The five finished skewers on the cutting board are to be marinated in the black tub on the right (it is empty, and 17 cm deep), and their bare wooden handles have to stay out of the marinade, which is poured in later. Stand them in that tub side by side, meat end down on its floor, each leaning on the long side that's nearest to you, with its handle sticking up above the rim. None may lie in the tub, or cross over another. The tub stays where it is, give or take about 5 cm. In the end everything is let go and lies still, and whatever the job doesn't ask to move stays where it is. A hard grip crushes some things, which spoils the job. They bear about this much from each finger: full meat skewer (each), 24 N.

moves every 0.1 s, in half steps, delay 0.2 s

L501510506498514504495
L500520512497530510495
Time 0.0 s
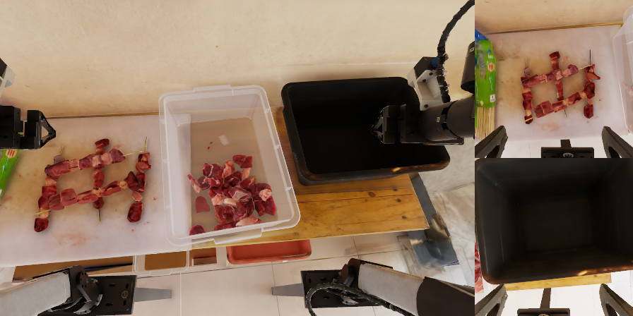C563 R583608325499589545600500503093 L408609317500590544600498504093

L499544524490552515494
L498562534486570518494
L495576542483580520494
L492582543481584522494
L493582541483584522494
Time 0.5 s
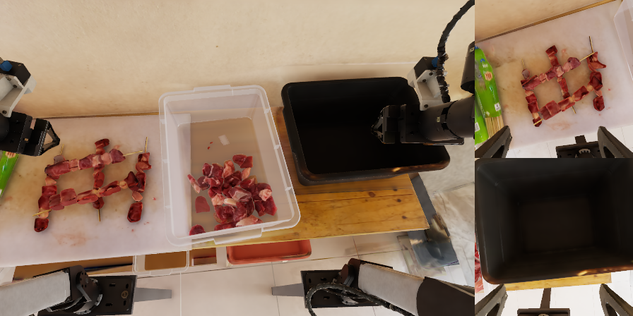C563 R583608325499589545600500503093 L407617319503593536598504481084

L493580541483584520494
L491582539481584520494
L489584539481582522494
L491588537479584522494
L493590535479584522494
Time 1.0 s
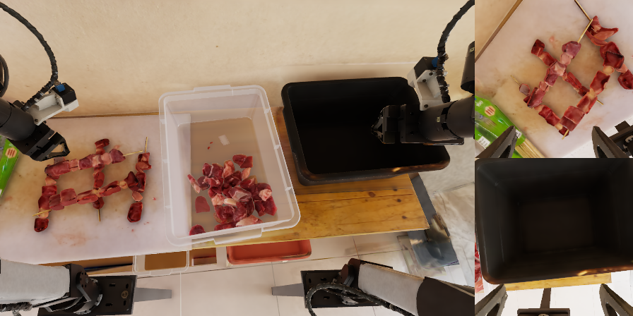C563 R583608325499589545600500503093 L405634326506598518577507436073

L492590533479576520500
L492592531480570518500
L498576518482550512500
L505560507485532506500
L506532499490518501500
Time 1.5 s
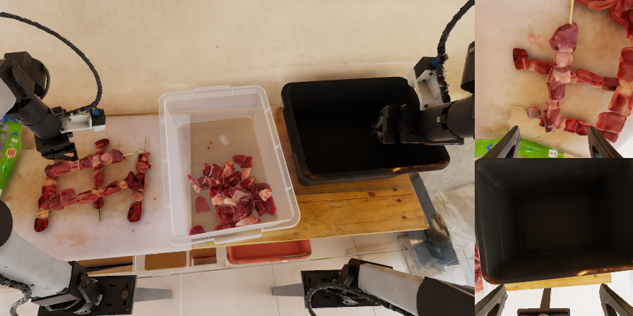C563 R583608325499589545600500503093 L403652333501600502540501409067

L504516497494510499500
L505508495496506499500
L505508495496504499500
L505508493494504499500
L505506493494504499500
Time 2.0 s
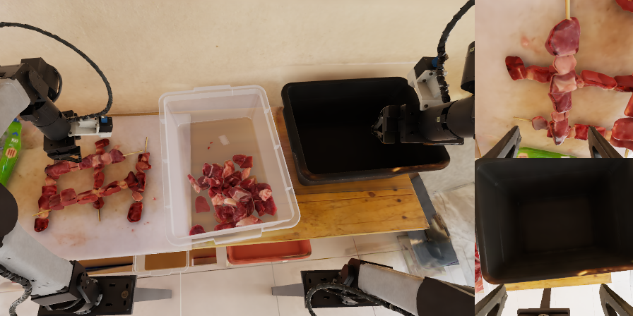C563 R583608325499589545600500503093 L403657334499600500532500405067

L505506493494504499500
L505506493
L503504492
L501502494
L501500496
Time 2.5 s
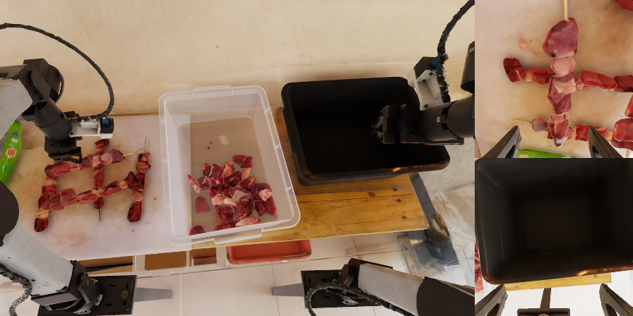C563 R583608325499589545600500503093 L403658334499600499530499405066

hold
hold
hold
hold
hold
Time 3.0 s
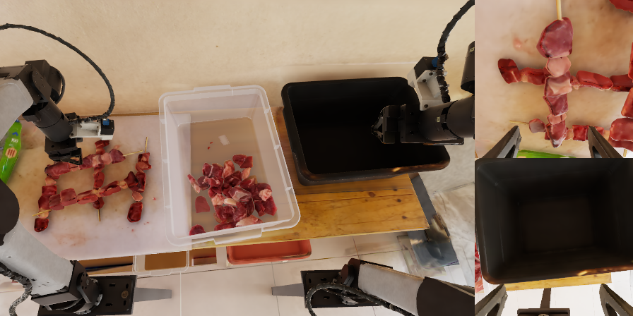C563 R583608325499589545600500503093 L404658333499600497530497405066

L493514505506500501495
L487528510508500503495
L485548508508500503500
L487556510510498501500
L489556509508498501500
L491550509506498501500
L491536507504498501500
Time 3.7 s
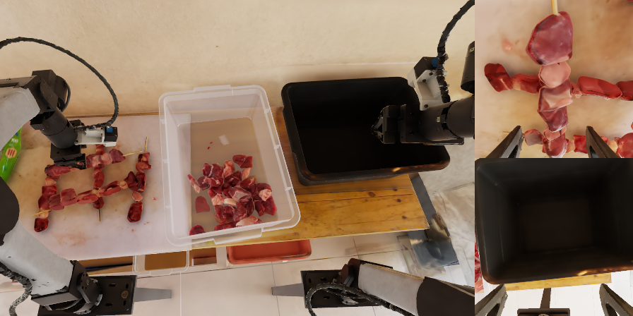C563 R583608325499589545600500503093 L404665332499600496529497404062

L494524501502498500500
L494514499502498500495
L494508501502498500495
L494506501502498500494
L494506501502498500494
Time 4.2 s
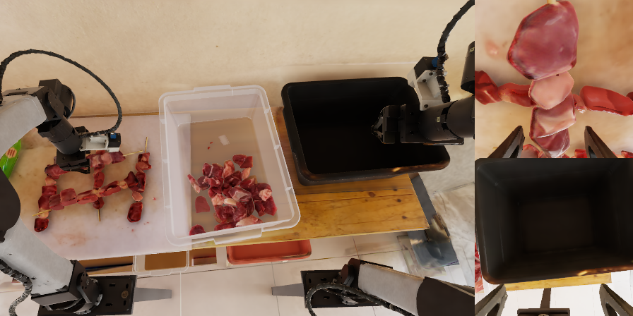C563 R583608325499589545600500503093 L403671332499600496529497404060

L494506501502498500494
L494506501502498500494
L494504501502498500494
L494502501502498500494
L496500501502498500494
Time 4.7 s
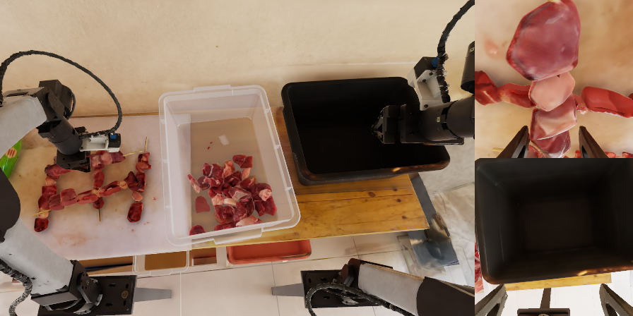C563 R583608325499589545600500503093 L403671332499600496529497404048

L500500500500500500494
L500500500500500500494
L500498500500500500494
L500498500500500500494
L500500498500500500494
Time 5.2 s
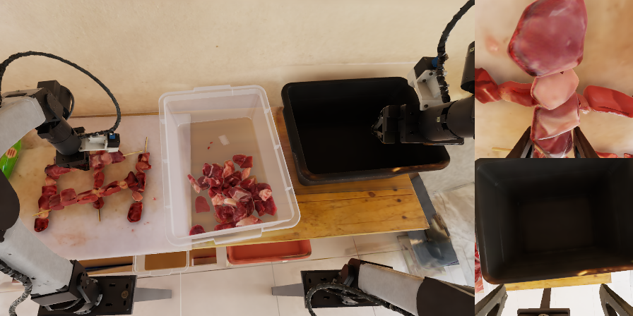C563 R583608325499589545600500503093 L403672332498600497530498405037

L501498496498500500494
L501500494498500500494
L503500494498500498494
L503500494498500500495
L503500494498500500495
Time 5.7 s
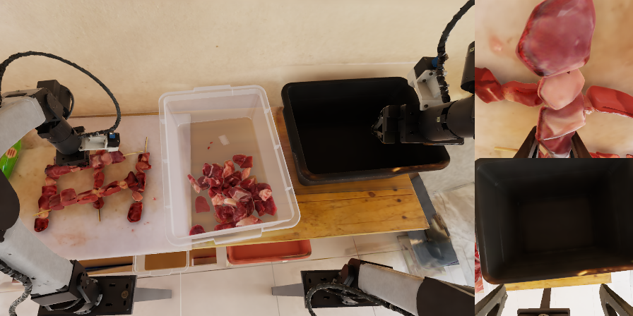C563 R583608325499589545600500503093 L402672332498600498530499405029

L501500494498500500507
L501500494
L503500494
L503500494
L501500494
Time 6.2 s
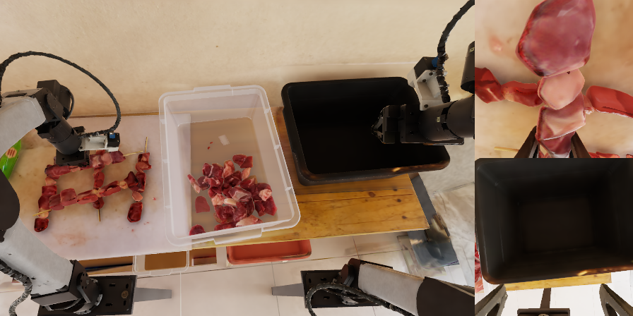C563 R583608325499589545600500503093 L402672332498600498530499405029

L501500496
L502500496
L501500496
L501500496
L501500496
L501500496
L501500496
L501500496
R478492499503488504460 L506472483493500495500
R454484498507474509460 L512446467485500492500
R412464497516452514460 L531388460487502474500
R376444494526434519474 L543334477501500458500
R356424490533424522483 L579304500522496434500
R352412489537422525500 L615300502535494418500
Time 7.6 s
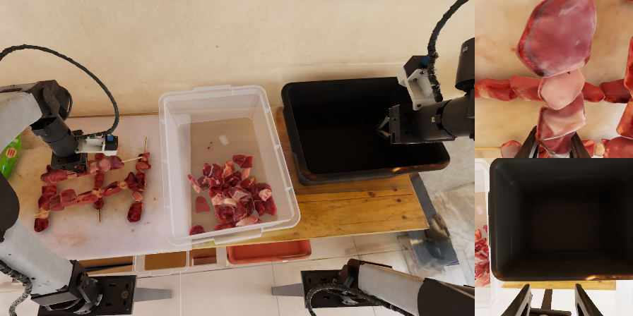C563 R576607325490588546599504515038 L405665326504599486529486405029

R354410490539422525500 L649324501533498411500
R354414490539422525500 L664342507532500409500
R354416492539420525500 L671354520531502413500
R354416492539420525500 L680356529533504415500
R356416494537420527500 L686356530533504417500
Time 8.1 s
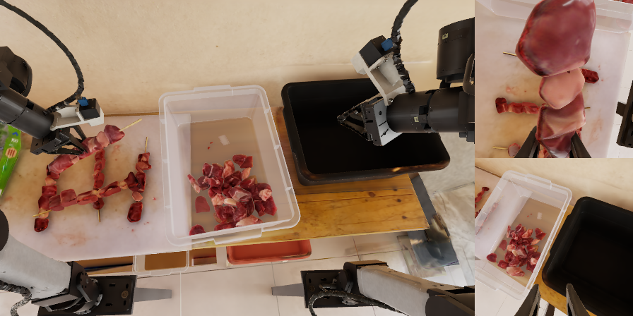C563 R549594322455575548579509560028 L423634324546589500527486405029

R356420492535420527500 L688354530533502415500
R366424491533426524500 L691352532535506412500
R374430488531430524500 L693354533536510406500
R406446490524450517500 L692360526537522400500
R434458496517466512500 L691360522539532396500
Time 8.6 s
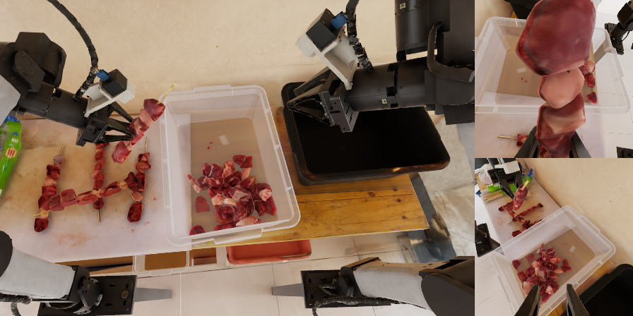C563 R523581320426560531541503591028 L458616324580560504517484403029

R464472495511480509500 L674376508543540399500
R480478496507488507500 L675390488547548399500
R489486493505490507500 L660426476539546412500
R491486493503492504500 L656454463534544422500
R491486493503492504500 L632474458526542437500
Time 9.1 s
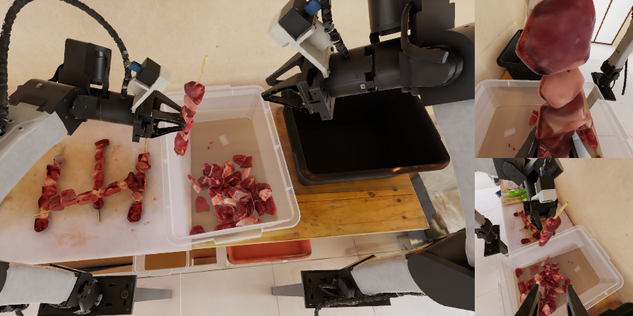C563 R514577320419554523526498597028 L483611328596527501506484402029

R491486495503494504500 L610494458518536450500
R493492493501494504500 L586496458517532460500
R495496495 L563484464518526468500
R496498498 L538462475524518473500
L518440488531512476500
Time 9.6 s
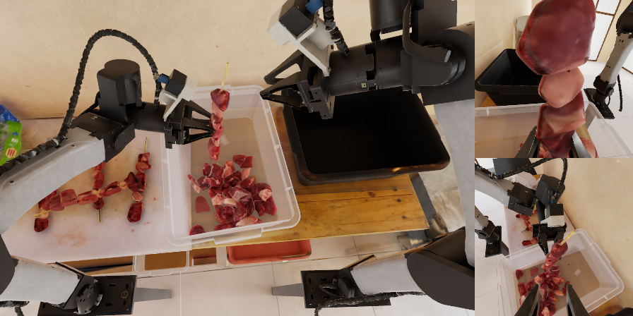C563 R513576319417552522523497597028 L497616325599510491493481402029

L506436497533508480500
L504446497528506483500
L504454499526506485500
L504458499526506487500
L504462499524504489500
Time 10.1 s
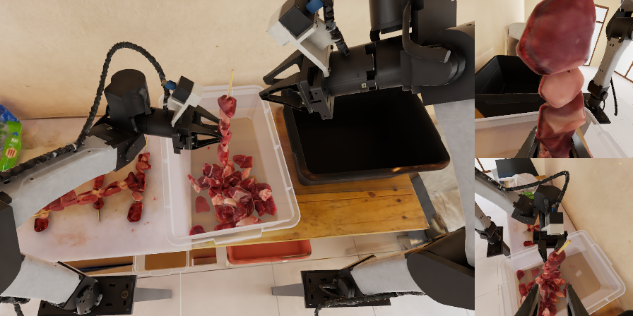C563 R513575319417552521522497597028 L500614323599504487488483402029

L504468501521502491500
L504470502519502492500
L504476502515500494500
L504484502511500495500
L502494500
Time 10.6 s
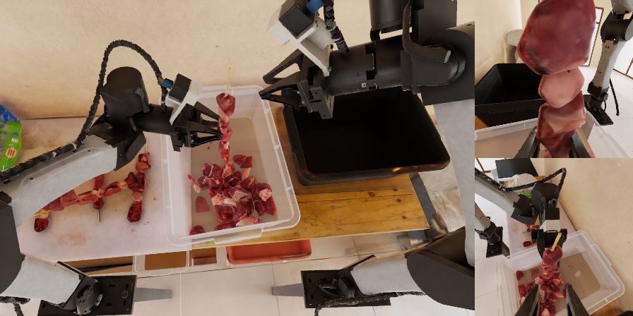C563 R513575319417551521522497597028 L500611323599501485485491402029

hold
hold
hold
hold
hold
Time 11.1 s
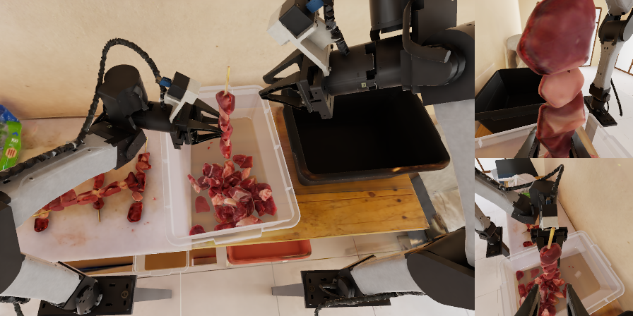C563 R513575319417551521522497597028 L501609323599500485485495401029

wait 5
R483498504492504501500
R466498510484508502500
R439494517473508505500
R425490523469510506500
R431488519477506505500
R446488513485504504500
R477488509492504501500
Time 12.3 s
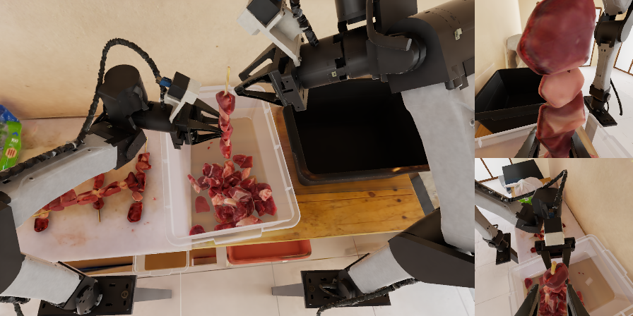C563 R502575321415552514521508597028 L501609323599500485485495401029

R496490503496506499500
R506496501496506498500
R508502499496506498500
R508500499
R506500499
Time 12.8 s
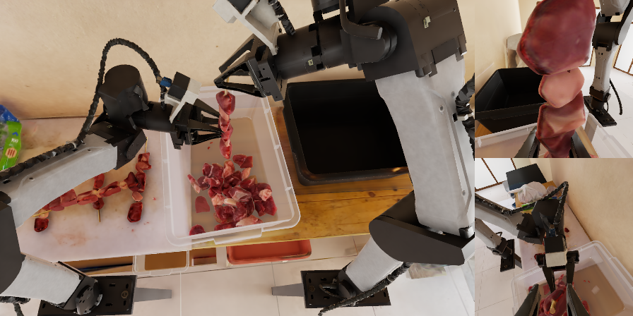C563 R496574323414550512521512597028 L501609323599500485485494401029

R506498497
R506498497
R504496497
R502494496
R502494496
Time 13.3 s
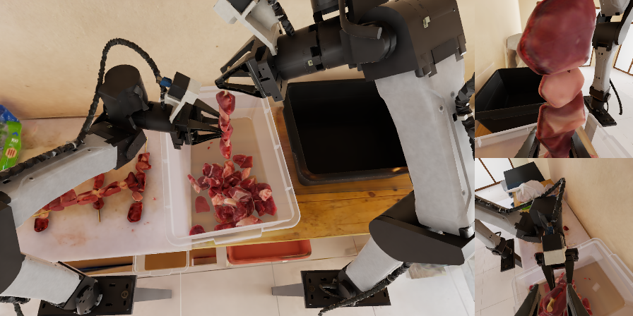C563 R496574323415552513523514596028 L501609323599500485485494401029

R502494496
R502494496
R502494496
hold
hold
R498502502
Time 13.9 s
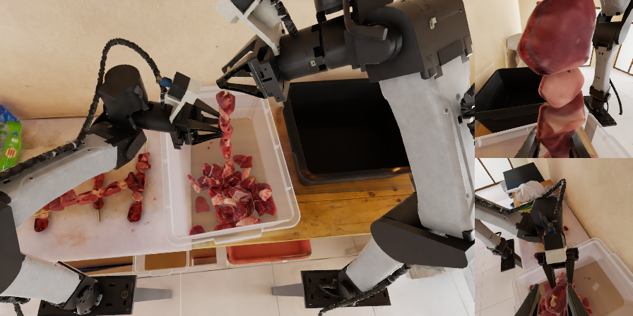C563 R497574322415551513523513596028 L501609323599500485485494401029

R498502504
R496502503500498500477
R495502505500498500477
R495502505500498500491
R496500503
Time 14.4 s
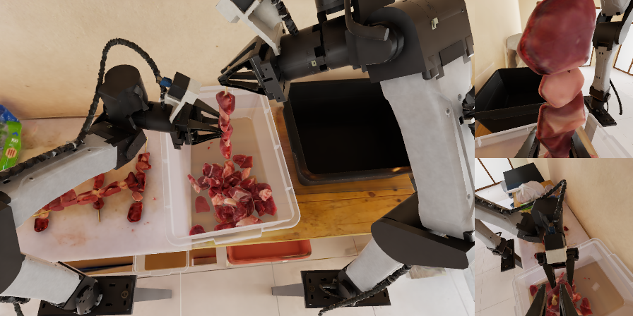C563 R497573322415551514523513596009 L501609323599500485485495401029

R493500505
R493502505
R496502503
R496500503
R496500503
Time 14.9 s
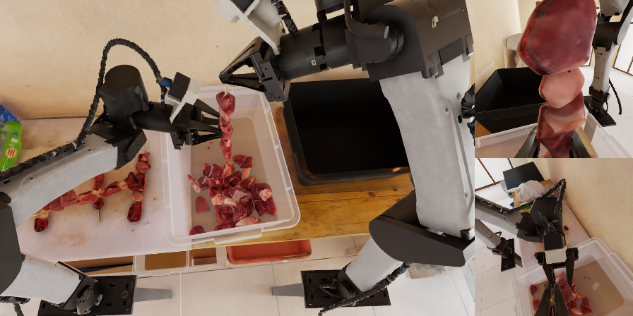C563 R497573322416552513523513596004 L501609323599500484484494401029

R496500503
R496500503
R496500503
R496500503
R496500503
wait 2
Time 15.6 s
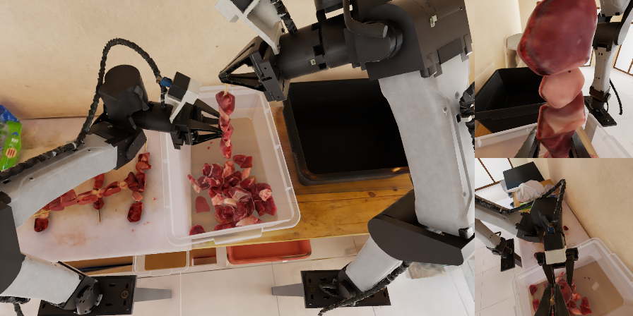C563 R497573323416552513523513596004 L501609323599500485485494401029

hold
hold
L500500500500500500537
L500500500500500500537
L500500500500500500521
R502496498
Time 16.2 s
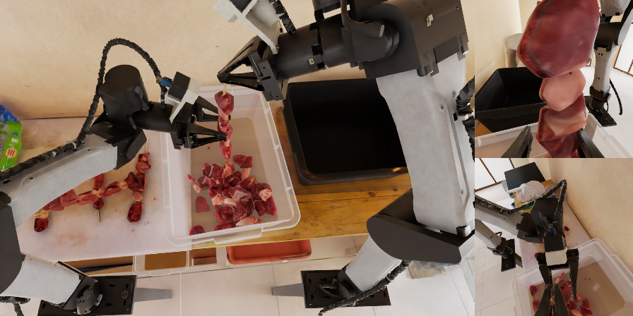C563 R496574323415552512522514597004 L501609323599500485485494401054

R504496497
R504496497
R504496497
R504498497
R528496500500510500500 L474516497497500506500
R550494502500518500500 L446532495492500513500
R602492505498532500500 L392566476486488532500
R644484512500544500500 L349588455482478548500
R668484525500552500500 L330598428484476566500
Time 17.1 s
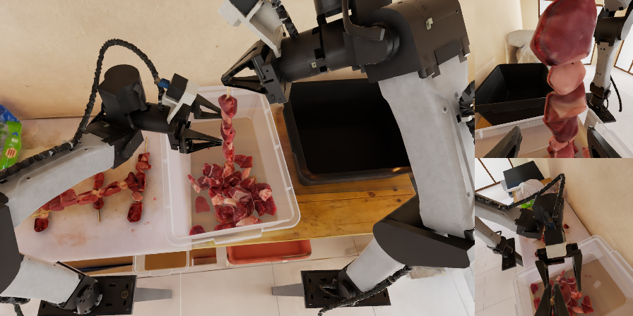C563 R500575323416552514525515596004 L497613324599504487488492401065

R669486532498552500500 L318608408485474583500
R664496541494550497500 L301614414486474597500
R660506544490548499500 L283612412486476609500
R660510544496546499500 L275610415483480615500
R659510546502546500500 L280606420479484614500
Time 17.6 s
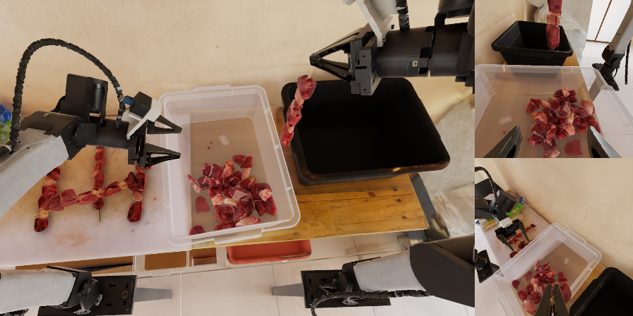C563 R535570332427550547560513579004 L472626322594534506511486402065

R660526542504548499500 L304602427476488608500
R659538536506548499500 L324594439478490598500
R661542531506550497500 L341584448481490588500
R664538529508550497500 L349580451482486580500
R667538531511552495500 L391566456483488558500
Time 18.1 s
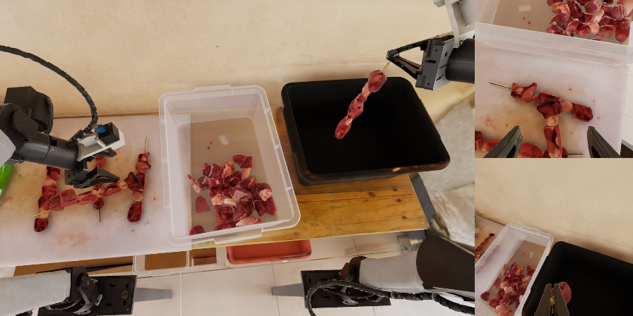C563 R571577342451552570585514550004 L433645316552584514535494406065

R671542532509554495500 L424546466487492539500
R669546532509556495500 L463522477494496517500
R671546532509556493500 L488508480496498503500
R626576526509540493500 L502500482
R584600519509526491500 L504496484
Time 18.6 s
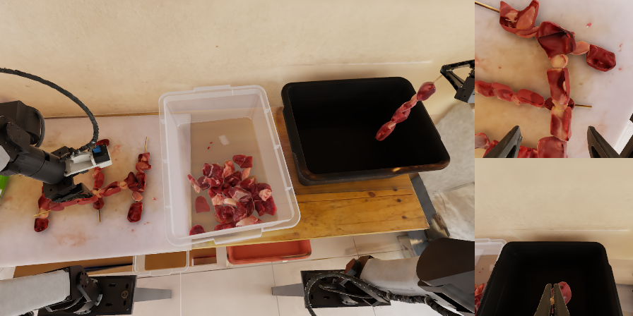C563 R604588347478550584598513517004 L416656310524597509542498409065

R539612509505512495500 L504496484
R514592500505506495500 L504496484
R506548497509504493500 L504496484
R503526494511504495500 L504496484
R505510495513502496500 L504498486
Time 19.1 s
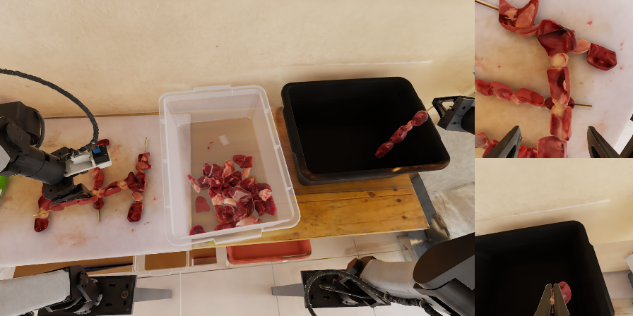C563 R615613348488553584599515505004 L416656310524597509542498409065

R505508495514500498500 L505498489
R505502478526496499500 L505500489
R501496462536494501500 L505500493
R500490439546492500500 L505500495
R495488429550490500500 L504500499
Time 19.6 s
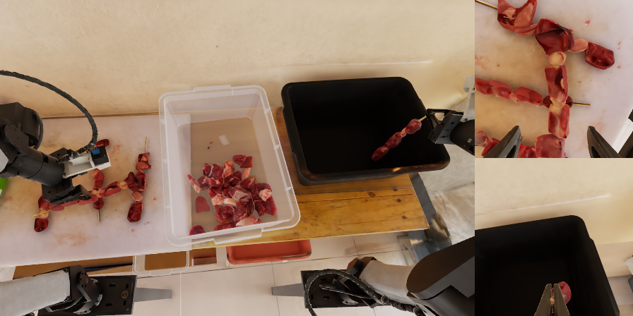C563 R616619345489546588599514506004 L416656309524597509542498409065

R496492423550488502500
R496496421550488502500
R499500431542490503500
R497500441534494502500
R499502460522496503500
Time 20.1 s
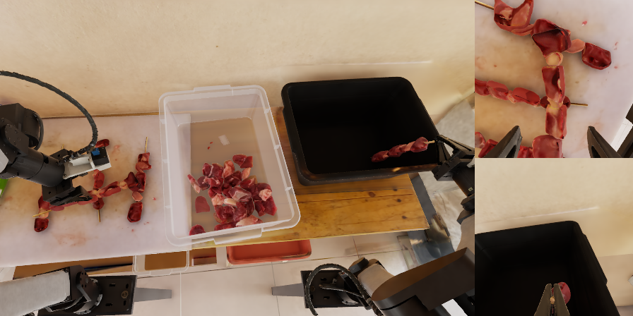C563 R618621329488521597599514509004 L416656308525597508542497409065

R500504468516498504500
R500506482507500505500
R501512490501502508500
R502510498497502508500
R502512498497502508500
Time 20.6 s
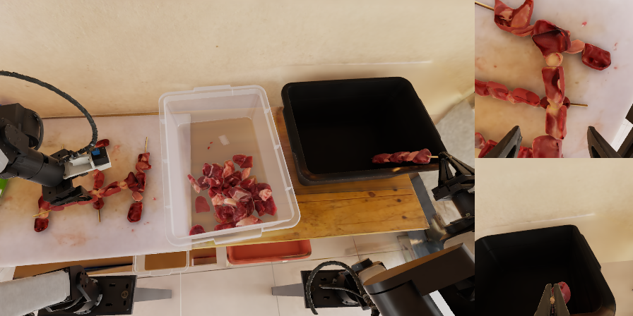C563 R618623320488506599598513511004 L416656308525596508542497409065

R502512498497502508500
R502512498497502508500
R502510498497502508500
R502512498497502508500
R502512498497502508500
R502510500497502508500
R502508500497502506500
R502506500
R502506500
R502506500
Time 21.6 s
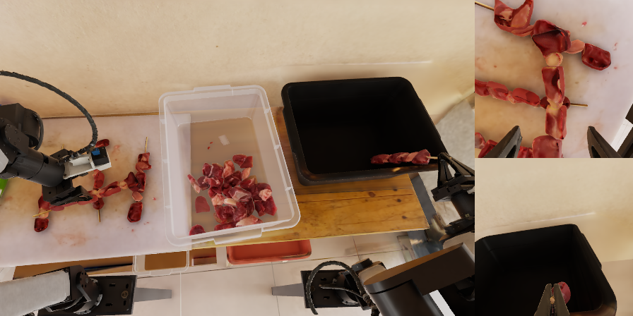C563 R618624320488506599598515511004 L416656308525596508542497409065

R502506500
R502506500
R502506500
R502504500
R500504500
R500504500
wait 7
R500500500499500504522 L483510494502504502495
R500498500499500504522 L465522490506510503495
R500492500500500498513 L465546493508506503495
R500480500505500491500 L471560504510502503500
R495468491503496492500 L487564508508502503500
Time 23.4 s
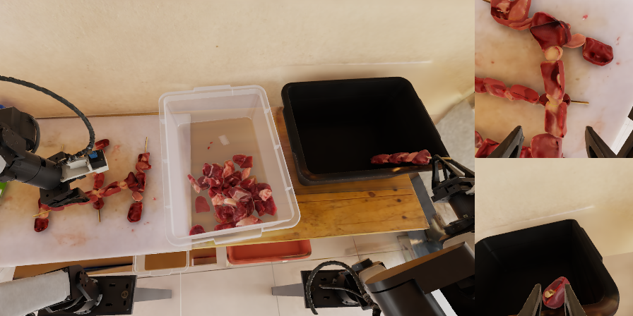C563 R619626319489509599597522509025 L413658307525596509542497409061

R488456482502494496500 L491558511506500503500
R476432467499492496500 L493542505500500500500
R465406457497488492500 L496530498496500498500
R406396448474472479500 L496516498496500499495
R346408440453460472500 L498510498496502499495
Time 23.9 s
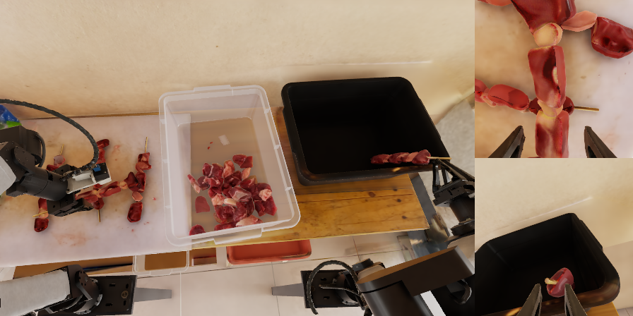C563 R619624316490513599595531506025 L412668305524596510541499409059

R326416442436456466500 L498508500496502499494
R320408439423456456500 L498508500496502499494
R326394442422458448500 L498508498496502499494
R344398442428464449500 L498508498496502499494
R385434451450474461500 L498506498498500500494
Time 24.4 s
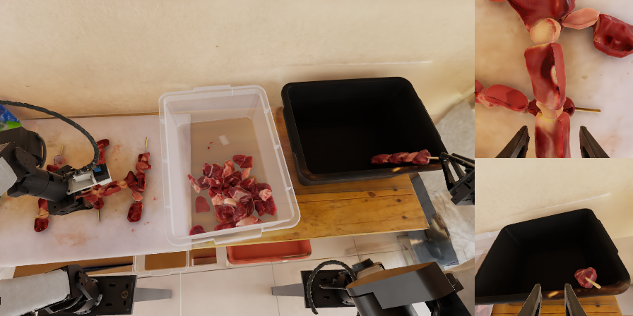C563 R604606312481537591597519513025 L412669305525596509541498409050

R432466467469486476500 L498504500498500500494
R471482486488492484500 L498502500500500500494
R492476503504494486500 L498500500500500500494
R501476508512496487500 L498500500500500500494
R501472510514496488500 L500500498498500500494
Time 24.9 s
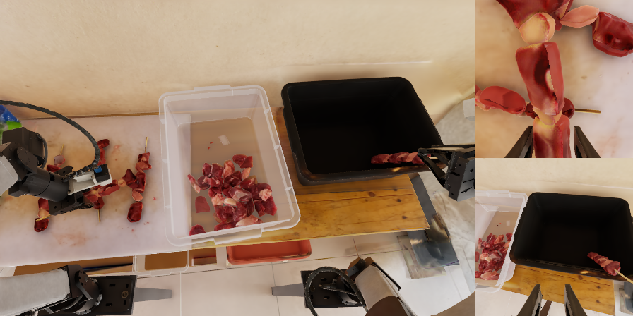C563 R583594305476564573596504528025 L412670305525596508541497409040

R501472510516496488500 L500500498498500500494
R501470510516496488500 L502500496498500500494
R503470510516496488500 L502498496498500500494
R503470510516496488500 L501498496498500500495
R503472510515496490500 L501498496498500500495
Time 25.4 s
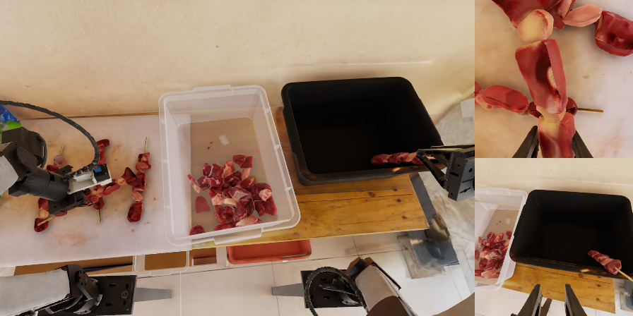C563 R583595305476565572596504528025 L412670306525596509541498409030

R501478508513496492500 L500498498498500500507
R499486506509496495500 L500498500
R497490506506496499500
R498494504
R498496502
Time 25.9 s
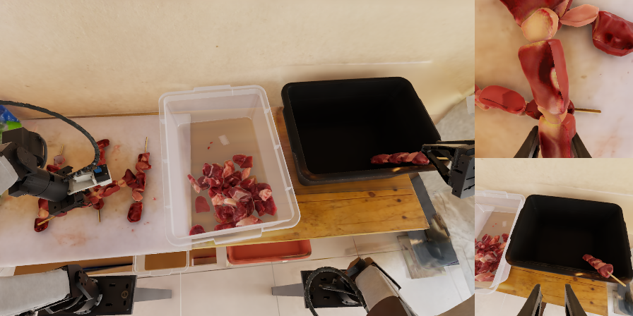C563 R584592306478563575596499528025 L412670305525596508541497409029

hold
hold
hold
hold
L499500504
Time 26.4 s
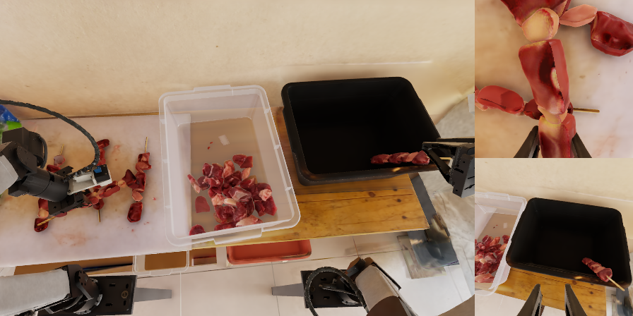C563 R584591307477561576595498530025 L412670305525596507541496409029

L499500504
L498500504
L498500504
R498502498 L498500504
R481498504498496504500 L505476491496498498500
R464492512499490506500 L511452477489496495500
R422480526501474510500 L524400471481478488500
R394468539503464510500 L535360466474462479500
R371460546505454511500 L555352477469438472500
R367458550507452511500 L575364483466422463500
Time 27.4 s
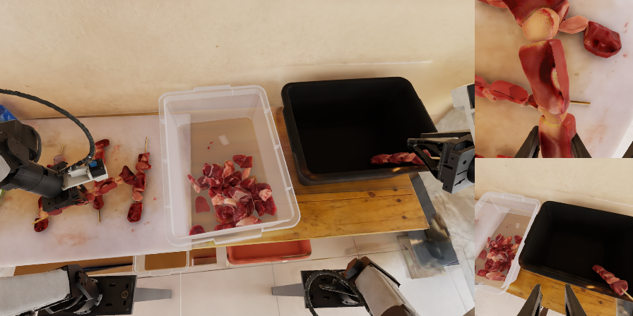C563 R577590308468560573592501539025 L412665305526596505542493410029

R364460553505448511500 L595392484459416458500
R360462557505446511500 L600408491457414458500
R356462554505444511500 L605422495453416458500
R355462546507442511500 L607430501451416457500
R364464537507444511500 L608436504447418459500
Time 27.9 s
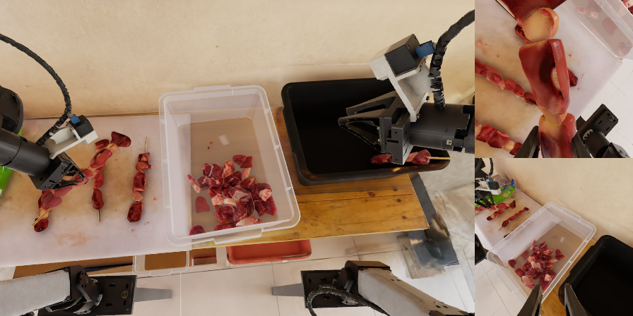C563 R542582313430555546559507581025 L424637307538592507574474438029

R371464530506446513500 L610438506445420459500
R404472528507460509500 L614438508441424460500
R430482523505474507500 L618440509437426460500
R466492512504488502500 L620438509432432463500
R484496502502494502500 L620438507430434463500
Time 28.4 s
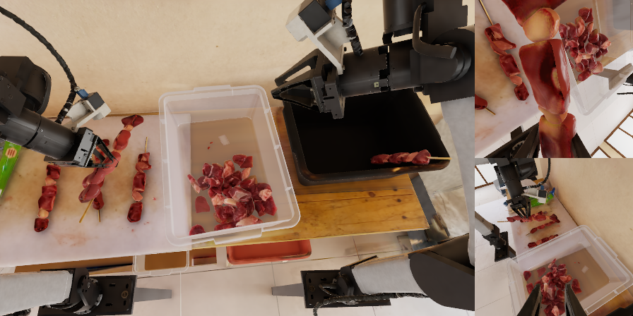C563 R516576321415550519526508596025 L444625310554584502583447485029

R494498499 L618436507428438467500
R496500501 L614436504423442468500
R496502501 L612434506421446470500
R496502501 L608434506417450471500
R496502503 L602436507415456473500
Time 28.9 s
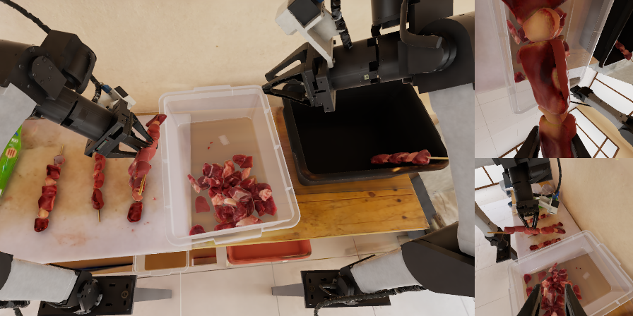C563 R514575322414548516523508597025 L464615312567574494572437531029

R496502501 L598438508412460475500
R498502504 L592444510410464477500
R498502504 L586448509410468479500
R499502504 L579456512410472480500
R499502504 L577462516410476480500
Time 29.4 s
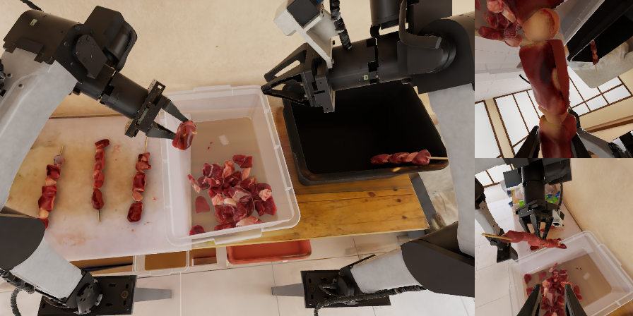C563 R514575321414548516522508597025 L485604317580557482549456576029

R499502504 L568476521415482483500
R499502504 L562486522423488484500
L546496518443494487500
L533502512461498489500
L520496503477500491500
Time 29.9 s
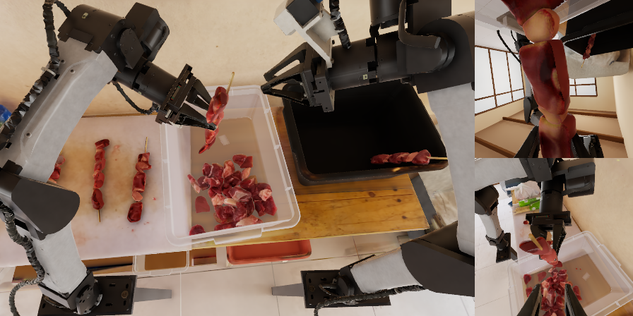C563 R513575322414548516522508597025 L498602323587540470535494594029

L514488498487500490500
L511486495491500491500
L511488495493502491500
L507490493493502493500
L507490491493502493500
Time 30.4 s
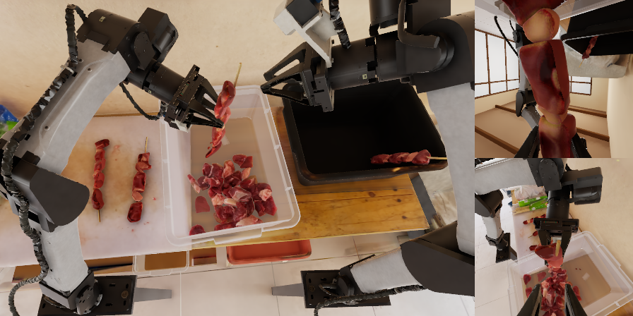C563 R513575322414548516522508597025 L500603325588536468533503594029

L507492493495502495500
L505496495
hold
hold
hold
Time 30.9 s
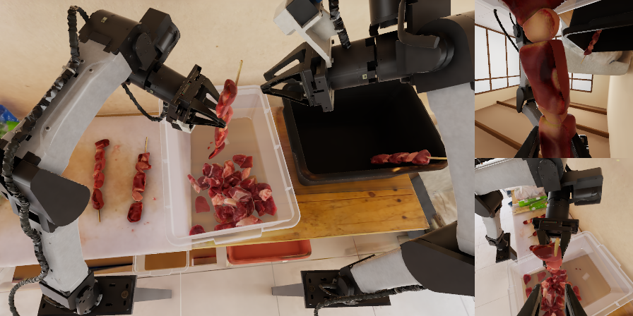C563 R513575322414548516522508597025 L501601324588533466534504594029

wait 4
R474496511492502499500
R449492522486506500500
R432486526484504500500
R432488524484506500500
R462484515492506499500
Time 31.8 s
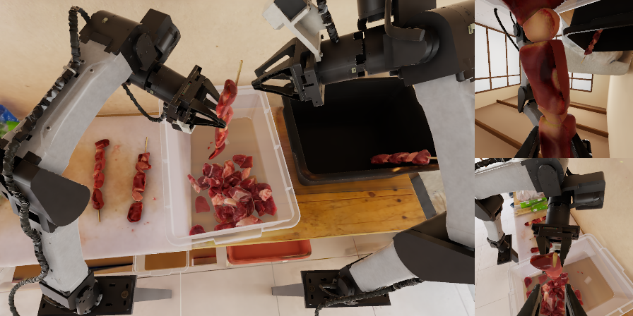C563 R508575324413548513520511597025 L501602323588532466534505594029

R485488504498504500500
R502492498
R507494495500506498500
R507494495500506498500
R507494495500506498500
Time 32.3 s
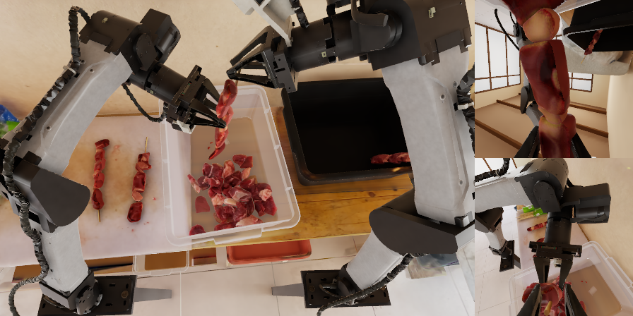C563 R500574327412547510519514597025 L501602323588532466534505594029

R507492495
R507490495
R505490493
R503490492
R503492494
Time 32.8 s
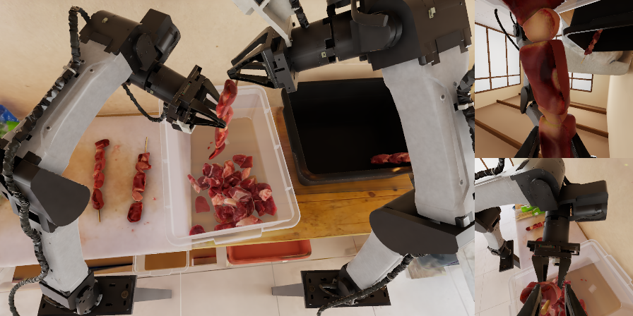C563 R501574327413548512521514597025 L501602323588532466534505594029

R501496496
hold
hold
R498498500500498500480
R498498498500498500480
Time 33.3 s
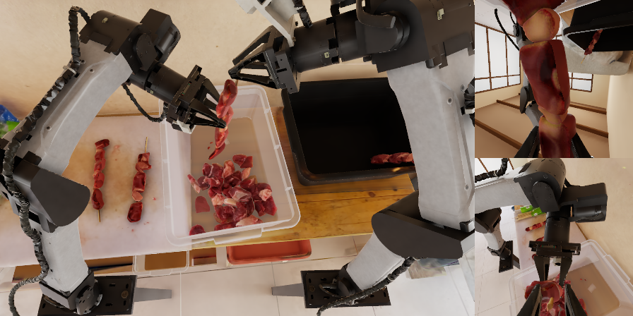C563 R501573327413548513522513597025 L501602323588532466534505594029

R496498499500498500492
R496504503
R496504503
R496504503
R496504503
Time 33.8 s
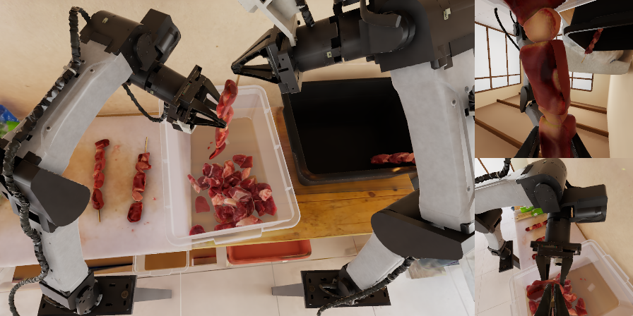C563 R501572326413548514522513597004 L501601323588532466534505594029

R496504503
R496504503
R496504503
R496504503
R496502503
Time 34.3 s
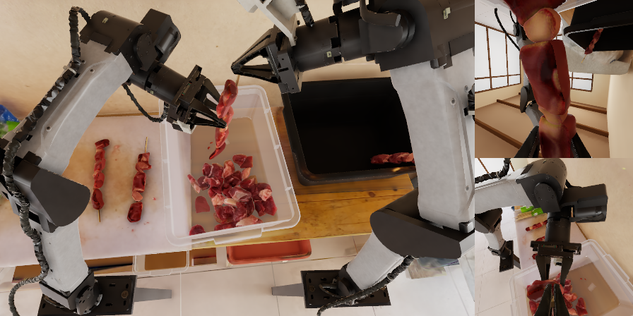C563 R501572326414548513522513597004 L501601323588532466534505594029

R496502501
hold
hold
hold
L500498498498500498537
L500498498498500498537
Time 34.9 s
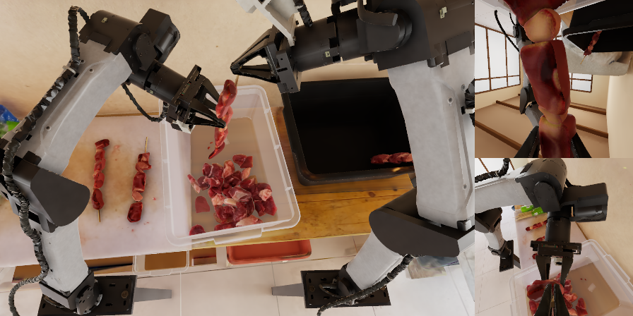C563 R501573326413549513522513597004 L501602324588533467534505594029

L500496498500500498520
L500492498
L500490498
L500492498
L500492498
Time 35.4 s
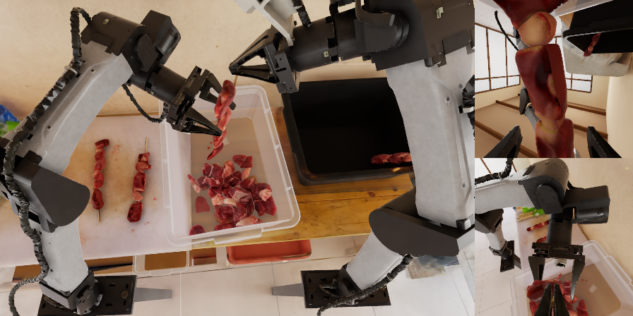C563 R501573326413548512521514597004 L501603324588533466534505594065

L500492498
R533508498500510488500 L475494505510498501500
R561516496501520476500 L450498512520494504500
R617512501502536470500 L405532516548496518500
R661500504506550469500 L366566521570498533500
R690478514508560481500 L351598517579508548500
R690466514509562491500 L355616512580518556500
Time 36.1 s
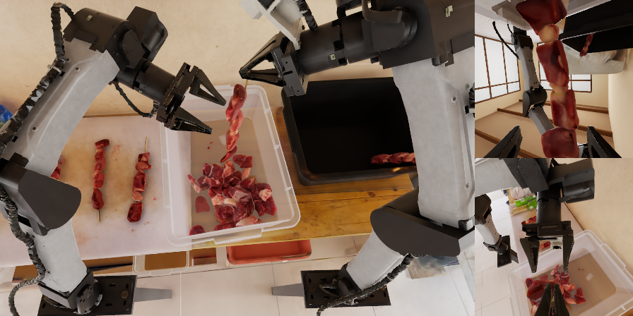C563 R508576328419555518531514594004 L493603325588539473532493595065

R684472525507562495500 L360622508573530564500
R678482541507562495500 L356622510568536567500
R677504551507564495500 L349612517566542569500
R679512549511564493500 L342606518564546571500
R679530539513566494500 L341598526561550572500
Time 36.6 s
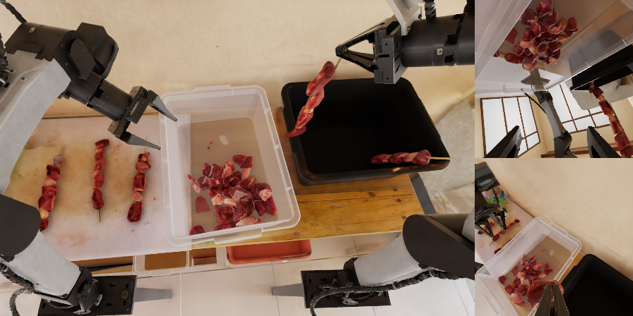C563 R546571337437556554568508572004 L467621325569571489546467582065

R679528535517568492500 L341594532559550574500
R677534533517568492500 L344592541559550574500
R679530535517570490500 L345590547559548576500
R671540536517566490500 L348588553559548578500
R661548533517562490500 L351586560561546578500
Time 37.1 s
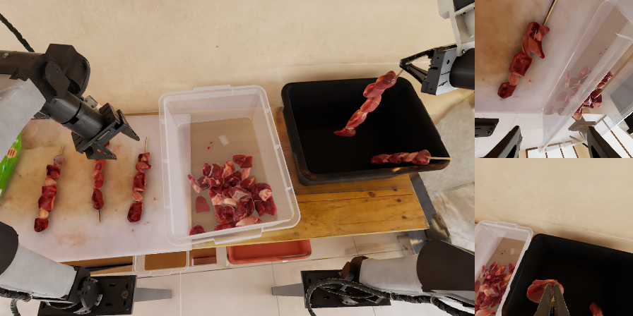C563 R581583345466558574593508536004 L441639326536593504577468555065

R608568520515542490500 L360584555557542574500
R563580508518524488500 L368578552554538569500
R527572497516512488500 L396560539540530553500
R511552493513506490500 L422544528527522540500
R513518496515506490500 L451522520515512524500
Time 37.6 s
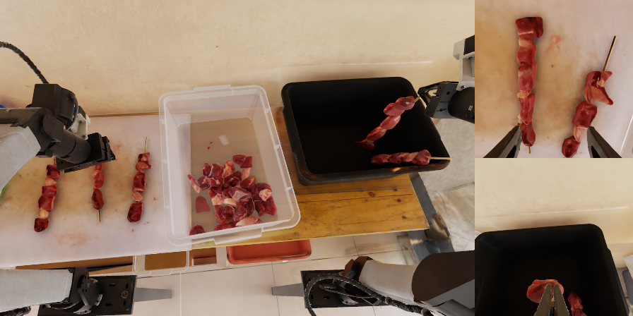C563 R602607348487559579599509510004 L419658326505597525595488527065

R513504494515504492500 L471512508506504515500
R511496493517504492500 L479504507503500510500
R509492493519502494500 L479502505501498510500
R507484473531498496500 L479504505501498510500
R506482454543494497500 L479504505501498510500
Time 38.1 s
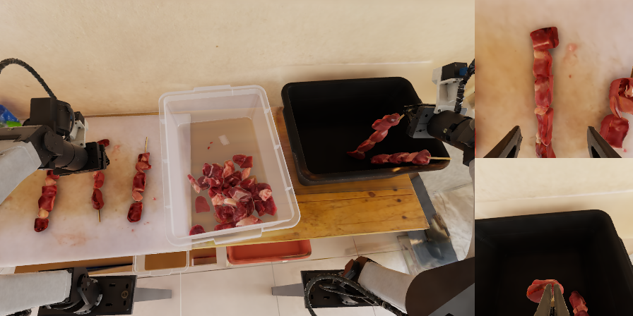C563 R601618347488557581599508510004 L414663327500595531598494520065

R503486432548492500500 L481504506501498510500
R500490423548492500500 L481504506501498508500
R500496419548492502500 L483504504501498508500
R501498415546492502500 L487504504
R504502424538494503500 L492504501
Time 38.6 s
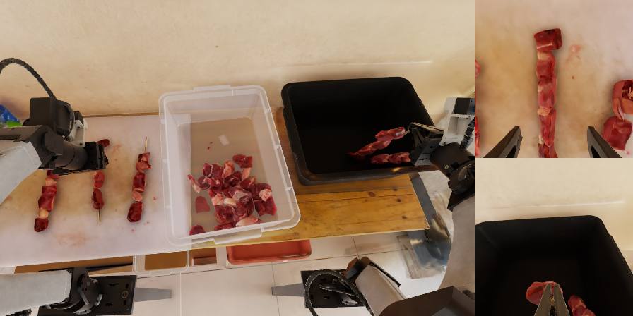C563 R603619334487535593599506512004 L413663327497595531598496521065

R504502436530496504500 L496504499
R504500454522498503500 L498506500
R505500464516500500500 L500506498
R503498480508502501500 L502506498
R503500488502504500500 L502504498
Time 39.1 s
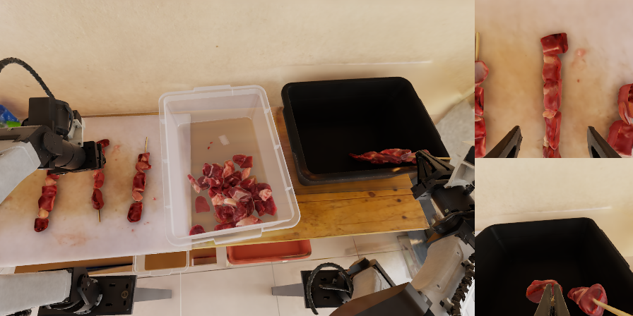C563 R605624320486516598599508512004 L411663328495595532598498521065

R505496495
R505496495
R502496496
R502498496
R502496496
R502496496
R502498496
R504500497
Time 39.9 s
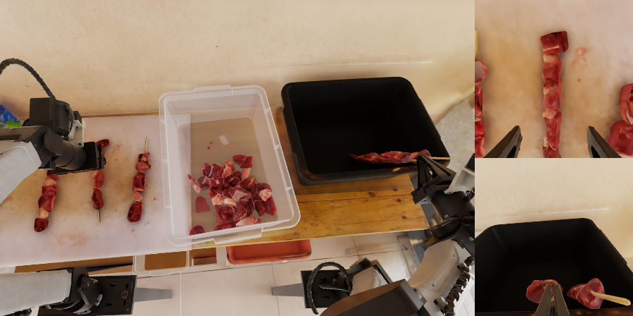C563 R606624318487514598599507512004 L411663328495595531598498521065

R504502499
R502502498
R502502500
hold
hold
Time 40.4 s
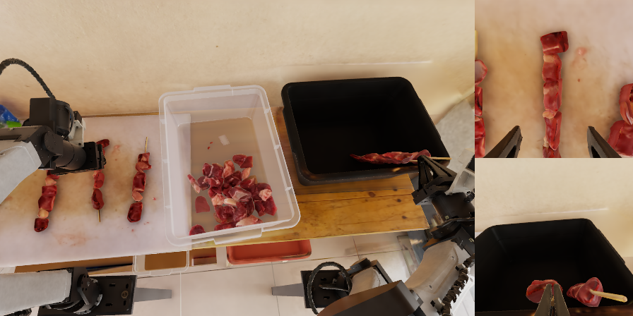C563 R606624318488514598599508511004 L411663328495595531598498521065

hold
R502496500500502500522 L496510520504502499495
R502494500500502500522 L491520541508504501495
R502494500500502500513 L489540543508502501494
R502496500 L489552539510502501500
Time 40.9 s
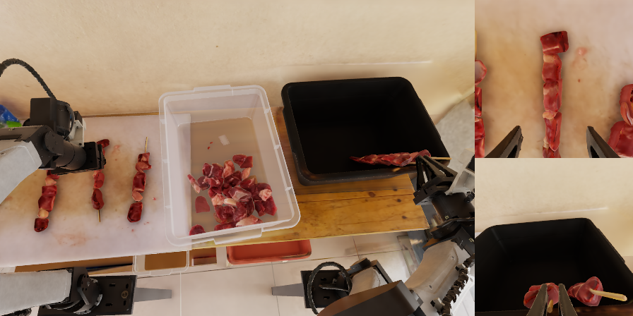C563 R606624318488514598599508511019 L411664328495595531598499521062

R491486489497498506500 L493552523510500501500
R483476476495494511500 L495552511506500501500
R465448459485492510500 L497536506504500499500
R444428449477486507500 L498522502502500498500
R395426436448476497500 L498508502502500500495
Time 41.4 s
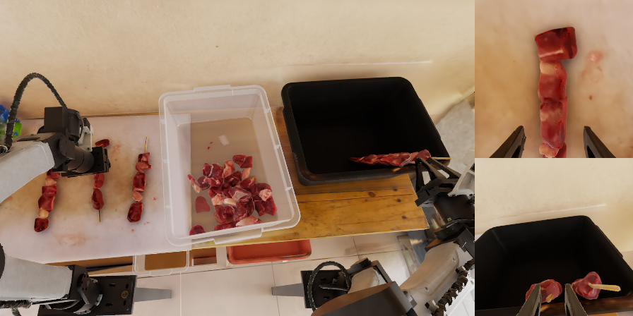C563 R606622316490516598599512508025 L410676331495595530598499521058

R350444427420466494500 L498504504502502500495
R345442434411470489500 L498502504502502500494
R353428439406474482500 L500502502502502500494
R380436448428478479500 L500502502502500500494
R428472461451490488500 L500502502502500500494
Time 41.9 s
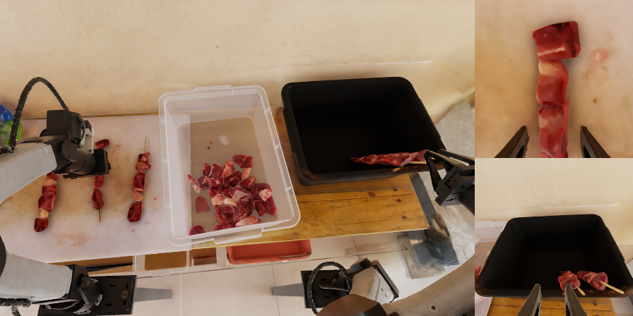C563 R591600310483541589598504518025 L410677331495595530598499521050

R470510480468498500500 L498502502502500500494
R492510499484498502500 L500500502500500500494
R499506504494498501500 L500500500500500500494
L500500500500500500494
L500500500500500500494
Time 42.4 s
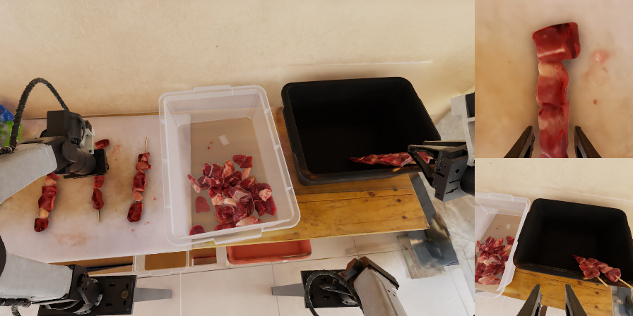C563 R577591305479561577596497529025 L410678331495595531598499521040

L500500500500500500494
L500500500500500500494
L500500500500500500494
L500500500500500500494
L500500500500500500494
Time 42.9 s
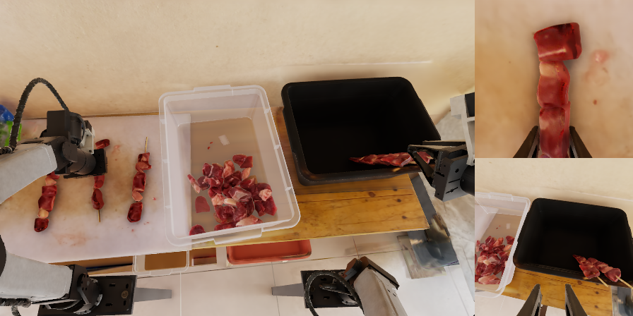C563 R577591305479561576596497529025 L410678331495595531598499521030

L500500500500500500494
L500500500500500500494
L500500500500500500494
L500500500500500500495
R485492510502496500500 L502480484492500497507
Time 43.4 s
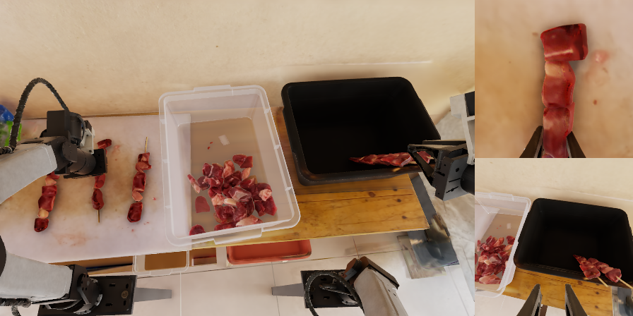C563 R577591306478561576596498529025 L410678331495595531598499521022

R467486518502494500500 L506460467484498496500
R423468535508478501500 L524406451476490483500
R393452549514470502500 L540356443471480474500
R360444553518456500500 L575322453471466458500
R352444556518452502500 L603320449468454448500
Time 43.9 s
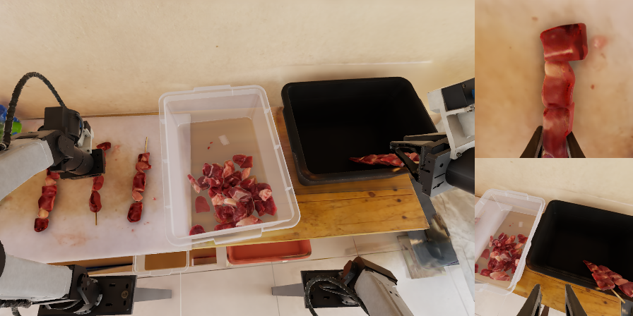C563 R566590307466561571590498544025 L411672328498597523597497522022

R346448555518446502500 L635342436460446436500
R342450553518442502500 L650358430454444432500
R347452545518444504500 L659370436448442431500
R354452538518444504500 L660376446444442430500
R391458531516458504500 L664384450440446430500
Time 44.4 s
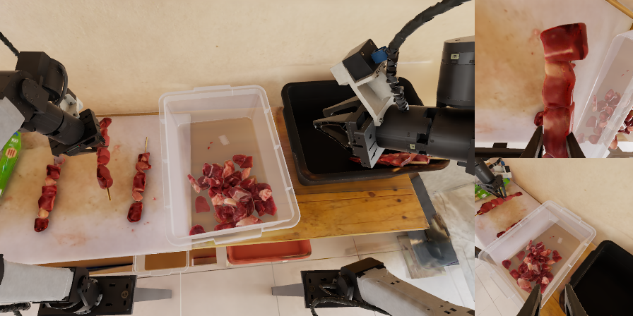C563 R532583313436559550559496580025 L430638327523596517584472546022

R423460522513470506500 L665388454439450428500
R460472511511484505500 L663396458434456429500
R481480504507492505500 L662402464430464431500
R492486499507494505500 L655414471426472434500
R494486501505496505500 L650424477423478436500
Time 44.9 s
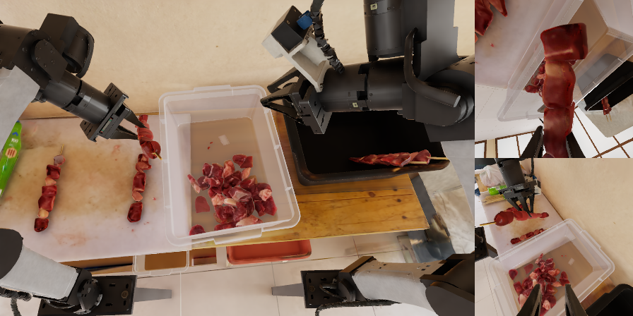C563 R514579318427557537541494591025 L460617325557582503553460574022

R494488501505496505500 L642438480419486439500
R494488501505496505500 L637446485419492441500
R496488501505496505500 L624460492422498448500
R496490501506498503500 L612470494427502452500
R498492502 L582482492446502467500
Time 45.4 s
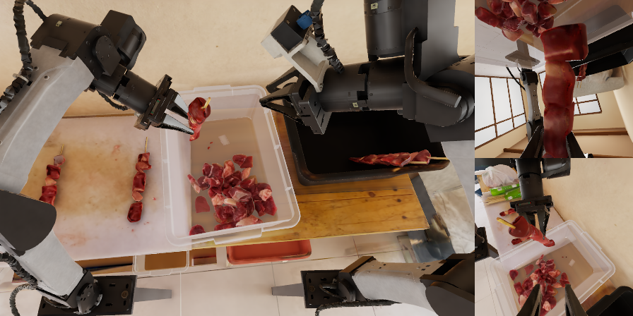C563 R513578318426556536539493592025 L487610324581555480534482592022

R500494502 L556490489461504477500
L530486486474502485500
L518486486481502490500
L512488487485502494500
L510486487487502494500
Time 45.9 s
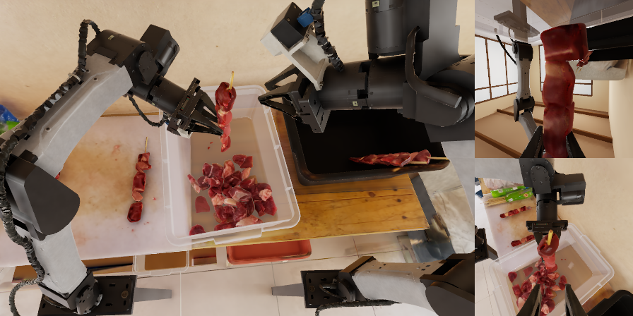C563 R513577318425555536539492592025 L500612325588537469533500594022

L508486485487502494500
L508484485487502494500
L508488487489502495500
L505492491492502497500
L501496494
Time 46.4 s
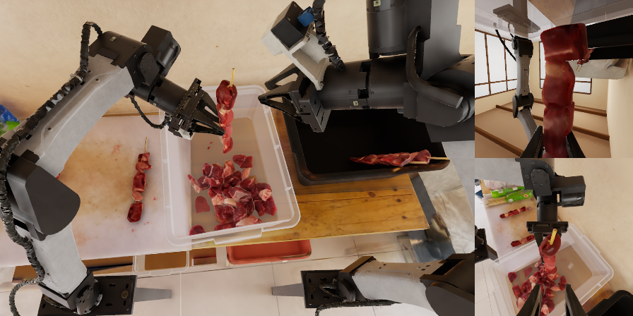C563 R513577318425555537539492592025 L500611324588534468533503594022

hold
hold
hold
hold
hold
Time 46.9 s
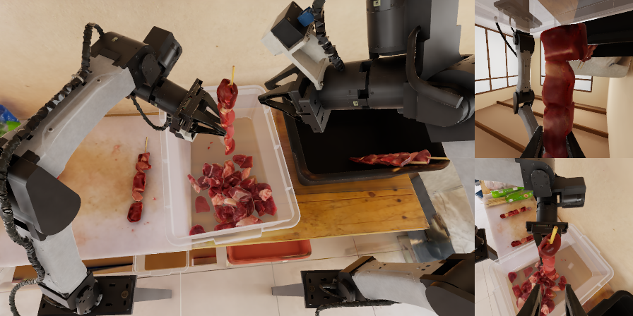C563 R513577318425555537539492592025 L501610324589532467534504594022

hold
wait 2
R485500504489502505500
R469498508479504507500
R441496521466504510500
R424506531454504510500
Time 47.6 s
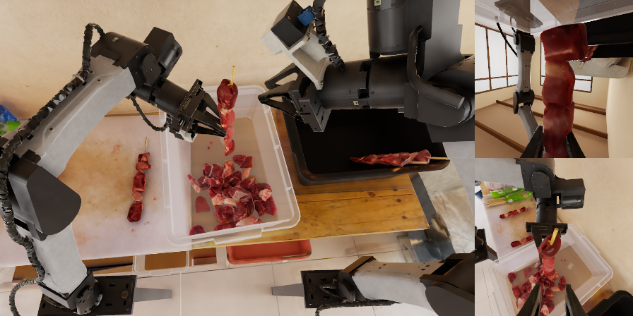C563 R512575318424554537539492592025 L501610323588532466534505594022

R427512533461502509500
R442514525471500506500
R469512508479498503500
R486506498486498502500
R495510495488498500500
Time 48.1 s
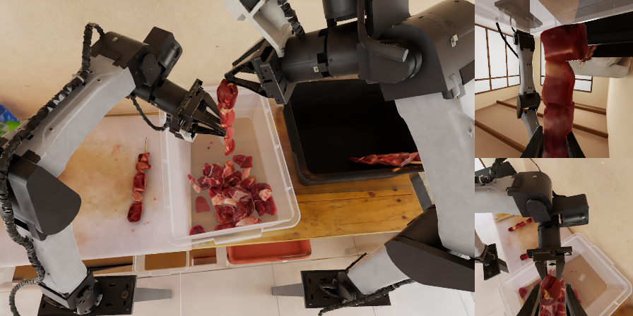C563 R499573325421554531540506591025 L501610323589532466534505594022

R495516495488498500500
R494520497488498500500
R492520499488498500500
R494520499490498499500
R496514501492498499500
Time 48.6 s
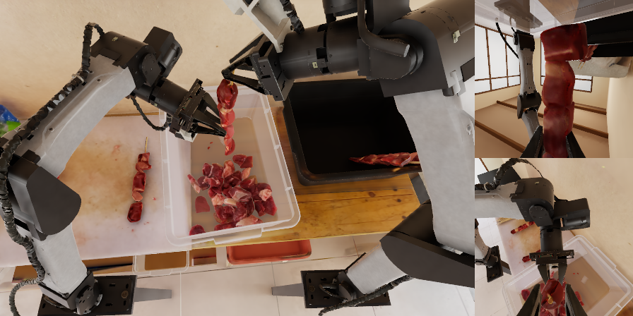C563 R499572325421553530540508591025 L501610323589532466534504594022

R498512502
R499512504
R502504502
hold
hold
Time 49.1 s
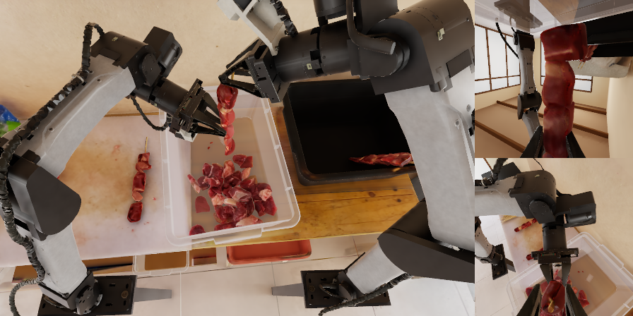C563 R498574324420555526538512592025 L501610323589532466534504594022

R502496500
R500496500
R500496500
R500494500
R500496500
R500496500
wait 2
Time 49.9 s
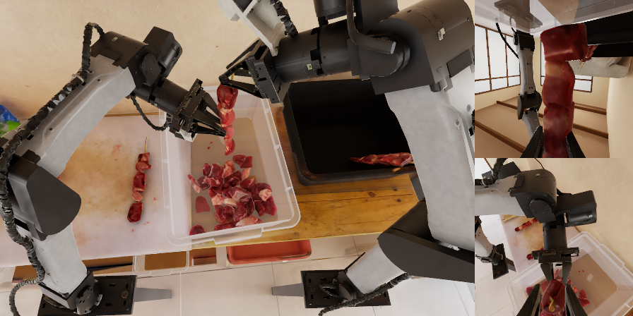C563 R498574324421555526538512591025 L501610323588532466534504594022

R502496500502502500480
R504494501502502500480
R504494502502502500491
R504494501
R502494500
R502496500
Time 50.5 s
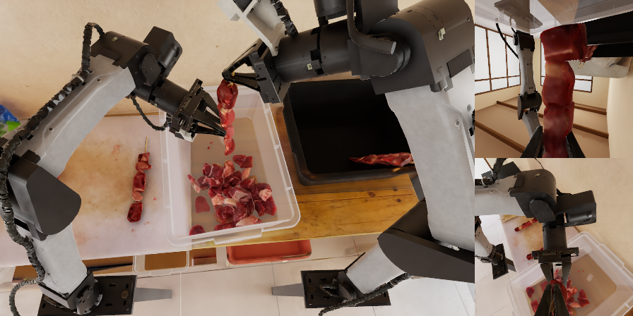C563 R498574324421555526538512591004 L501610323588532466534504594022

R502494500
R502496500
R502496500
R502496500
R502496500
R500496500
R500496500
R502496500
R502496500
R500496500
R500496498 L500502500500500500540
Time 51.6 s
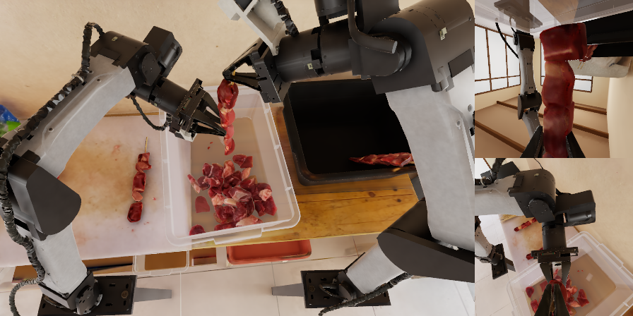C563 R498574324421555526539512591004 L501610323589532466534504594022

R500496500 L500502500500500500540
L500502500500500500526
L500502500500500500505
hold
hold
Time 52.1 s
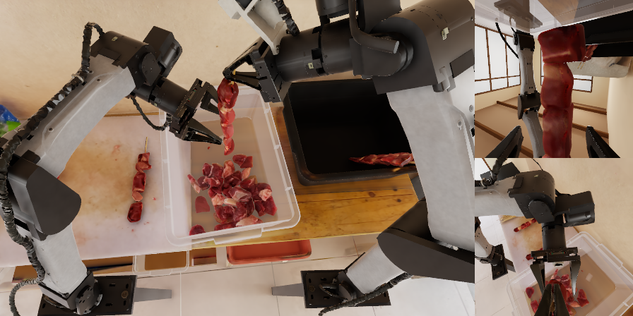C563 R498573324421555527539512591004 L501610323589532466534504594064

hold
hold
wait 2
R525498497498506504500 L472502500507500505500
R549496496493512505500 L441504501517500510500
R603496501489530505500 L391528502545506526500
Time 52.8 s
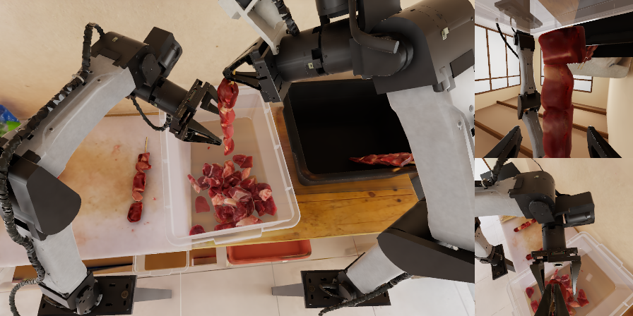C563 R498573324421555527539512591004 L501610323588532466534504594065

R642492506489544507500 L352550505572512537500
R665494521491554505500 L334568493585522545500
R669496534494558503500 L329576478588530550500
R663500549496558501500 L327580468582542553500
R662512561492560501500 L322584471576550556500
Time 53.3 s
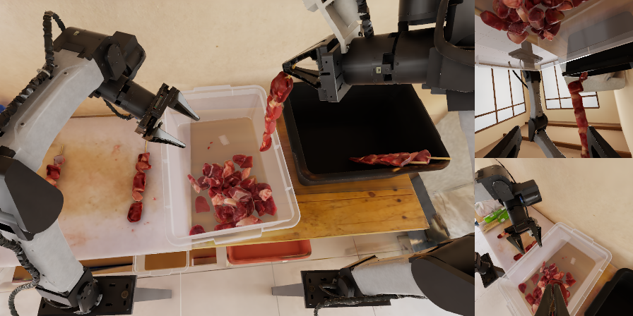C563 R524570328430553548563514576004 L479621326580555477537483591065

R663532563494562501500 L315580477565558557500
R665544563500564502500 L312576476557564556500
R664566555504566502500 L307564478550570555500
R663568553510568501500 L305556477544572554500
R653576548512564500500 L304552485540574553500
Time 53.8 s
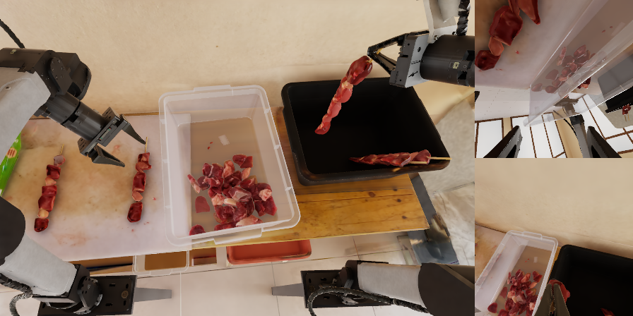C563 R560574340458553574590515540004 L445637321554583487566468568065

R649578549514562498500 L304554491537574555500
R604598539512542498500 L303558497535572555500
R563612528513524496500 L304560503535570557500
R523608513508510497500 L316560507533564555500
R505590505508502497500 L329560511530558550500
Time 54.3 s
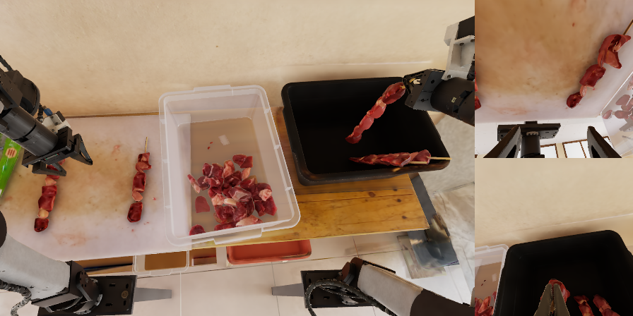C563 R587596346489553584599516503004 L408651317525596490592480534065

R502554502510500497500 L372544508524542537500
R502536500508500499500 L408530507519530527500
R500522500510498499500 L451510504510516515500
R498520500512496502500 L480498499505506509500
R497518479524494503500 L490490501503502506500
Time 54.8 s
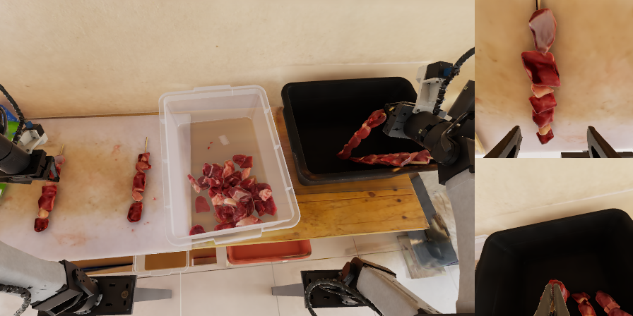C563 R588614345491553584599516501004 L384664314505600497599496510065

R493512461534490504500 L492490499
R492506438544488506500 L492490501
R489496430550486506500 L492490501503500504500
R487498424550484506500 L492490501
R484502419547482508500 L492490501
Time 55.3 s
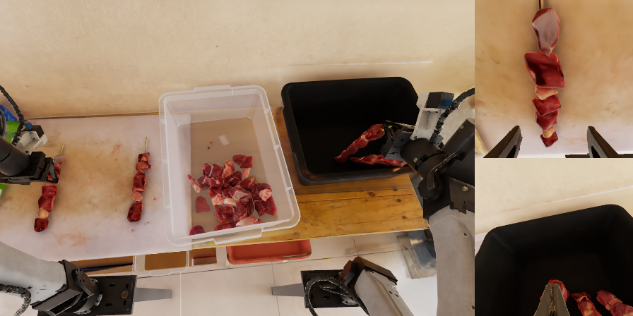C563 R589620336490540591598517503004 L384664314504600497600496508065

R485506430541484507500 L494492501
R486510438533486506500 L494492501
R487508456524488505500 L496496499
R492512469515490506500
R494514485505494505500
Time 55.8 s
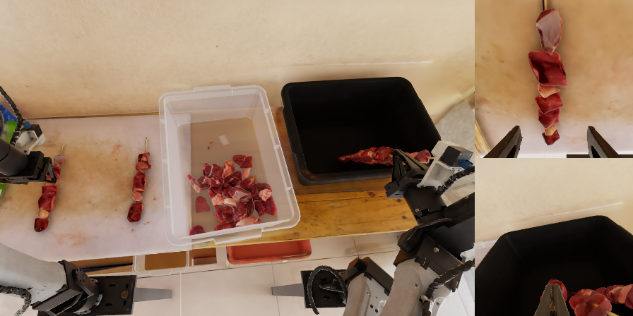C563 R591622319491513599598517507004 L383663314503600498600497508065

R497516494499496504500
R496514499
R498514500
R496514499
R498514500
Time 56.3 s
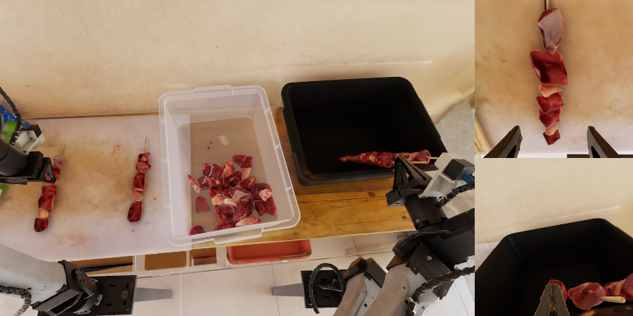C563 R592622316490508599598517509004 L383663314503600498600497508065

R496514501497498506500
R496516501497498506500
R498514500
R500512500
R500506500
R498506502
R500504500
hold
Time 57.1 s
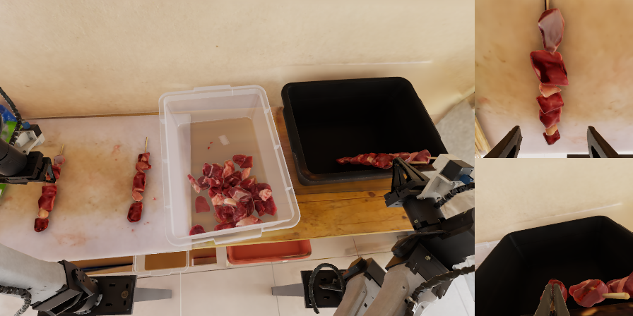C563 R591624316489509599598519509004 L383663314503600498600498508065

hold
hold
R500496500500500498522 L492514501504502502500
R500494500500500500522 L482528502505504505500
R500496500500500500513 L482550502505502505500
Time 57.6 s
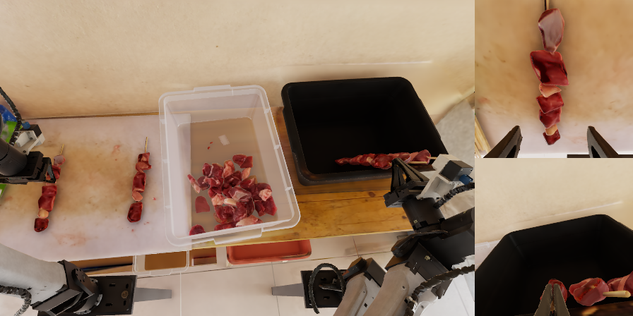C563 R591624316489509599598519509008 L382663314502600498600498508065

R500496500 L485564506505500505500
R493488491498496504500 L491564505504500502500
R486480480493492507500 L496564503500500500500
R482456465487490508500 L498550500496500498500
R475434457485490504500 L503542492493500495500
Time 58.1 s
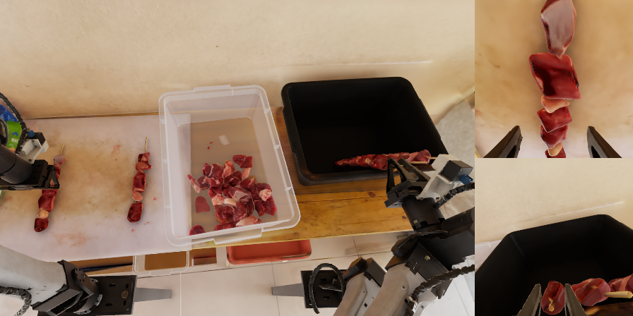C563 R591624316488509599597521510025 L381671313500600501600499508065

R446438447463484489500 L505530493493500495495
R418460443438478482500 L505524493493500495495
R412466447422476476500 L503522494492500497494
R416466445413480469500 L503522492492500497494
R426460446420484466500 L503520494494500497494
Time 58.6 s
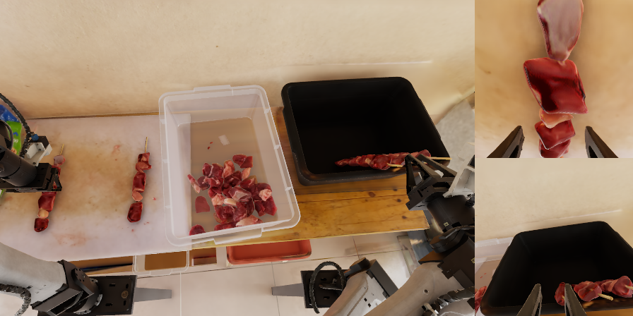C563 R588607310485522596598514512025 L381675313501600501600499508060

R444468449428490467500 L505520495495500495494
R463488457444496477500 L505516495494500497494
R475492471460498485500 L503510494496500498494
R489502478475502493500 L502504498498500500494
R494502485488500497500 L500500500500500500494
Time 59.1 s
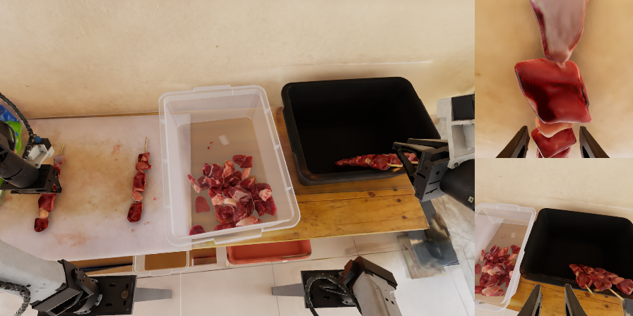C563 R571591307476555580595498530025 L381677312502600499600498508049

R498504486494502497500 L500500500500500500494
R498502486 L502500500500500500494
R498502486 L500500500500500500494
R498502486 L500500500500500500494
R500500486 L500500500500500500494
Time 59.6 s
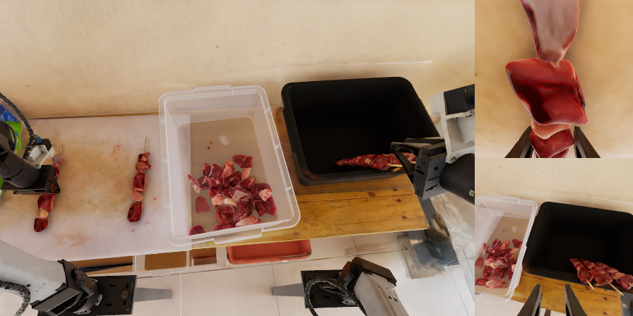C563 R570591306477560577595498530025 L381677312502600498600498508039

R500500486 L500500500500500500495
R498500488 L500500500500500500495
R499498490 L500500500500500500507
R499498494
hold
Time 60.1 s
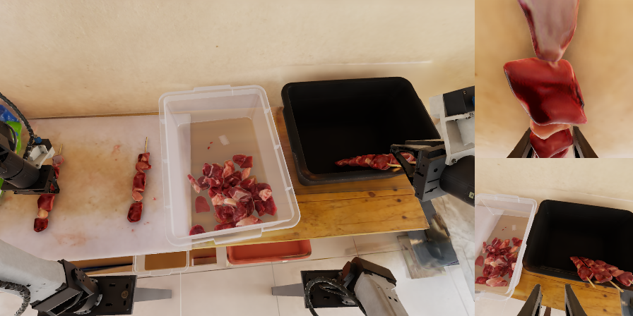C563 R570591305478561576595498530025 L381677312502600498600498508037

hold
hold
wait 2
R481492510502490502500 L509474489495502495500
R464484518504482502500 L519448478491502491500
R415470532505458505500 L545392481501512480500
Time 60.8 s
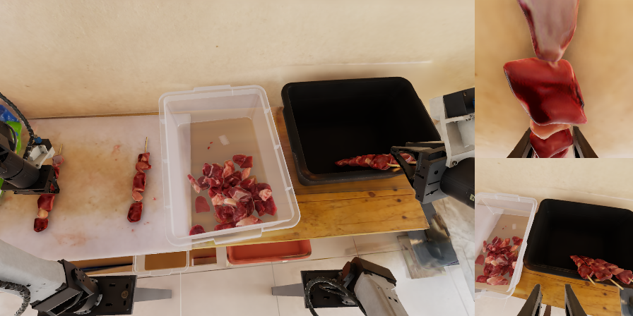C563 R570591304478561576596498529025 L381677312502600498600498508037

R384458544509440507500 L566344490512520469500
R357452550511426507500 L603322511535530460500
R351452550511420507500 L638326522549538450500
R343454543511416509500 L671348520553544444500
R342454534511412511500 L685362523554548440500
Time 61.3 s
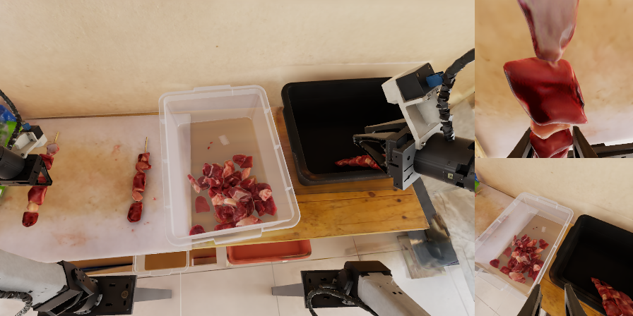C563 R549586308449559562577499564025 L388658312513599505599487499037

R352456526509416511500 L684364527556548443500
R360458521509420511500 L682358531560546443500
R393464515507440509500 L680354531562546441500
R424476513505458507500 L680350529564546440500
R460490501499476504500 L680350527564550438500
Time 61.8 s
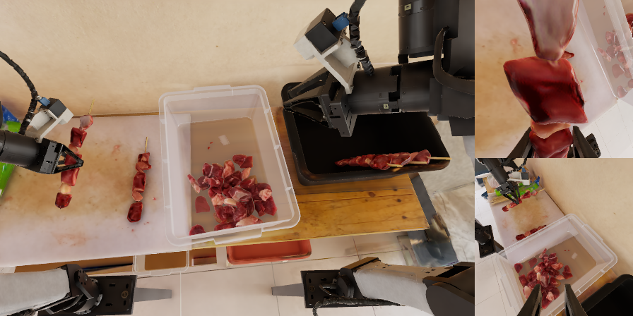C563 R520578318423556530536500593025 L419636317545586524586465463037

R479496493498484504500 L678350529567552436500
R490502487498488502500 L674352528569554434500
R491504489498490502500 L670356526571554434500
R491504493498492502500 L667366519571558434500
R491504493496492503500 L662378510571562434500
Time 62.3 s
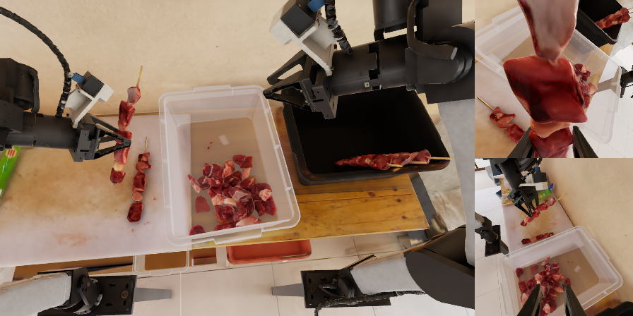C563 R514576319419554523526498597025 L452618322578557527555459427037

R491504495496494501500 L655392503571564434500
R494504497 L649406499573566435500
R496504499 L638432491568562440500
L629446484566560442500
L607466481552550454500
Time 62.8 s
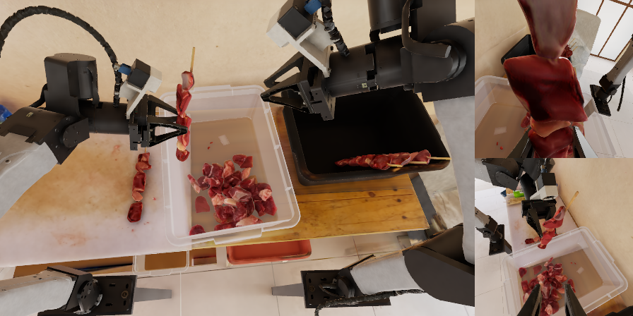C563 R513576319418554519523500597025 L483608324597521508514475404037

L589484479541542463500
L553488480527528477500
L518482484518514488500
L500464484517508490500
L498466486513506492500
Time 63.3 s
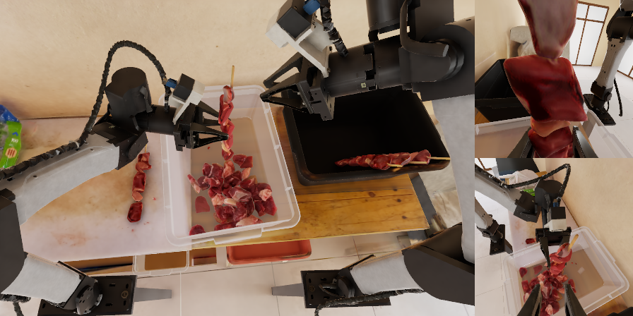C563 R513576319418554519523500597025 L501614325599503488488487402037

L498468486513506494500
L498470486513506494500
L498472486511506493500
L498472486511506493500
L498474488511504495500
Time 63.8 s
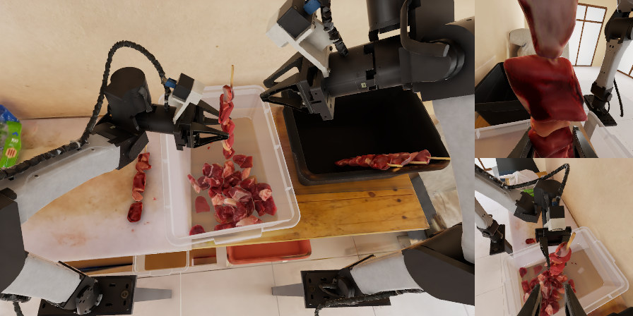C563 R513576319418554519522500597025 L501613324599502487487489401037

L497478490508504497500
L497482494506502497500
L499486496
L500492500
L502496502
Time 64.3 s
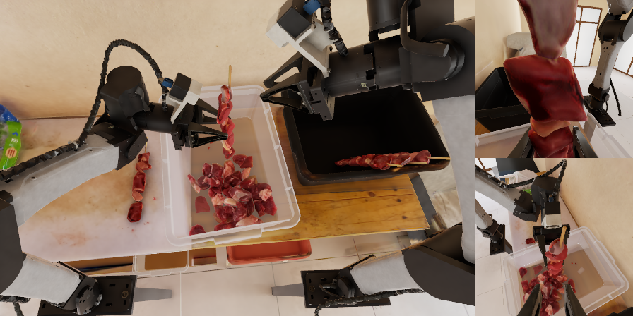C563 R513576319418554519522500597025 L501610323599500484485493401037

hold
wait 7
R485498508498504502500
R469496518494506501500
R444492529490508501500
R424492545486508500500
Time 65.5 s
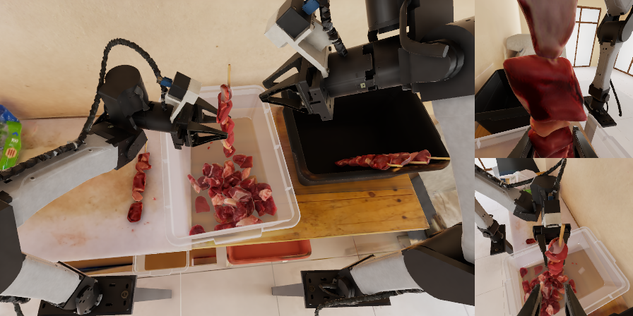C563 R512576318418554519522500598025 L501609323599500484484494401037

R426500545488504498500
R441506539490502499500
R471514525492504497500
R490512513492504497500
R499512508494504497500
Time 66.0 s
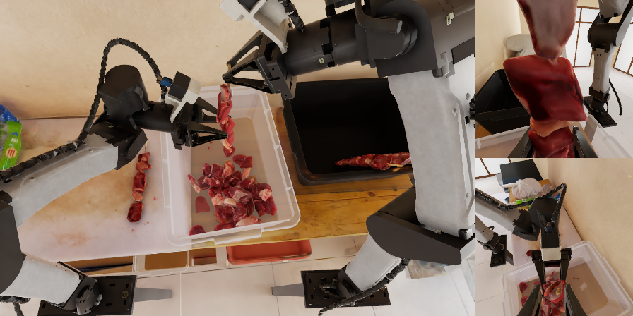C563 R498572323416552516520502598025 L501609323599500484484494401037

R501512508494504497500
R498516512495504495500
R498516512495504495500
R499514510494504497500
R499512508
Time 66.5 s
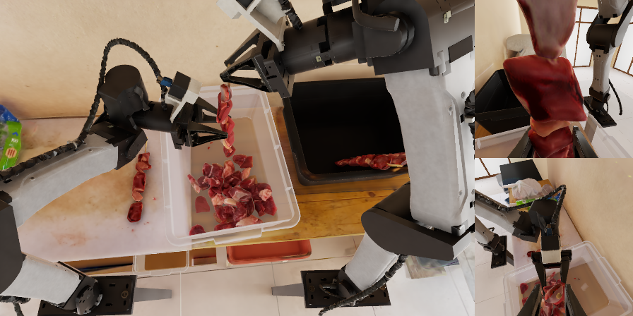C563 R498571323416552517521503598025 L501609323599500484484494401037

R499508506
hold
hold
hold
hold
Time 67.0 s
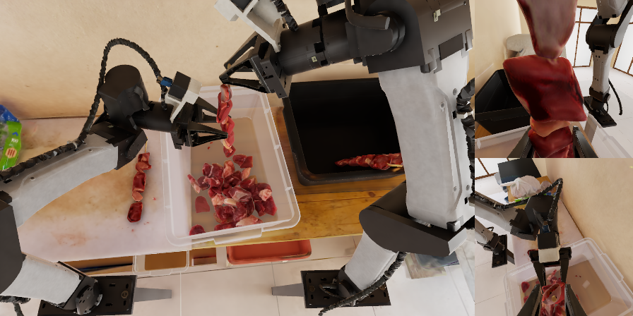C563 R498573324417554516523505597025 L501609323599500484484494401037

R496500503502500500480
R491502505502500500480
R493502505502500500492
R494502503
R494502501
R494502501
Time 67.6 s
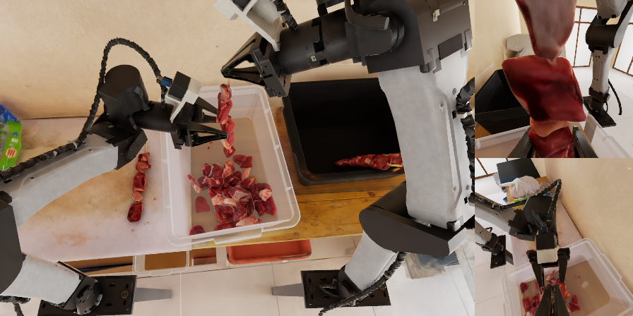C563 R498573325417554517523505597004 L501609323599500484484494401037

R494502501
R494502501
R494502501
R494502499
R496502499
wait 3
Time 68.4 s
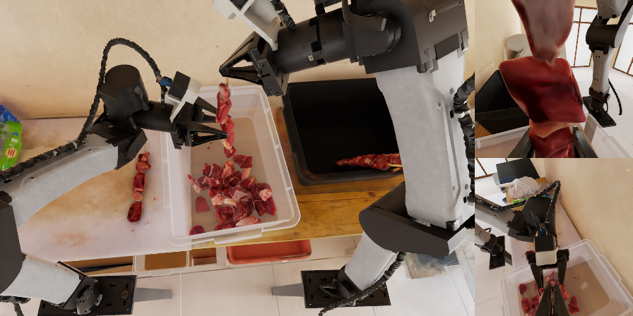C563 R497573325417553518523504597004 L501609323599500484484494401037

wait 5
L500500500500500500529
L500500500500500500529
L500500500500500500516
R502494500
R502494500
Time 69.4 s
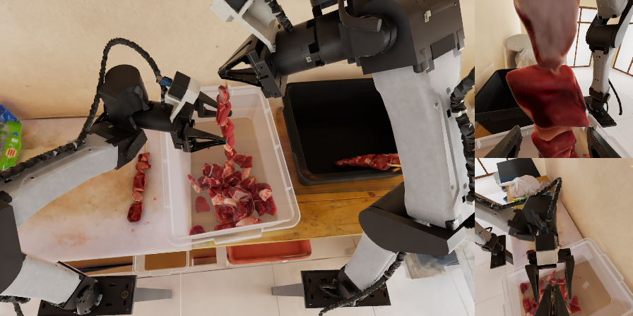C563 R497574325418554516523505597004 L501609323599500484484494401065

R502494500
R502492500
R502492500
R523486509507508505500 L474512499493498507500
R544478516513516510500 L450524500486496512500
R596478518513536510500 L404550496466480526500
R642462522519552510500 L369568487449466536500
R672454530517568508500 L360584472440456545500
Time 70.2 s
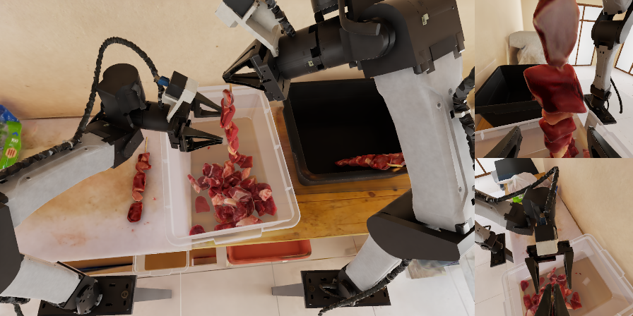C563 R500577326419556518527507596004 L497611325599503488488491401065

R679460539514576504500 L369602465433452550500
R675472550508580501500 L382612459431452554500
R674484560504582501500 L385612455430452556500
R673500568508586501500 L387600453434454556500
R673508568514588502500 L387582455439454555500
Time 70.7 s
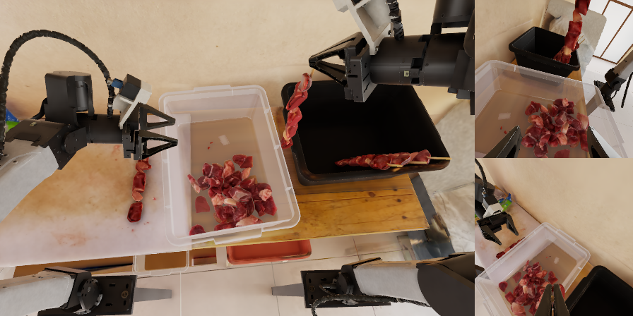C563 R534571332435551556566502575004 L471620325595528516525466409065

R660536561518590502500 L390572460441454555500
R654548560524590503500 L390570464441452555500
R627572550524578501500 L395572467441450553500
R607580546524566501500 L399574471441446553500
R566584533522542499500 L410582477439442551500
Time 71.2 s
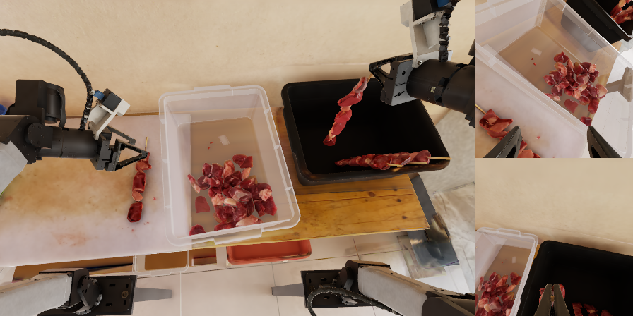C563 R565585342473553580595502531004 L450633323572564528564456436065

R536586519522522499500 L419586484439440551500
R515564510520510499500 L439594486439438551500
R510544503518508498500 L457594487441438549500
R509514505520506499500 L486592484446442546500
R510504503520506501500 L500586486450446544500
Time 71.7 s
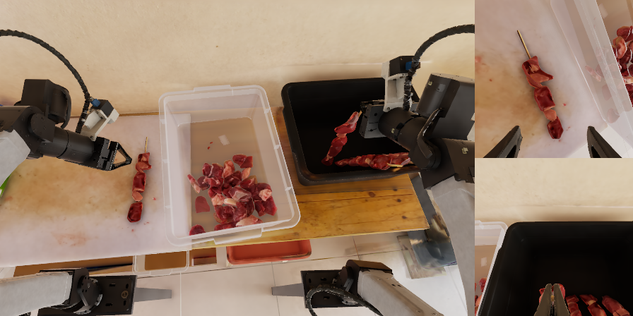C563 R572613343487555582599502514004 L436648323538590522591468475065

R510498501522506501500 L512568485461460533500
R508496501524504501500 L516550486469472524500
R509490479534504504500 L508526483480484514500
R507488459544502506500 L504512482487492504500
R508496435548500506500 L499506478490496503500
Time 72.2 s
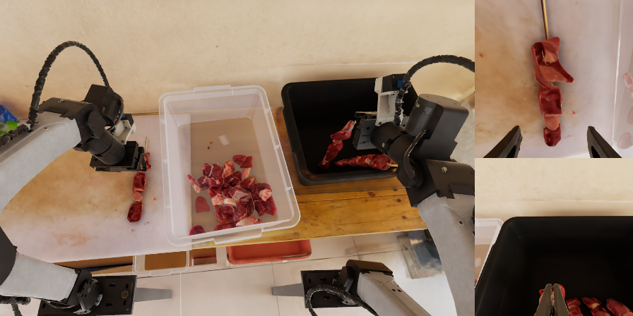C563 R573619342487549586599501514004 L440661323515599505599485500065

R505506426545498508500 L497504477490498503500
R504516422541496509500 L497504477490498503500
R502522420537496511500 L497506477490498503500
R501522430531496510500 L497504477490498503500
R501524442523496509500 L497504479490498503500
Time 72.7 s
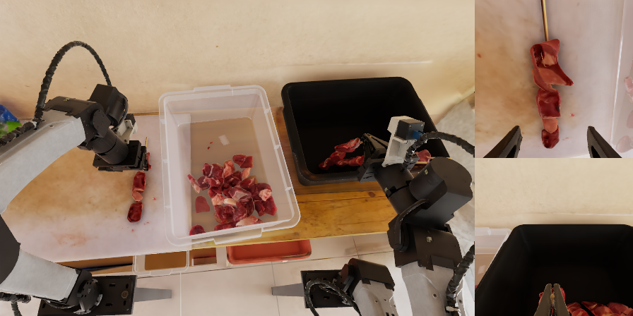C563 R574619326486521597599500514004 L440662323514599504599486501065

R503522460515498506500 L498504482492498501500
R504518470511500505500 L500504488
R504514484506502503500 L501504494
R509512493502506502500 L501504496
R508510499 L500504498
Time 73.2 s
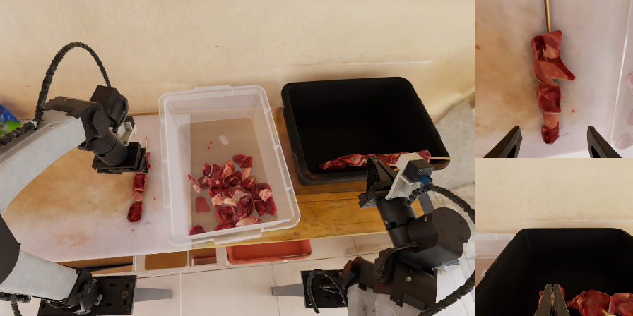C563 R576622315486506599599500514004 L440662321513599501599487503065

R508510499
R508510499
R508510501
R508508501
R508508501
R508508501
R508508501
R506508501
R506508501
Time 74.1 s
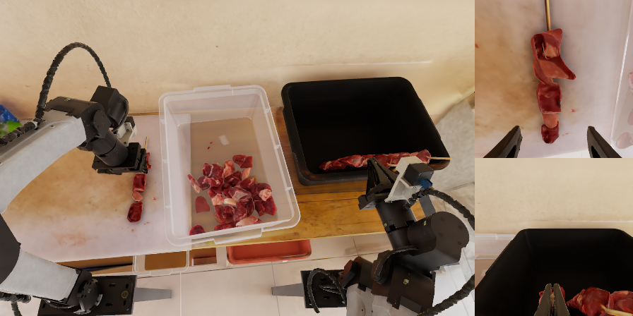C563 R576622315486504599599501514004 L440662321513599501599487503065

R504508501
R504508501
R504508501
R502508500
R502508500
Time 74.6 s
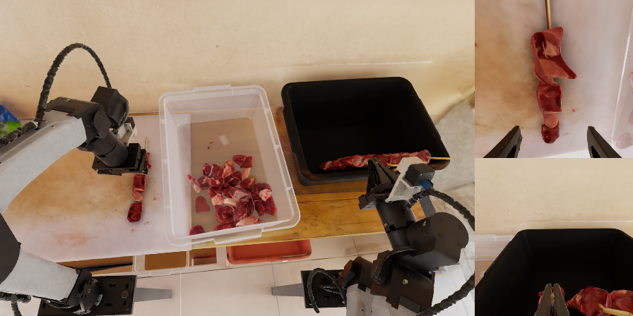C563 R577622315488504599599501512004 L440662321513599500599487503065

R502506500
R500506500
R500506500
R500506500
R500506500
R500506500
R500506500
R500502500498498502522 L503516508504498501500
R498498500498498502522 L506532519508498499500
R496488499502498500513 L505550521508498499500
R492468501509496495500 L507558523508498497500
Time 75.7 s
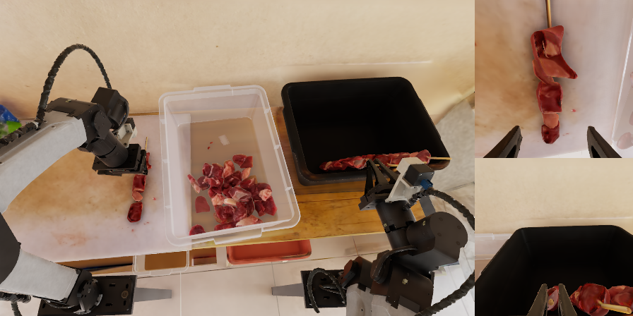C563 R578625315489507599599503511019 L440664320513599500599487503065

R489454491509492495500 L506554519508498499500
R482448482504488499500 L504546515506498499500
R478420469500486498500 L503528510504498499500
R471394458499484496500 L503518506502500500500
R462392453475482487500 L503506506502500500495
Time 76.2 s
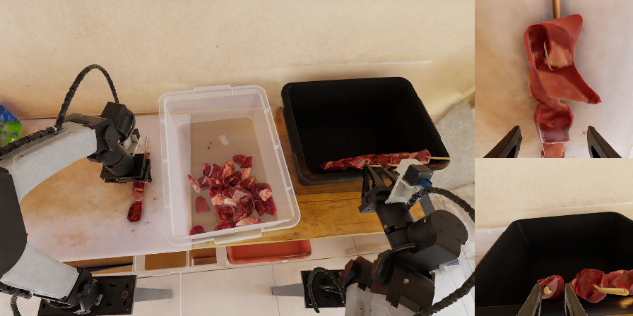C563 R579627314491514599599507508025 L440675320513599499599487504065

R454412450450482480500 L503502506504498499495
R447422453434478478500 L503500506504498499494
R453432454429482475500 L503500506504500499494
R463432459439486476500 L503496508504498501494
R466428465448488479500 L503496508504498501494
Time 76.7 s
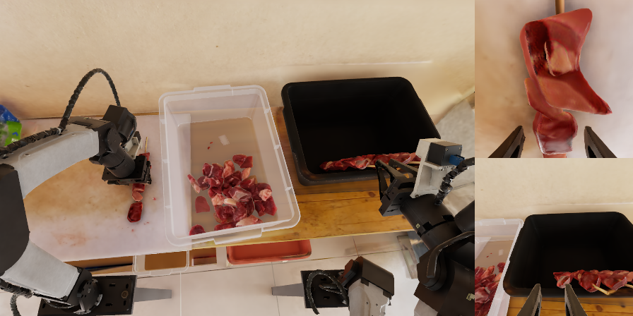C563 R573608306485539591599503515025 L440677320513599498599487504058

R474434479470492486500 L503496506502500500494
R477436493485492492500 L503496504502500500494
R484450502502496500500 L501496504502500500494
R487448508514496504500 L501496504502500500494
R489454511519498506500 L499496504502500500494
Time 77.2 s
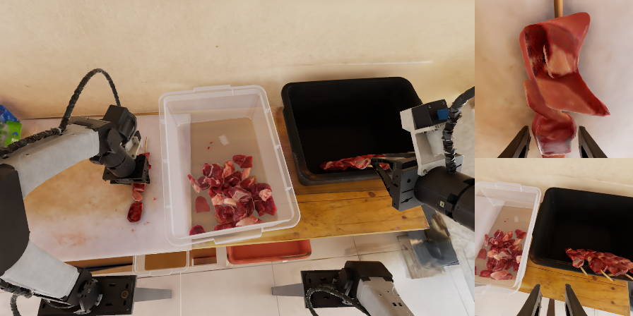C563 R564597303479567572596498529025 L440677320513599499599487504047

R488452513519496506500 L499496504502500500494
R488452513519496506500 L499496504502500500494
R488452513521496507500 L499496504502500500494
R488452513521496507500 L498496504502500500494
R488452513521496507500 L498496504502500500495
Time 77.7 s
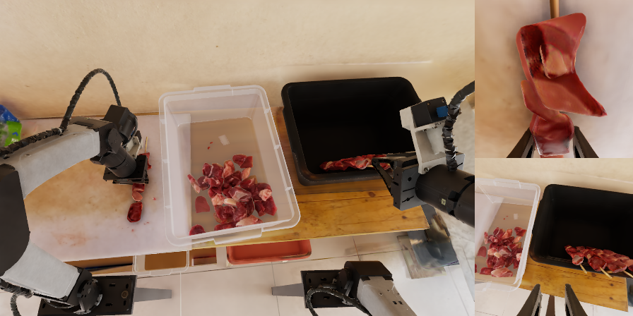C563 R564597302480568570596498529025 L441677320513599499599487504037

R490454513519498506500 L498498504502500500495
R491464511515498506500 L499498504502500500507
R491478509510498503500 L499498504
R493490505506496503500 L499498504
R496496501 L499498504
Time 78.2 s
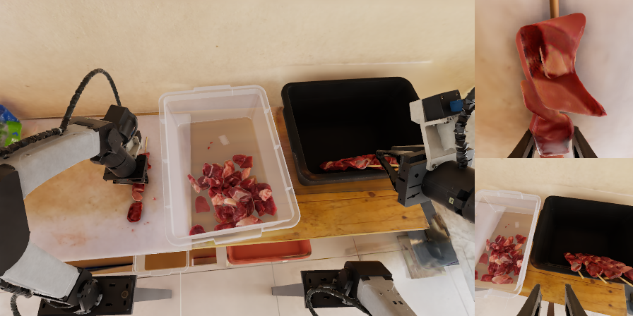C563 R564592303479562575596498529025 L441677320513599499599487504036

L499498504
L499498504
L499498504
R502504500
R502504498
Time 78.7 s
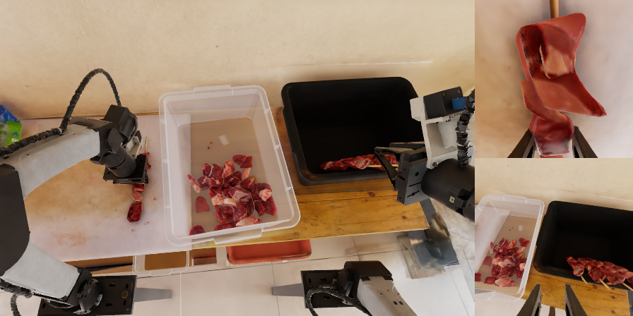C563 R563591304476560576595499531025 L440677320513599499599487504036

R502504498
hold
R500504500
R500504500
R500504500
R477496507500486500500 L500474486494502499500
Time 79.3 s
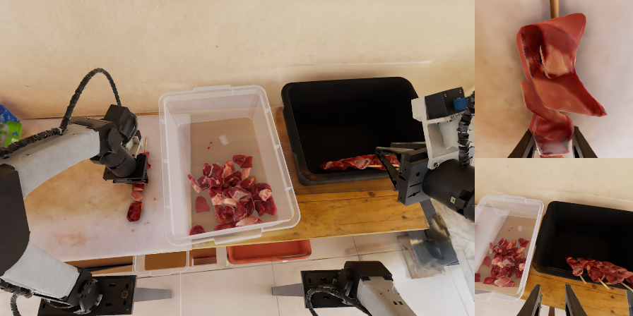C563 R563590304477560576595498530025 L440677320512599500599488504036

R454486514504474502500 L499452474488504498500
R410470527507448505500 L490402466493510489500
R378452537511428507500 L481366455497516479500
R362442541515416508500 L487344458515526462500
R356442540515410508500 L503338462531538445500
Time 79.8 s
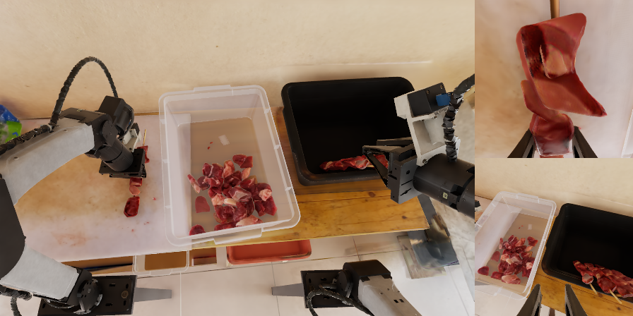C563 R555589305464560571589499546025 L440667322514599503599486501036

R357446532513410510500 L533354464540548441500
R358446524513408510500 L558368473544552441500
R367450519511414509500 L585378485546554441500
R377456515507420509500 L596380494546556441500
R408466511505442507500 L605380499548556442500
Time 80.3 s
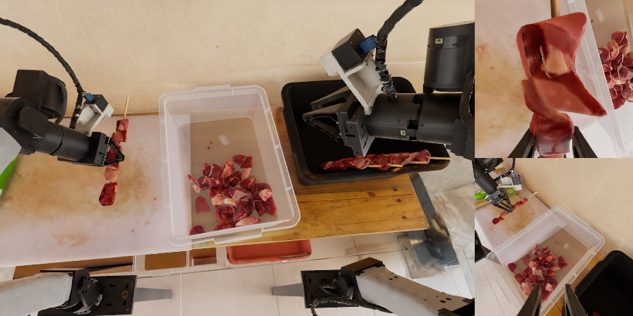C563 R528581315429556543552499586025 L439636320542588524590464476036

R436478510501462504500 L612380504552556442500
R466492498498480502500 L622384505554558440500
R483496488496488501500 L630384506556560441500
R492502483494492499500 L634390509560562439500
R494504485494494499500 L632394511562562439500
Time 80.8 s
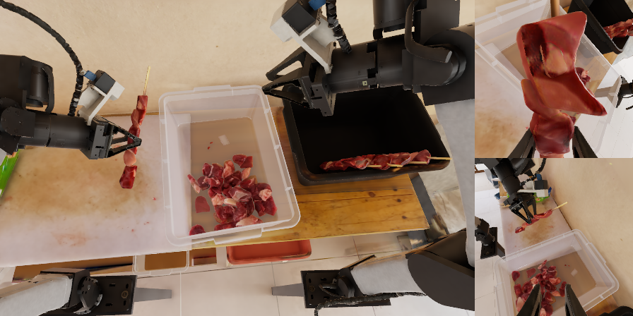C563 R514575321418551524526495597025 L456617321573562529564453439036

R494502487494496499500 L628412508562562441500
R493504489492496499500 L624434506560562443500
R495504491494496499500 L617460501559562445500
R497504496 L611472498563560448500
R498506498 L598488490558556453500
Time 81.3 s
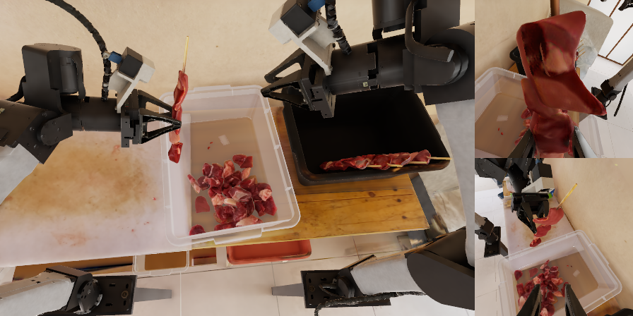C563 R513575320417552522523496597025 L480603323595527516524469408036

L587498485556552457500
L567512484540542469500
L548526486525532479500
L526524489511520489500
L511526489500512498500
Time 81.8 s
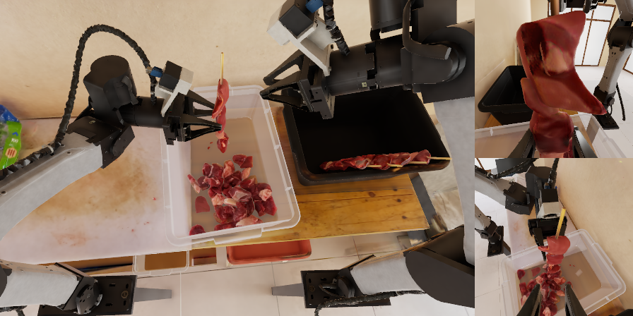C563 R513575319417552520523498597025 L499605324600502492492493401036

L503524490496508501500
L503526490496508501500
L503526490496508501500
L503526490496508501500
L503526490494508503500
L503526490494508503500
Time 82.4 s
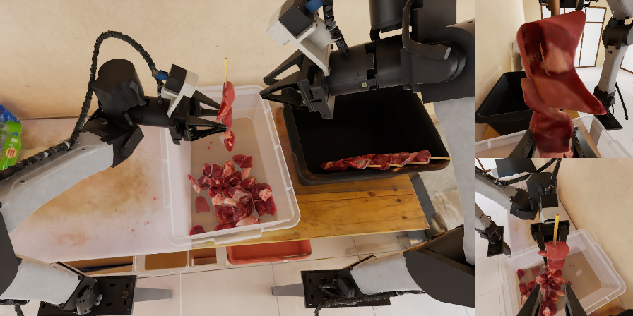C563 R513575319417552520522498597025 L501605324599499488488497401036

L503524492494506503500
L503520494496504501500
L502510496
L500502498
hold
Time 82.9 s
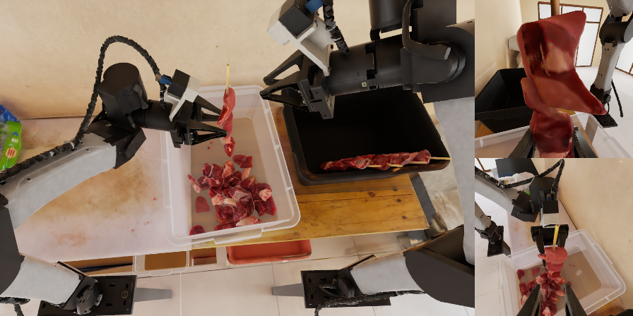C563 R513575319417552520522498597025 L501609323599500485486494401036

hold
hold
hold
hold
R485498508496504501500
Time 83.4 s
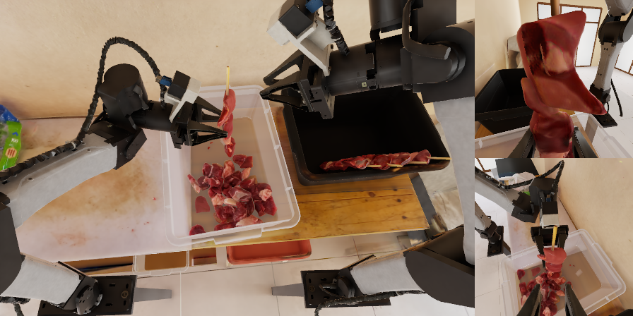C563 R513575319417552520522498597025 L501609323599500485485495401036

R468496516492508503500
R441492523488508502500
R426488531486510502500
R434484528492508503500
R449486522494506501500
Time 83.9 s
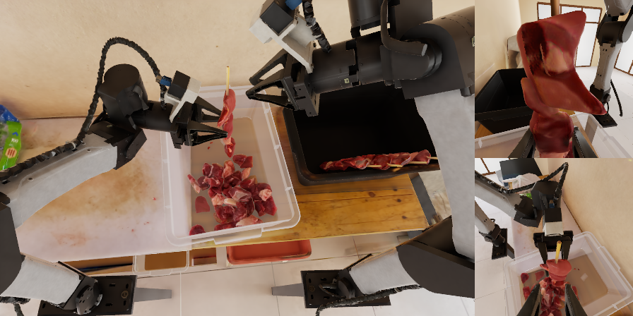C563 R506576320416553516520502598025 L501609323599500485485495401036

R478488515498508502500
R497488510500508500500
R507496505498508498500
R509496505500508498500
R509496505498508498500
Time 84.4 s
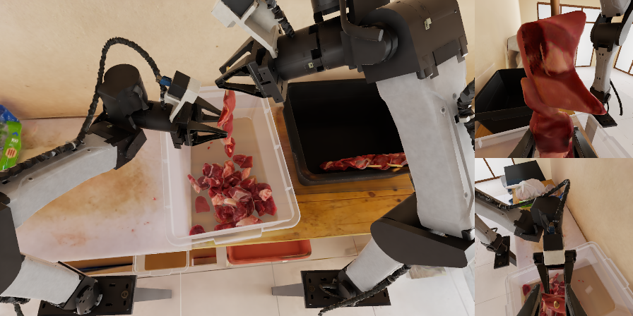C563 R496574323415551514519505598025 L501609323599500485485495401036

R509500505498508498500
R508500503498506498500
R506500503
R506498501
R504498501
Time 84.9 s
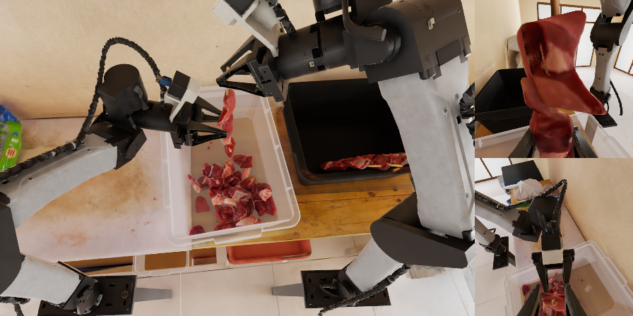C563 R497574323416552515521506598025 L501609323599500485485495401036

hold
hold
hold
R496502503500500500480
R491504507500500500480
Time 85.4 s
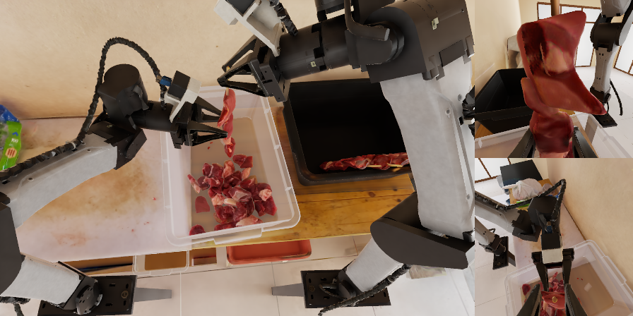C563 R497574323416552516522506597025 L501609323599500485485495401036

R493504507500500500491
R495504507
R495504507
R495502507
R495504507
R495504507
R495502505
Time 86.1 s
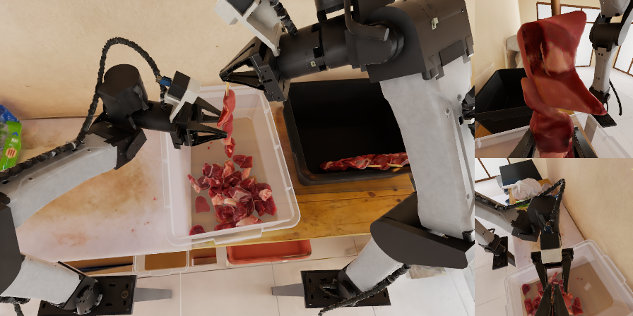C563 R497574323416552516522506597004 L501609323599500485485494401036

R495502505
R495502505
R496502503
hold
hold
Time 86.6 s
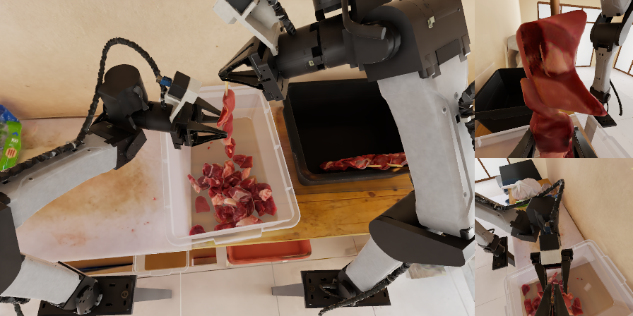C563 R497574324416552516522506597004 L501609323599500485485494401036

hold
L500496500500500500529
L500496500500500500529
L500496500500500500517
R501496496
R503494494
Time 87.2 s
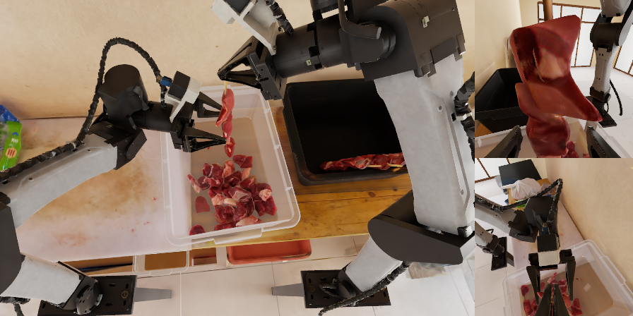C563 R496575325416553516523506597004 L501609323599500485485494401064

R503494494
R503494494
R503494494
R524488501503510504500 L474498501500502500500
R547484508505520507500 L446496499502506500500
R603478517505546507500 L412498513500496500500
R650464529511568507500 L388504528500486500500
R671460536511584505500 L385514550496466501500
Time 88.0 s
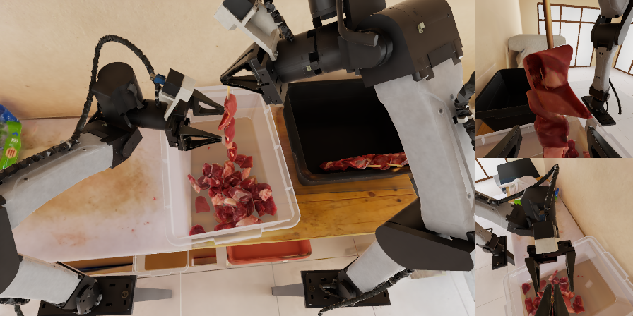C563 R497577325417554516524508597004 L499608323599500485485495401065

R668464539510590503500 L392518569494450501500
R659472548506590503500 L418518556494456501500
R656486556500590500500 L440520543494464501500
R658492560502592502500 L469522524494480501500
R658492558506596503500 L484524512492490501500
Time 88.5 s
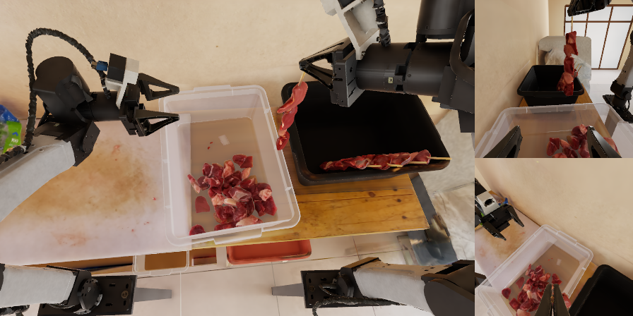C563 R530572331437551559571505571004 L475605335599499510510497401065

R643508550513598506500 L493524507492494501500
R629518549519602506500 L495524505492496501500
R605554544521598507500 L495524505492496501500
R583574543525594507500 L496524503492496501500
R551596531521566507500 L496522503494496501500
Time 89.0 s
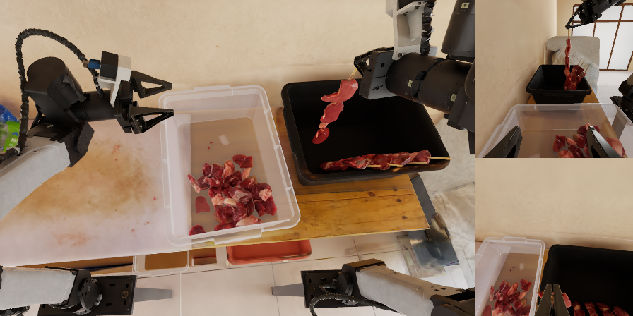C563 R555580340479552583598505521004 L473605337599499515515497401065

R527600522520540504500 L498514504
R517582512520522504500 L500506502
R507566505520510504500
R506534503520506504500
R508514501518506502500
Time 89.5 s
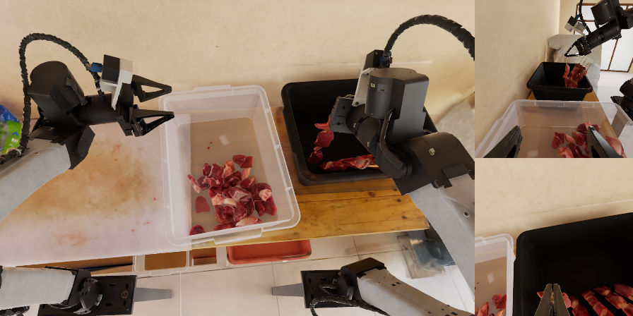C563 R560610343504554584600503494004 L473608337598500517517494402065

R508496501520506503500
R510496501520506503500
R514492482530508504500
R519492464540510503500
R522498438544510504500
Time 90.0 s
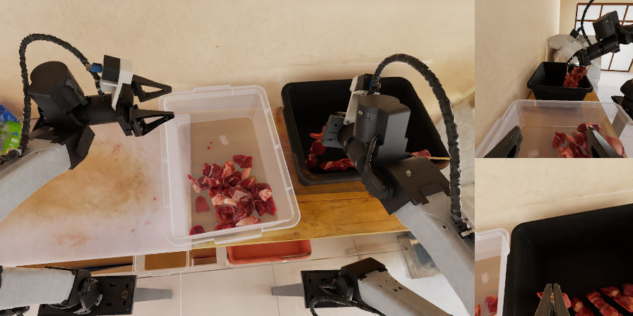C563 R560618341503549587600505494004 L473608337598500517517495402065

R523506426544510504500
R526514421540510501500
R528522419538510499500
R525522431533510498500
R521522442527510497500
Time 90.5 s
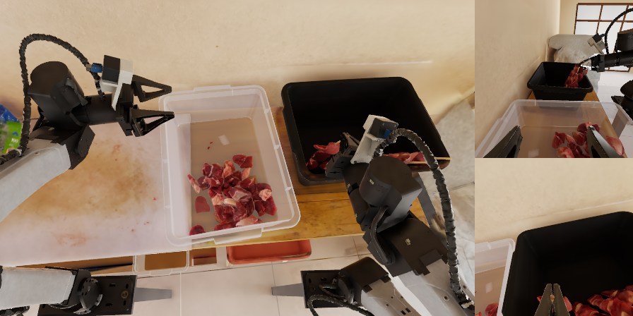C563 R563619326503522597599511494004 L473608337598500517517495402065

R513518459516506498500
R508516471512502500500
R508512485
R509510493
R506508499
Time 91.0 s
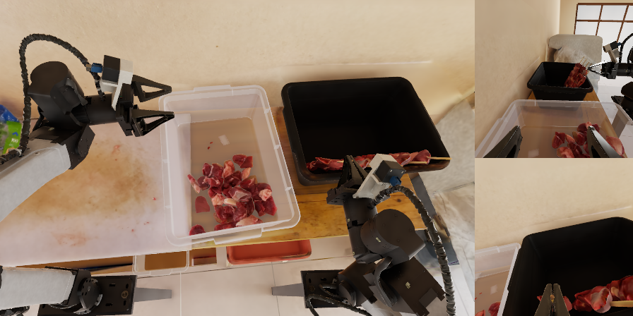C563 R564622315502505600599515497004 L473608337598500517517495402065

R506508499
R506508499
R506508499
R506508499
R506508499
R504506501
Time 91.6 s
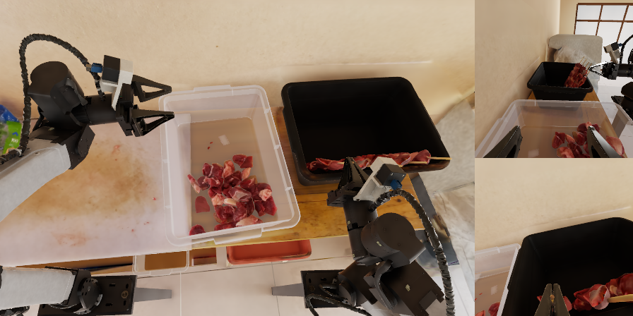C563 R564622315502504600599515497004 L473608337598500517517495402065

R502506500
R502506500
R502506500
R502506500
R502506500
R502506500
R502506500
R500506500
R500506500
R500506500
R500506500
R500504500
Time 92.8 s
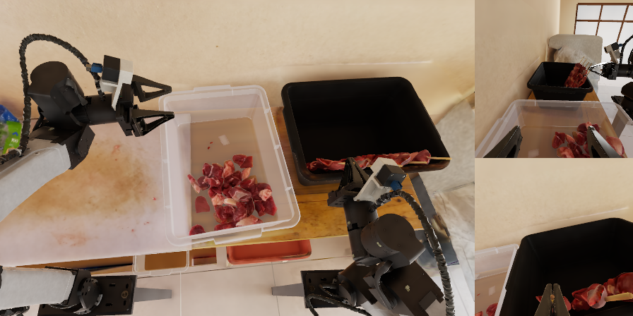C563 R564622314503504600599514496004 L473608337598500517517495402065

R500502500496500498523
R500498500496500498523
R498490502500498500513
R496478501505498507500
R501464492505500507500
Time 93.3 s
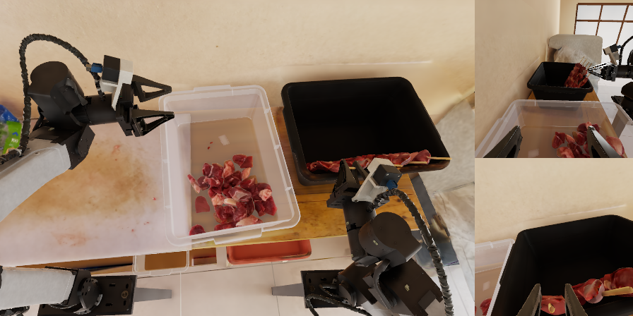C563 R565625315505508600599510494025 L473608337598500517517495402065

R506456483501504504500
R500430470494496501500
R491402459490486501500
R482402449466462502500
R473430442439442500500
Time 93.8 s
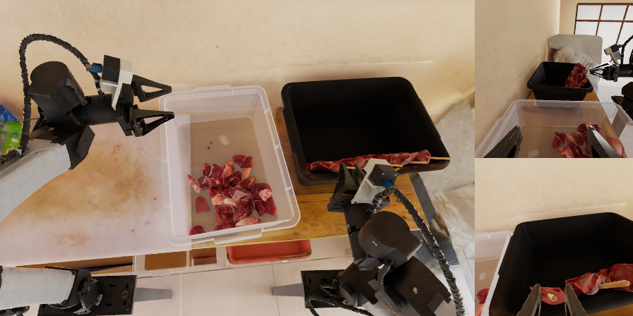C563 R564623312504514599600504495025 L473608337598500517517495402065

R488434448432442499500
R478432451433436502500
R483430458437442500500
R500410466446454499500
R502410482468466500500
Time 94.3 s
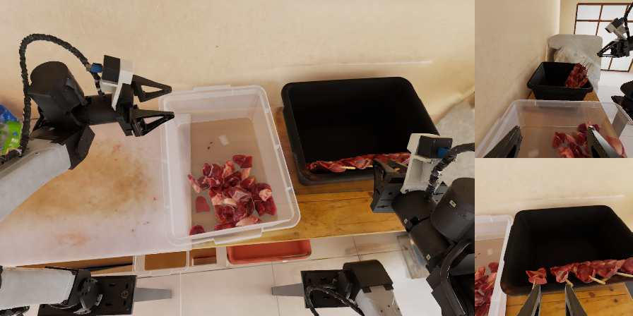C563 R573607306498546589600499503025 L473608337598500517517495402065

R485440490482470500500
R477462491498480502500
R488456498512492503500
R489460505516496504500
R489460507516496504500
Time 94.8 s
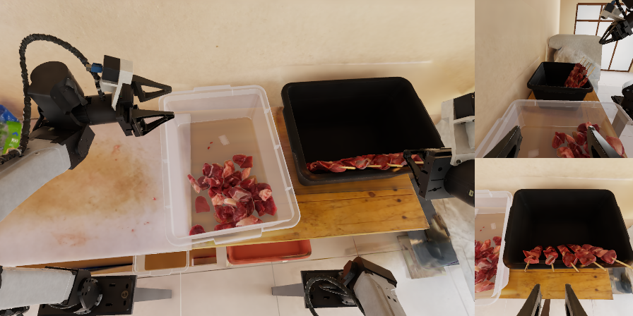C563 R579596305493567574599497511025 L473608337598500517517495402065

R485460508516494504500
R487460508516494504500
R487462508516494504500
R487462510516494504500
R487468508514494504500
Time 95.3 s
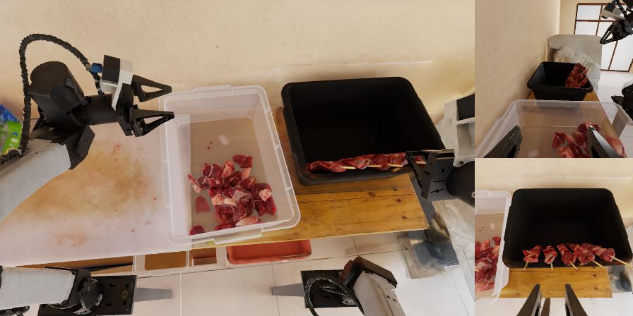C563 R579595305494566575599498510025 L473608337598500517517495402065

R493478507512498502500
R499486508508500501500
R501490506
R502494502
hold
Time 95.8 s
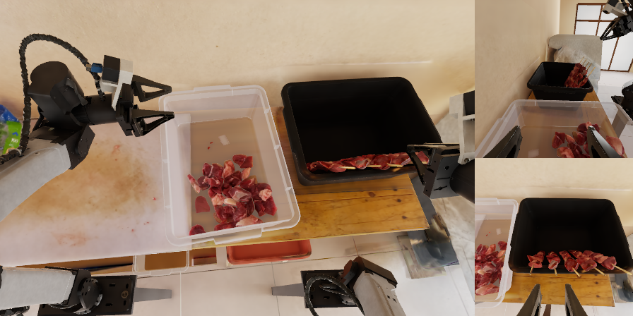C563 R578592306491562578599498513025 L473608337598500517517495402065

hold
hold
hold
hold
hold
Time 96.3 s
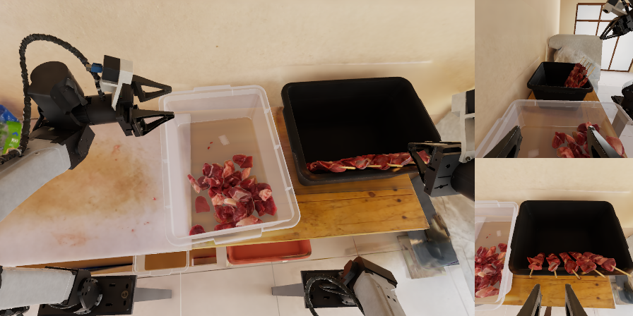C563 R578591306491561579599498513025 L473608337598500517517495402065

hold
hold
hold
hold
hold
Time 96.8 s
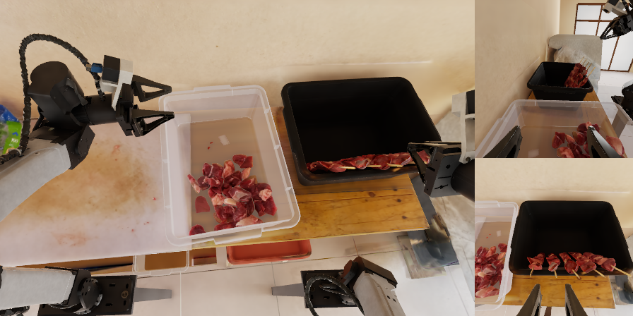C563 R578591306491561579599498513025 L473608337598500517517495402065

hold
hold
hold
hold
hold
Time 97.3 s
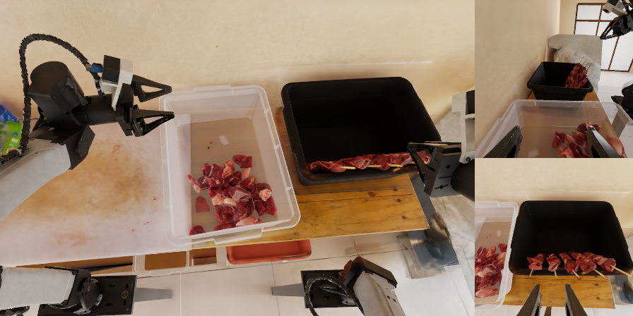C563 R578591306491561579599498513025 L473608337598500517517495402065

hold
hold
hold
hold
hold
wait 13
done
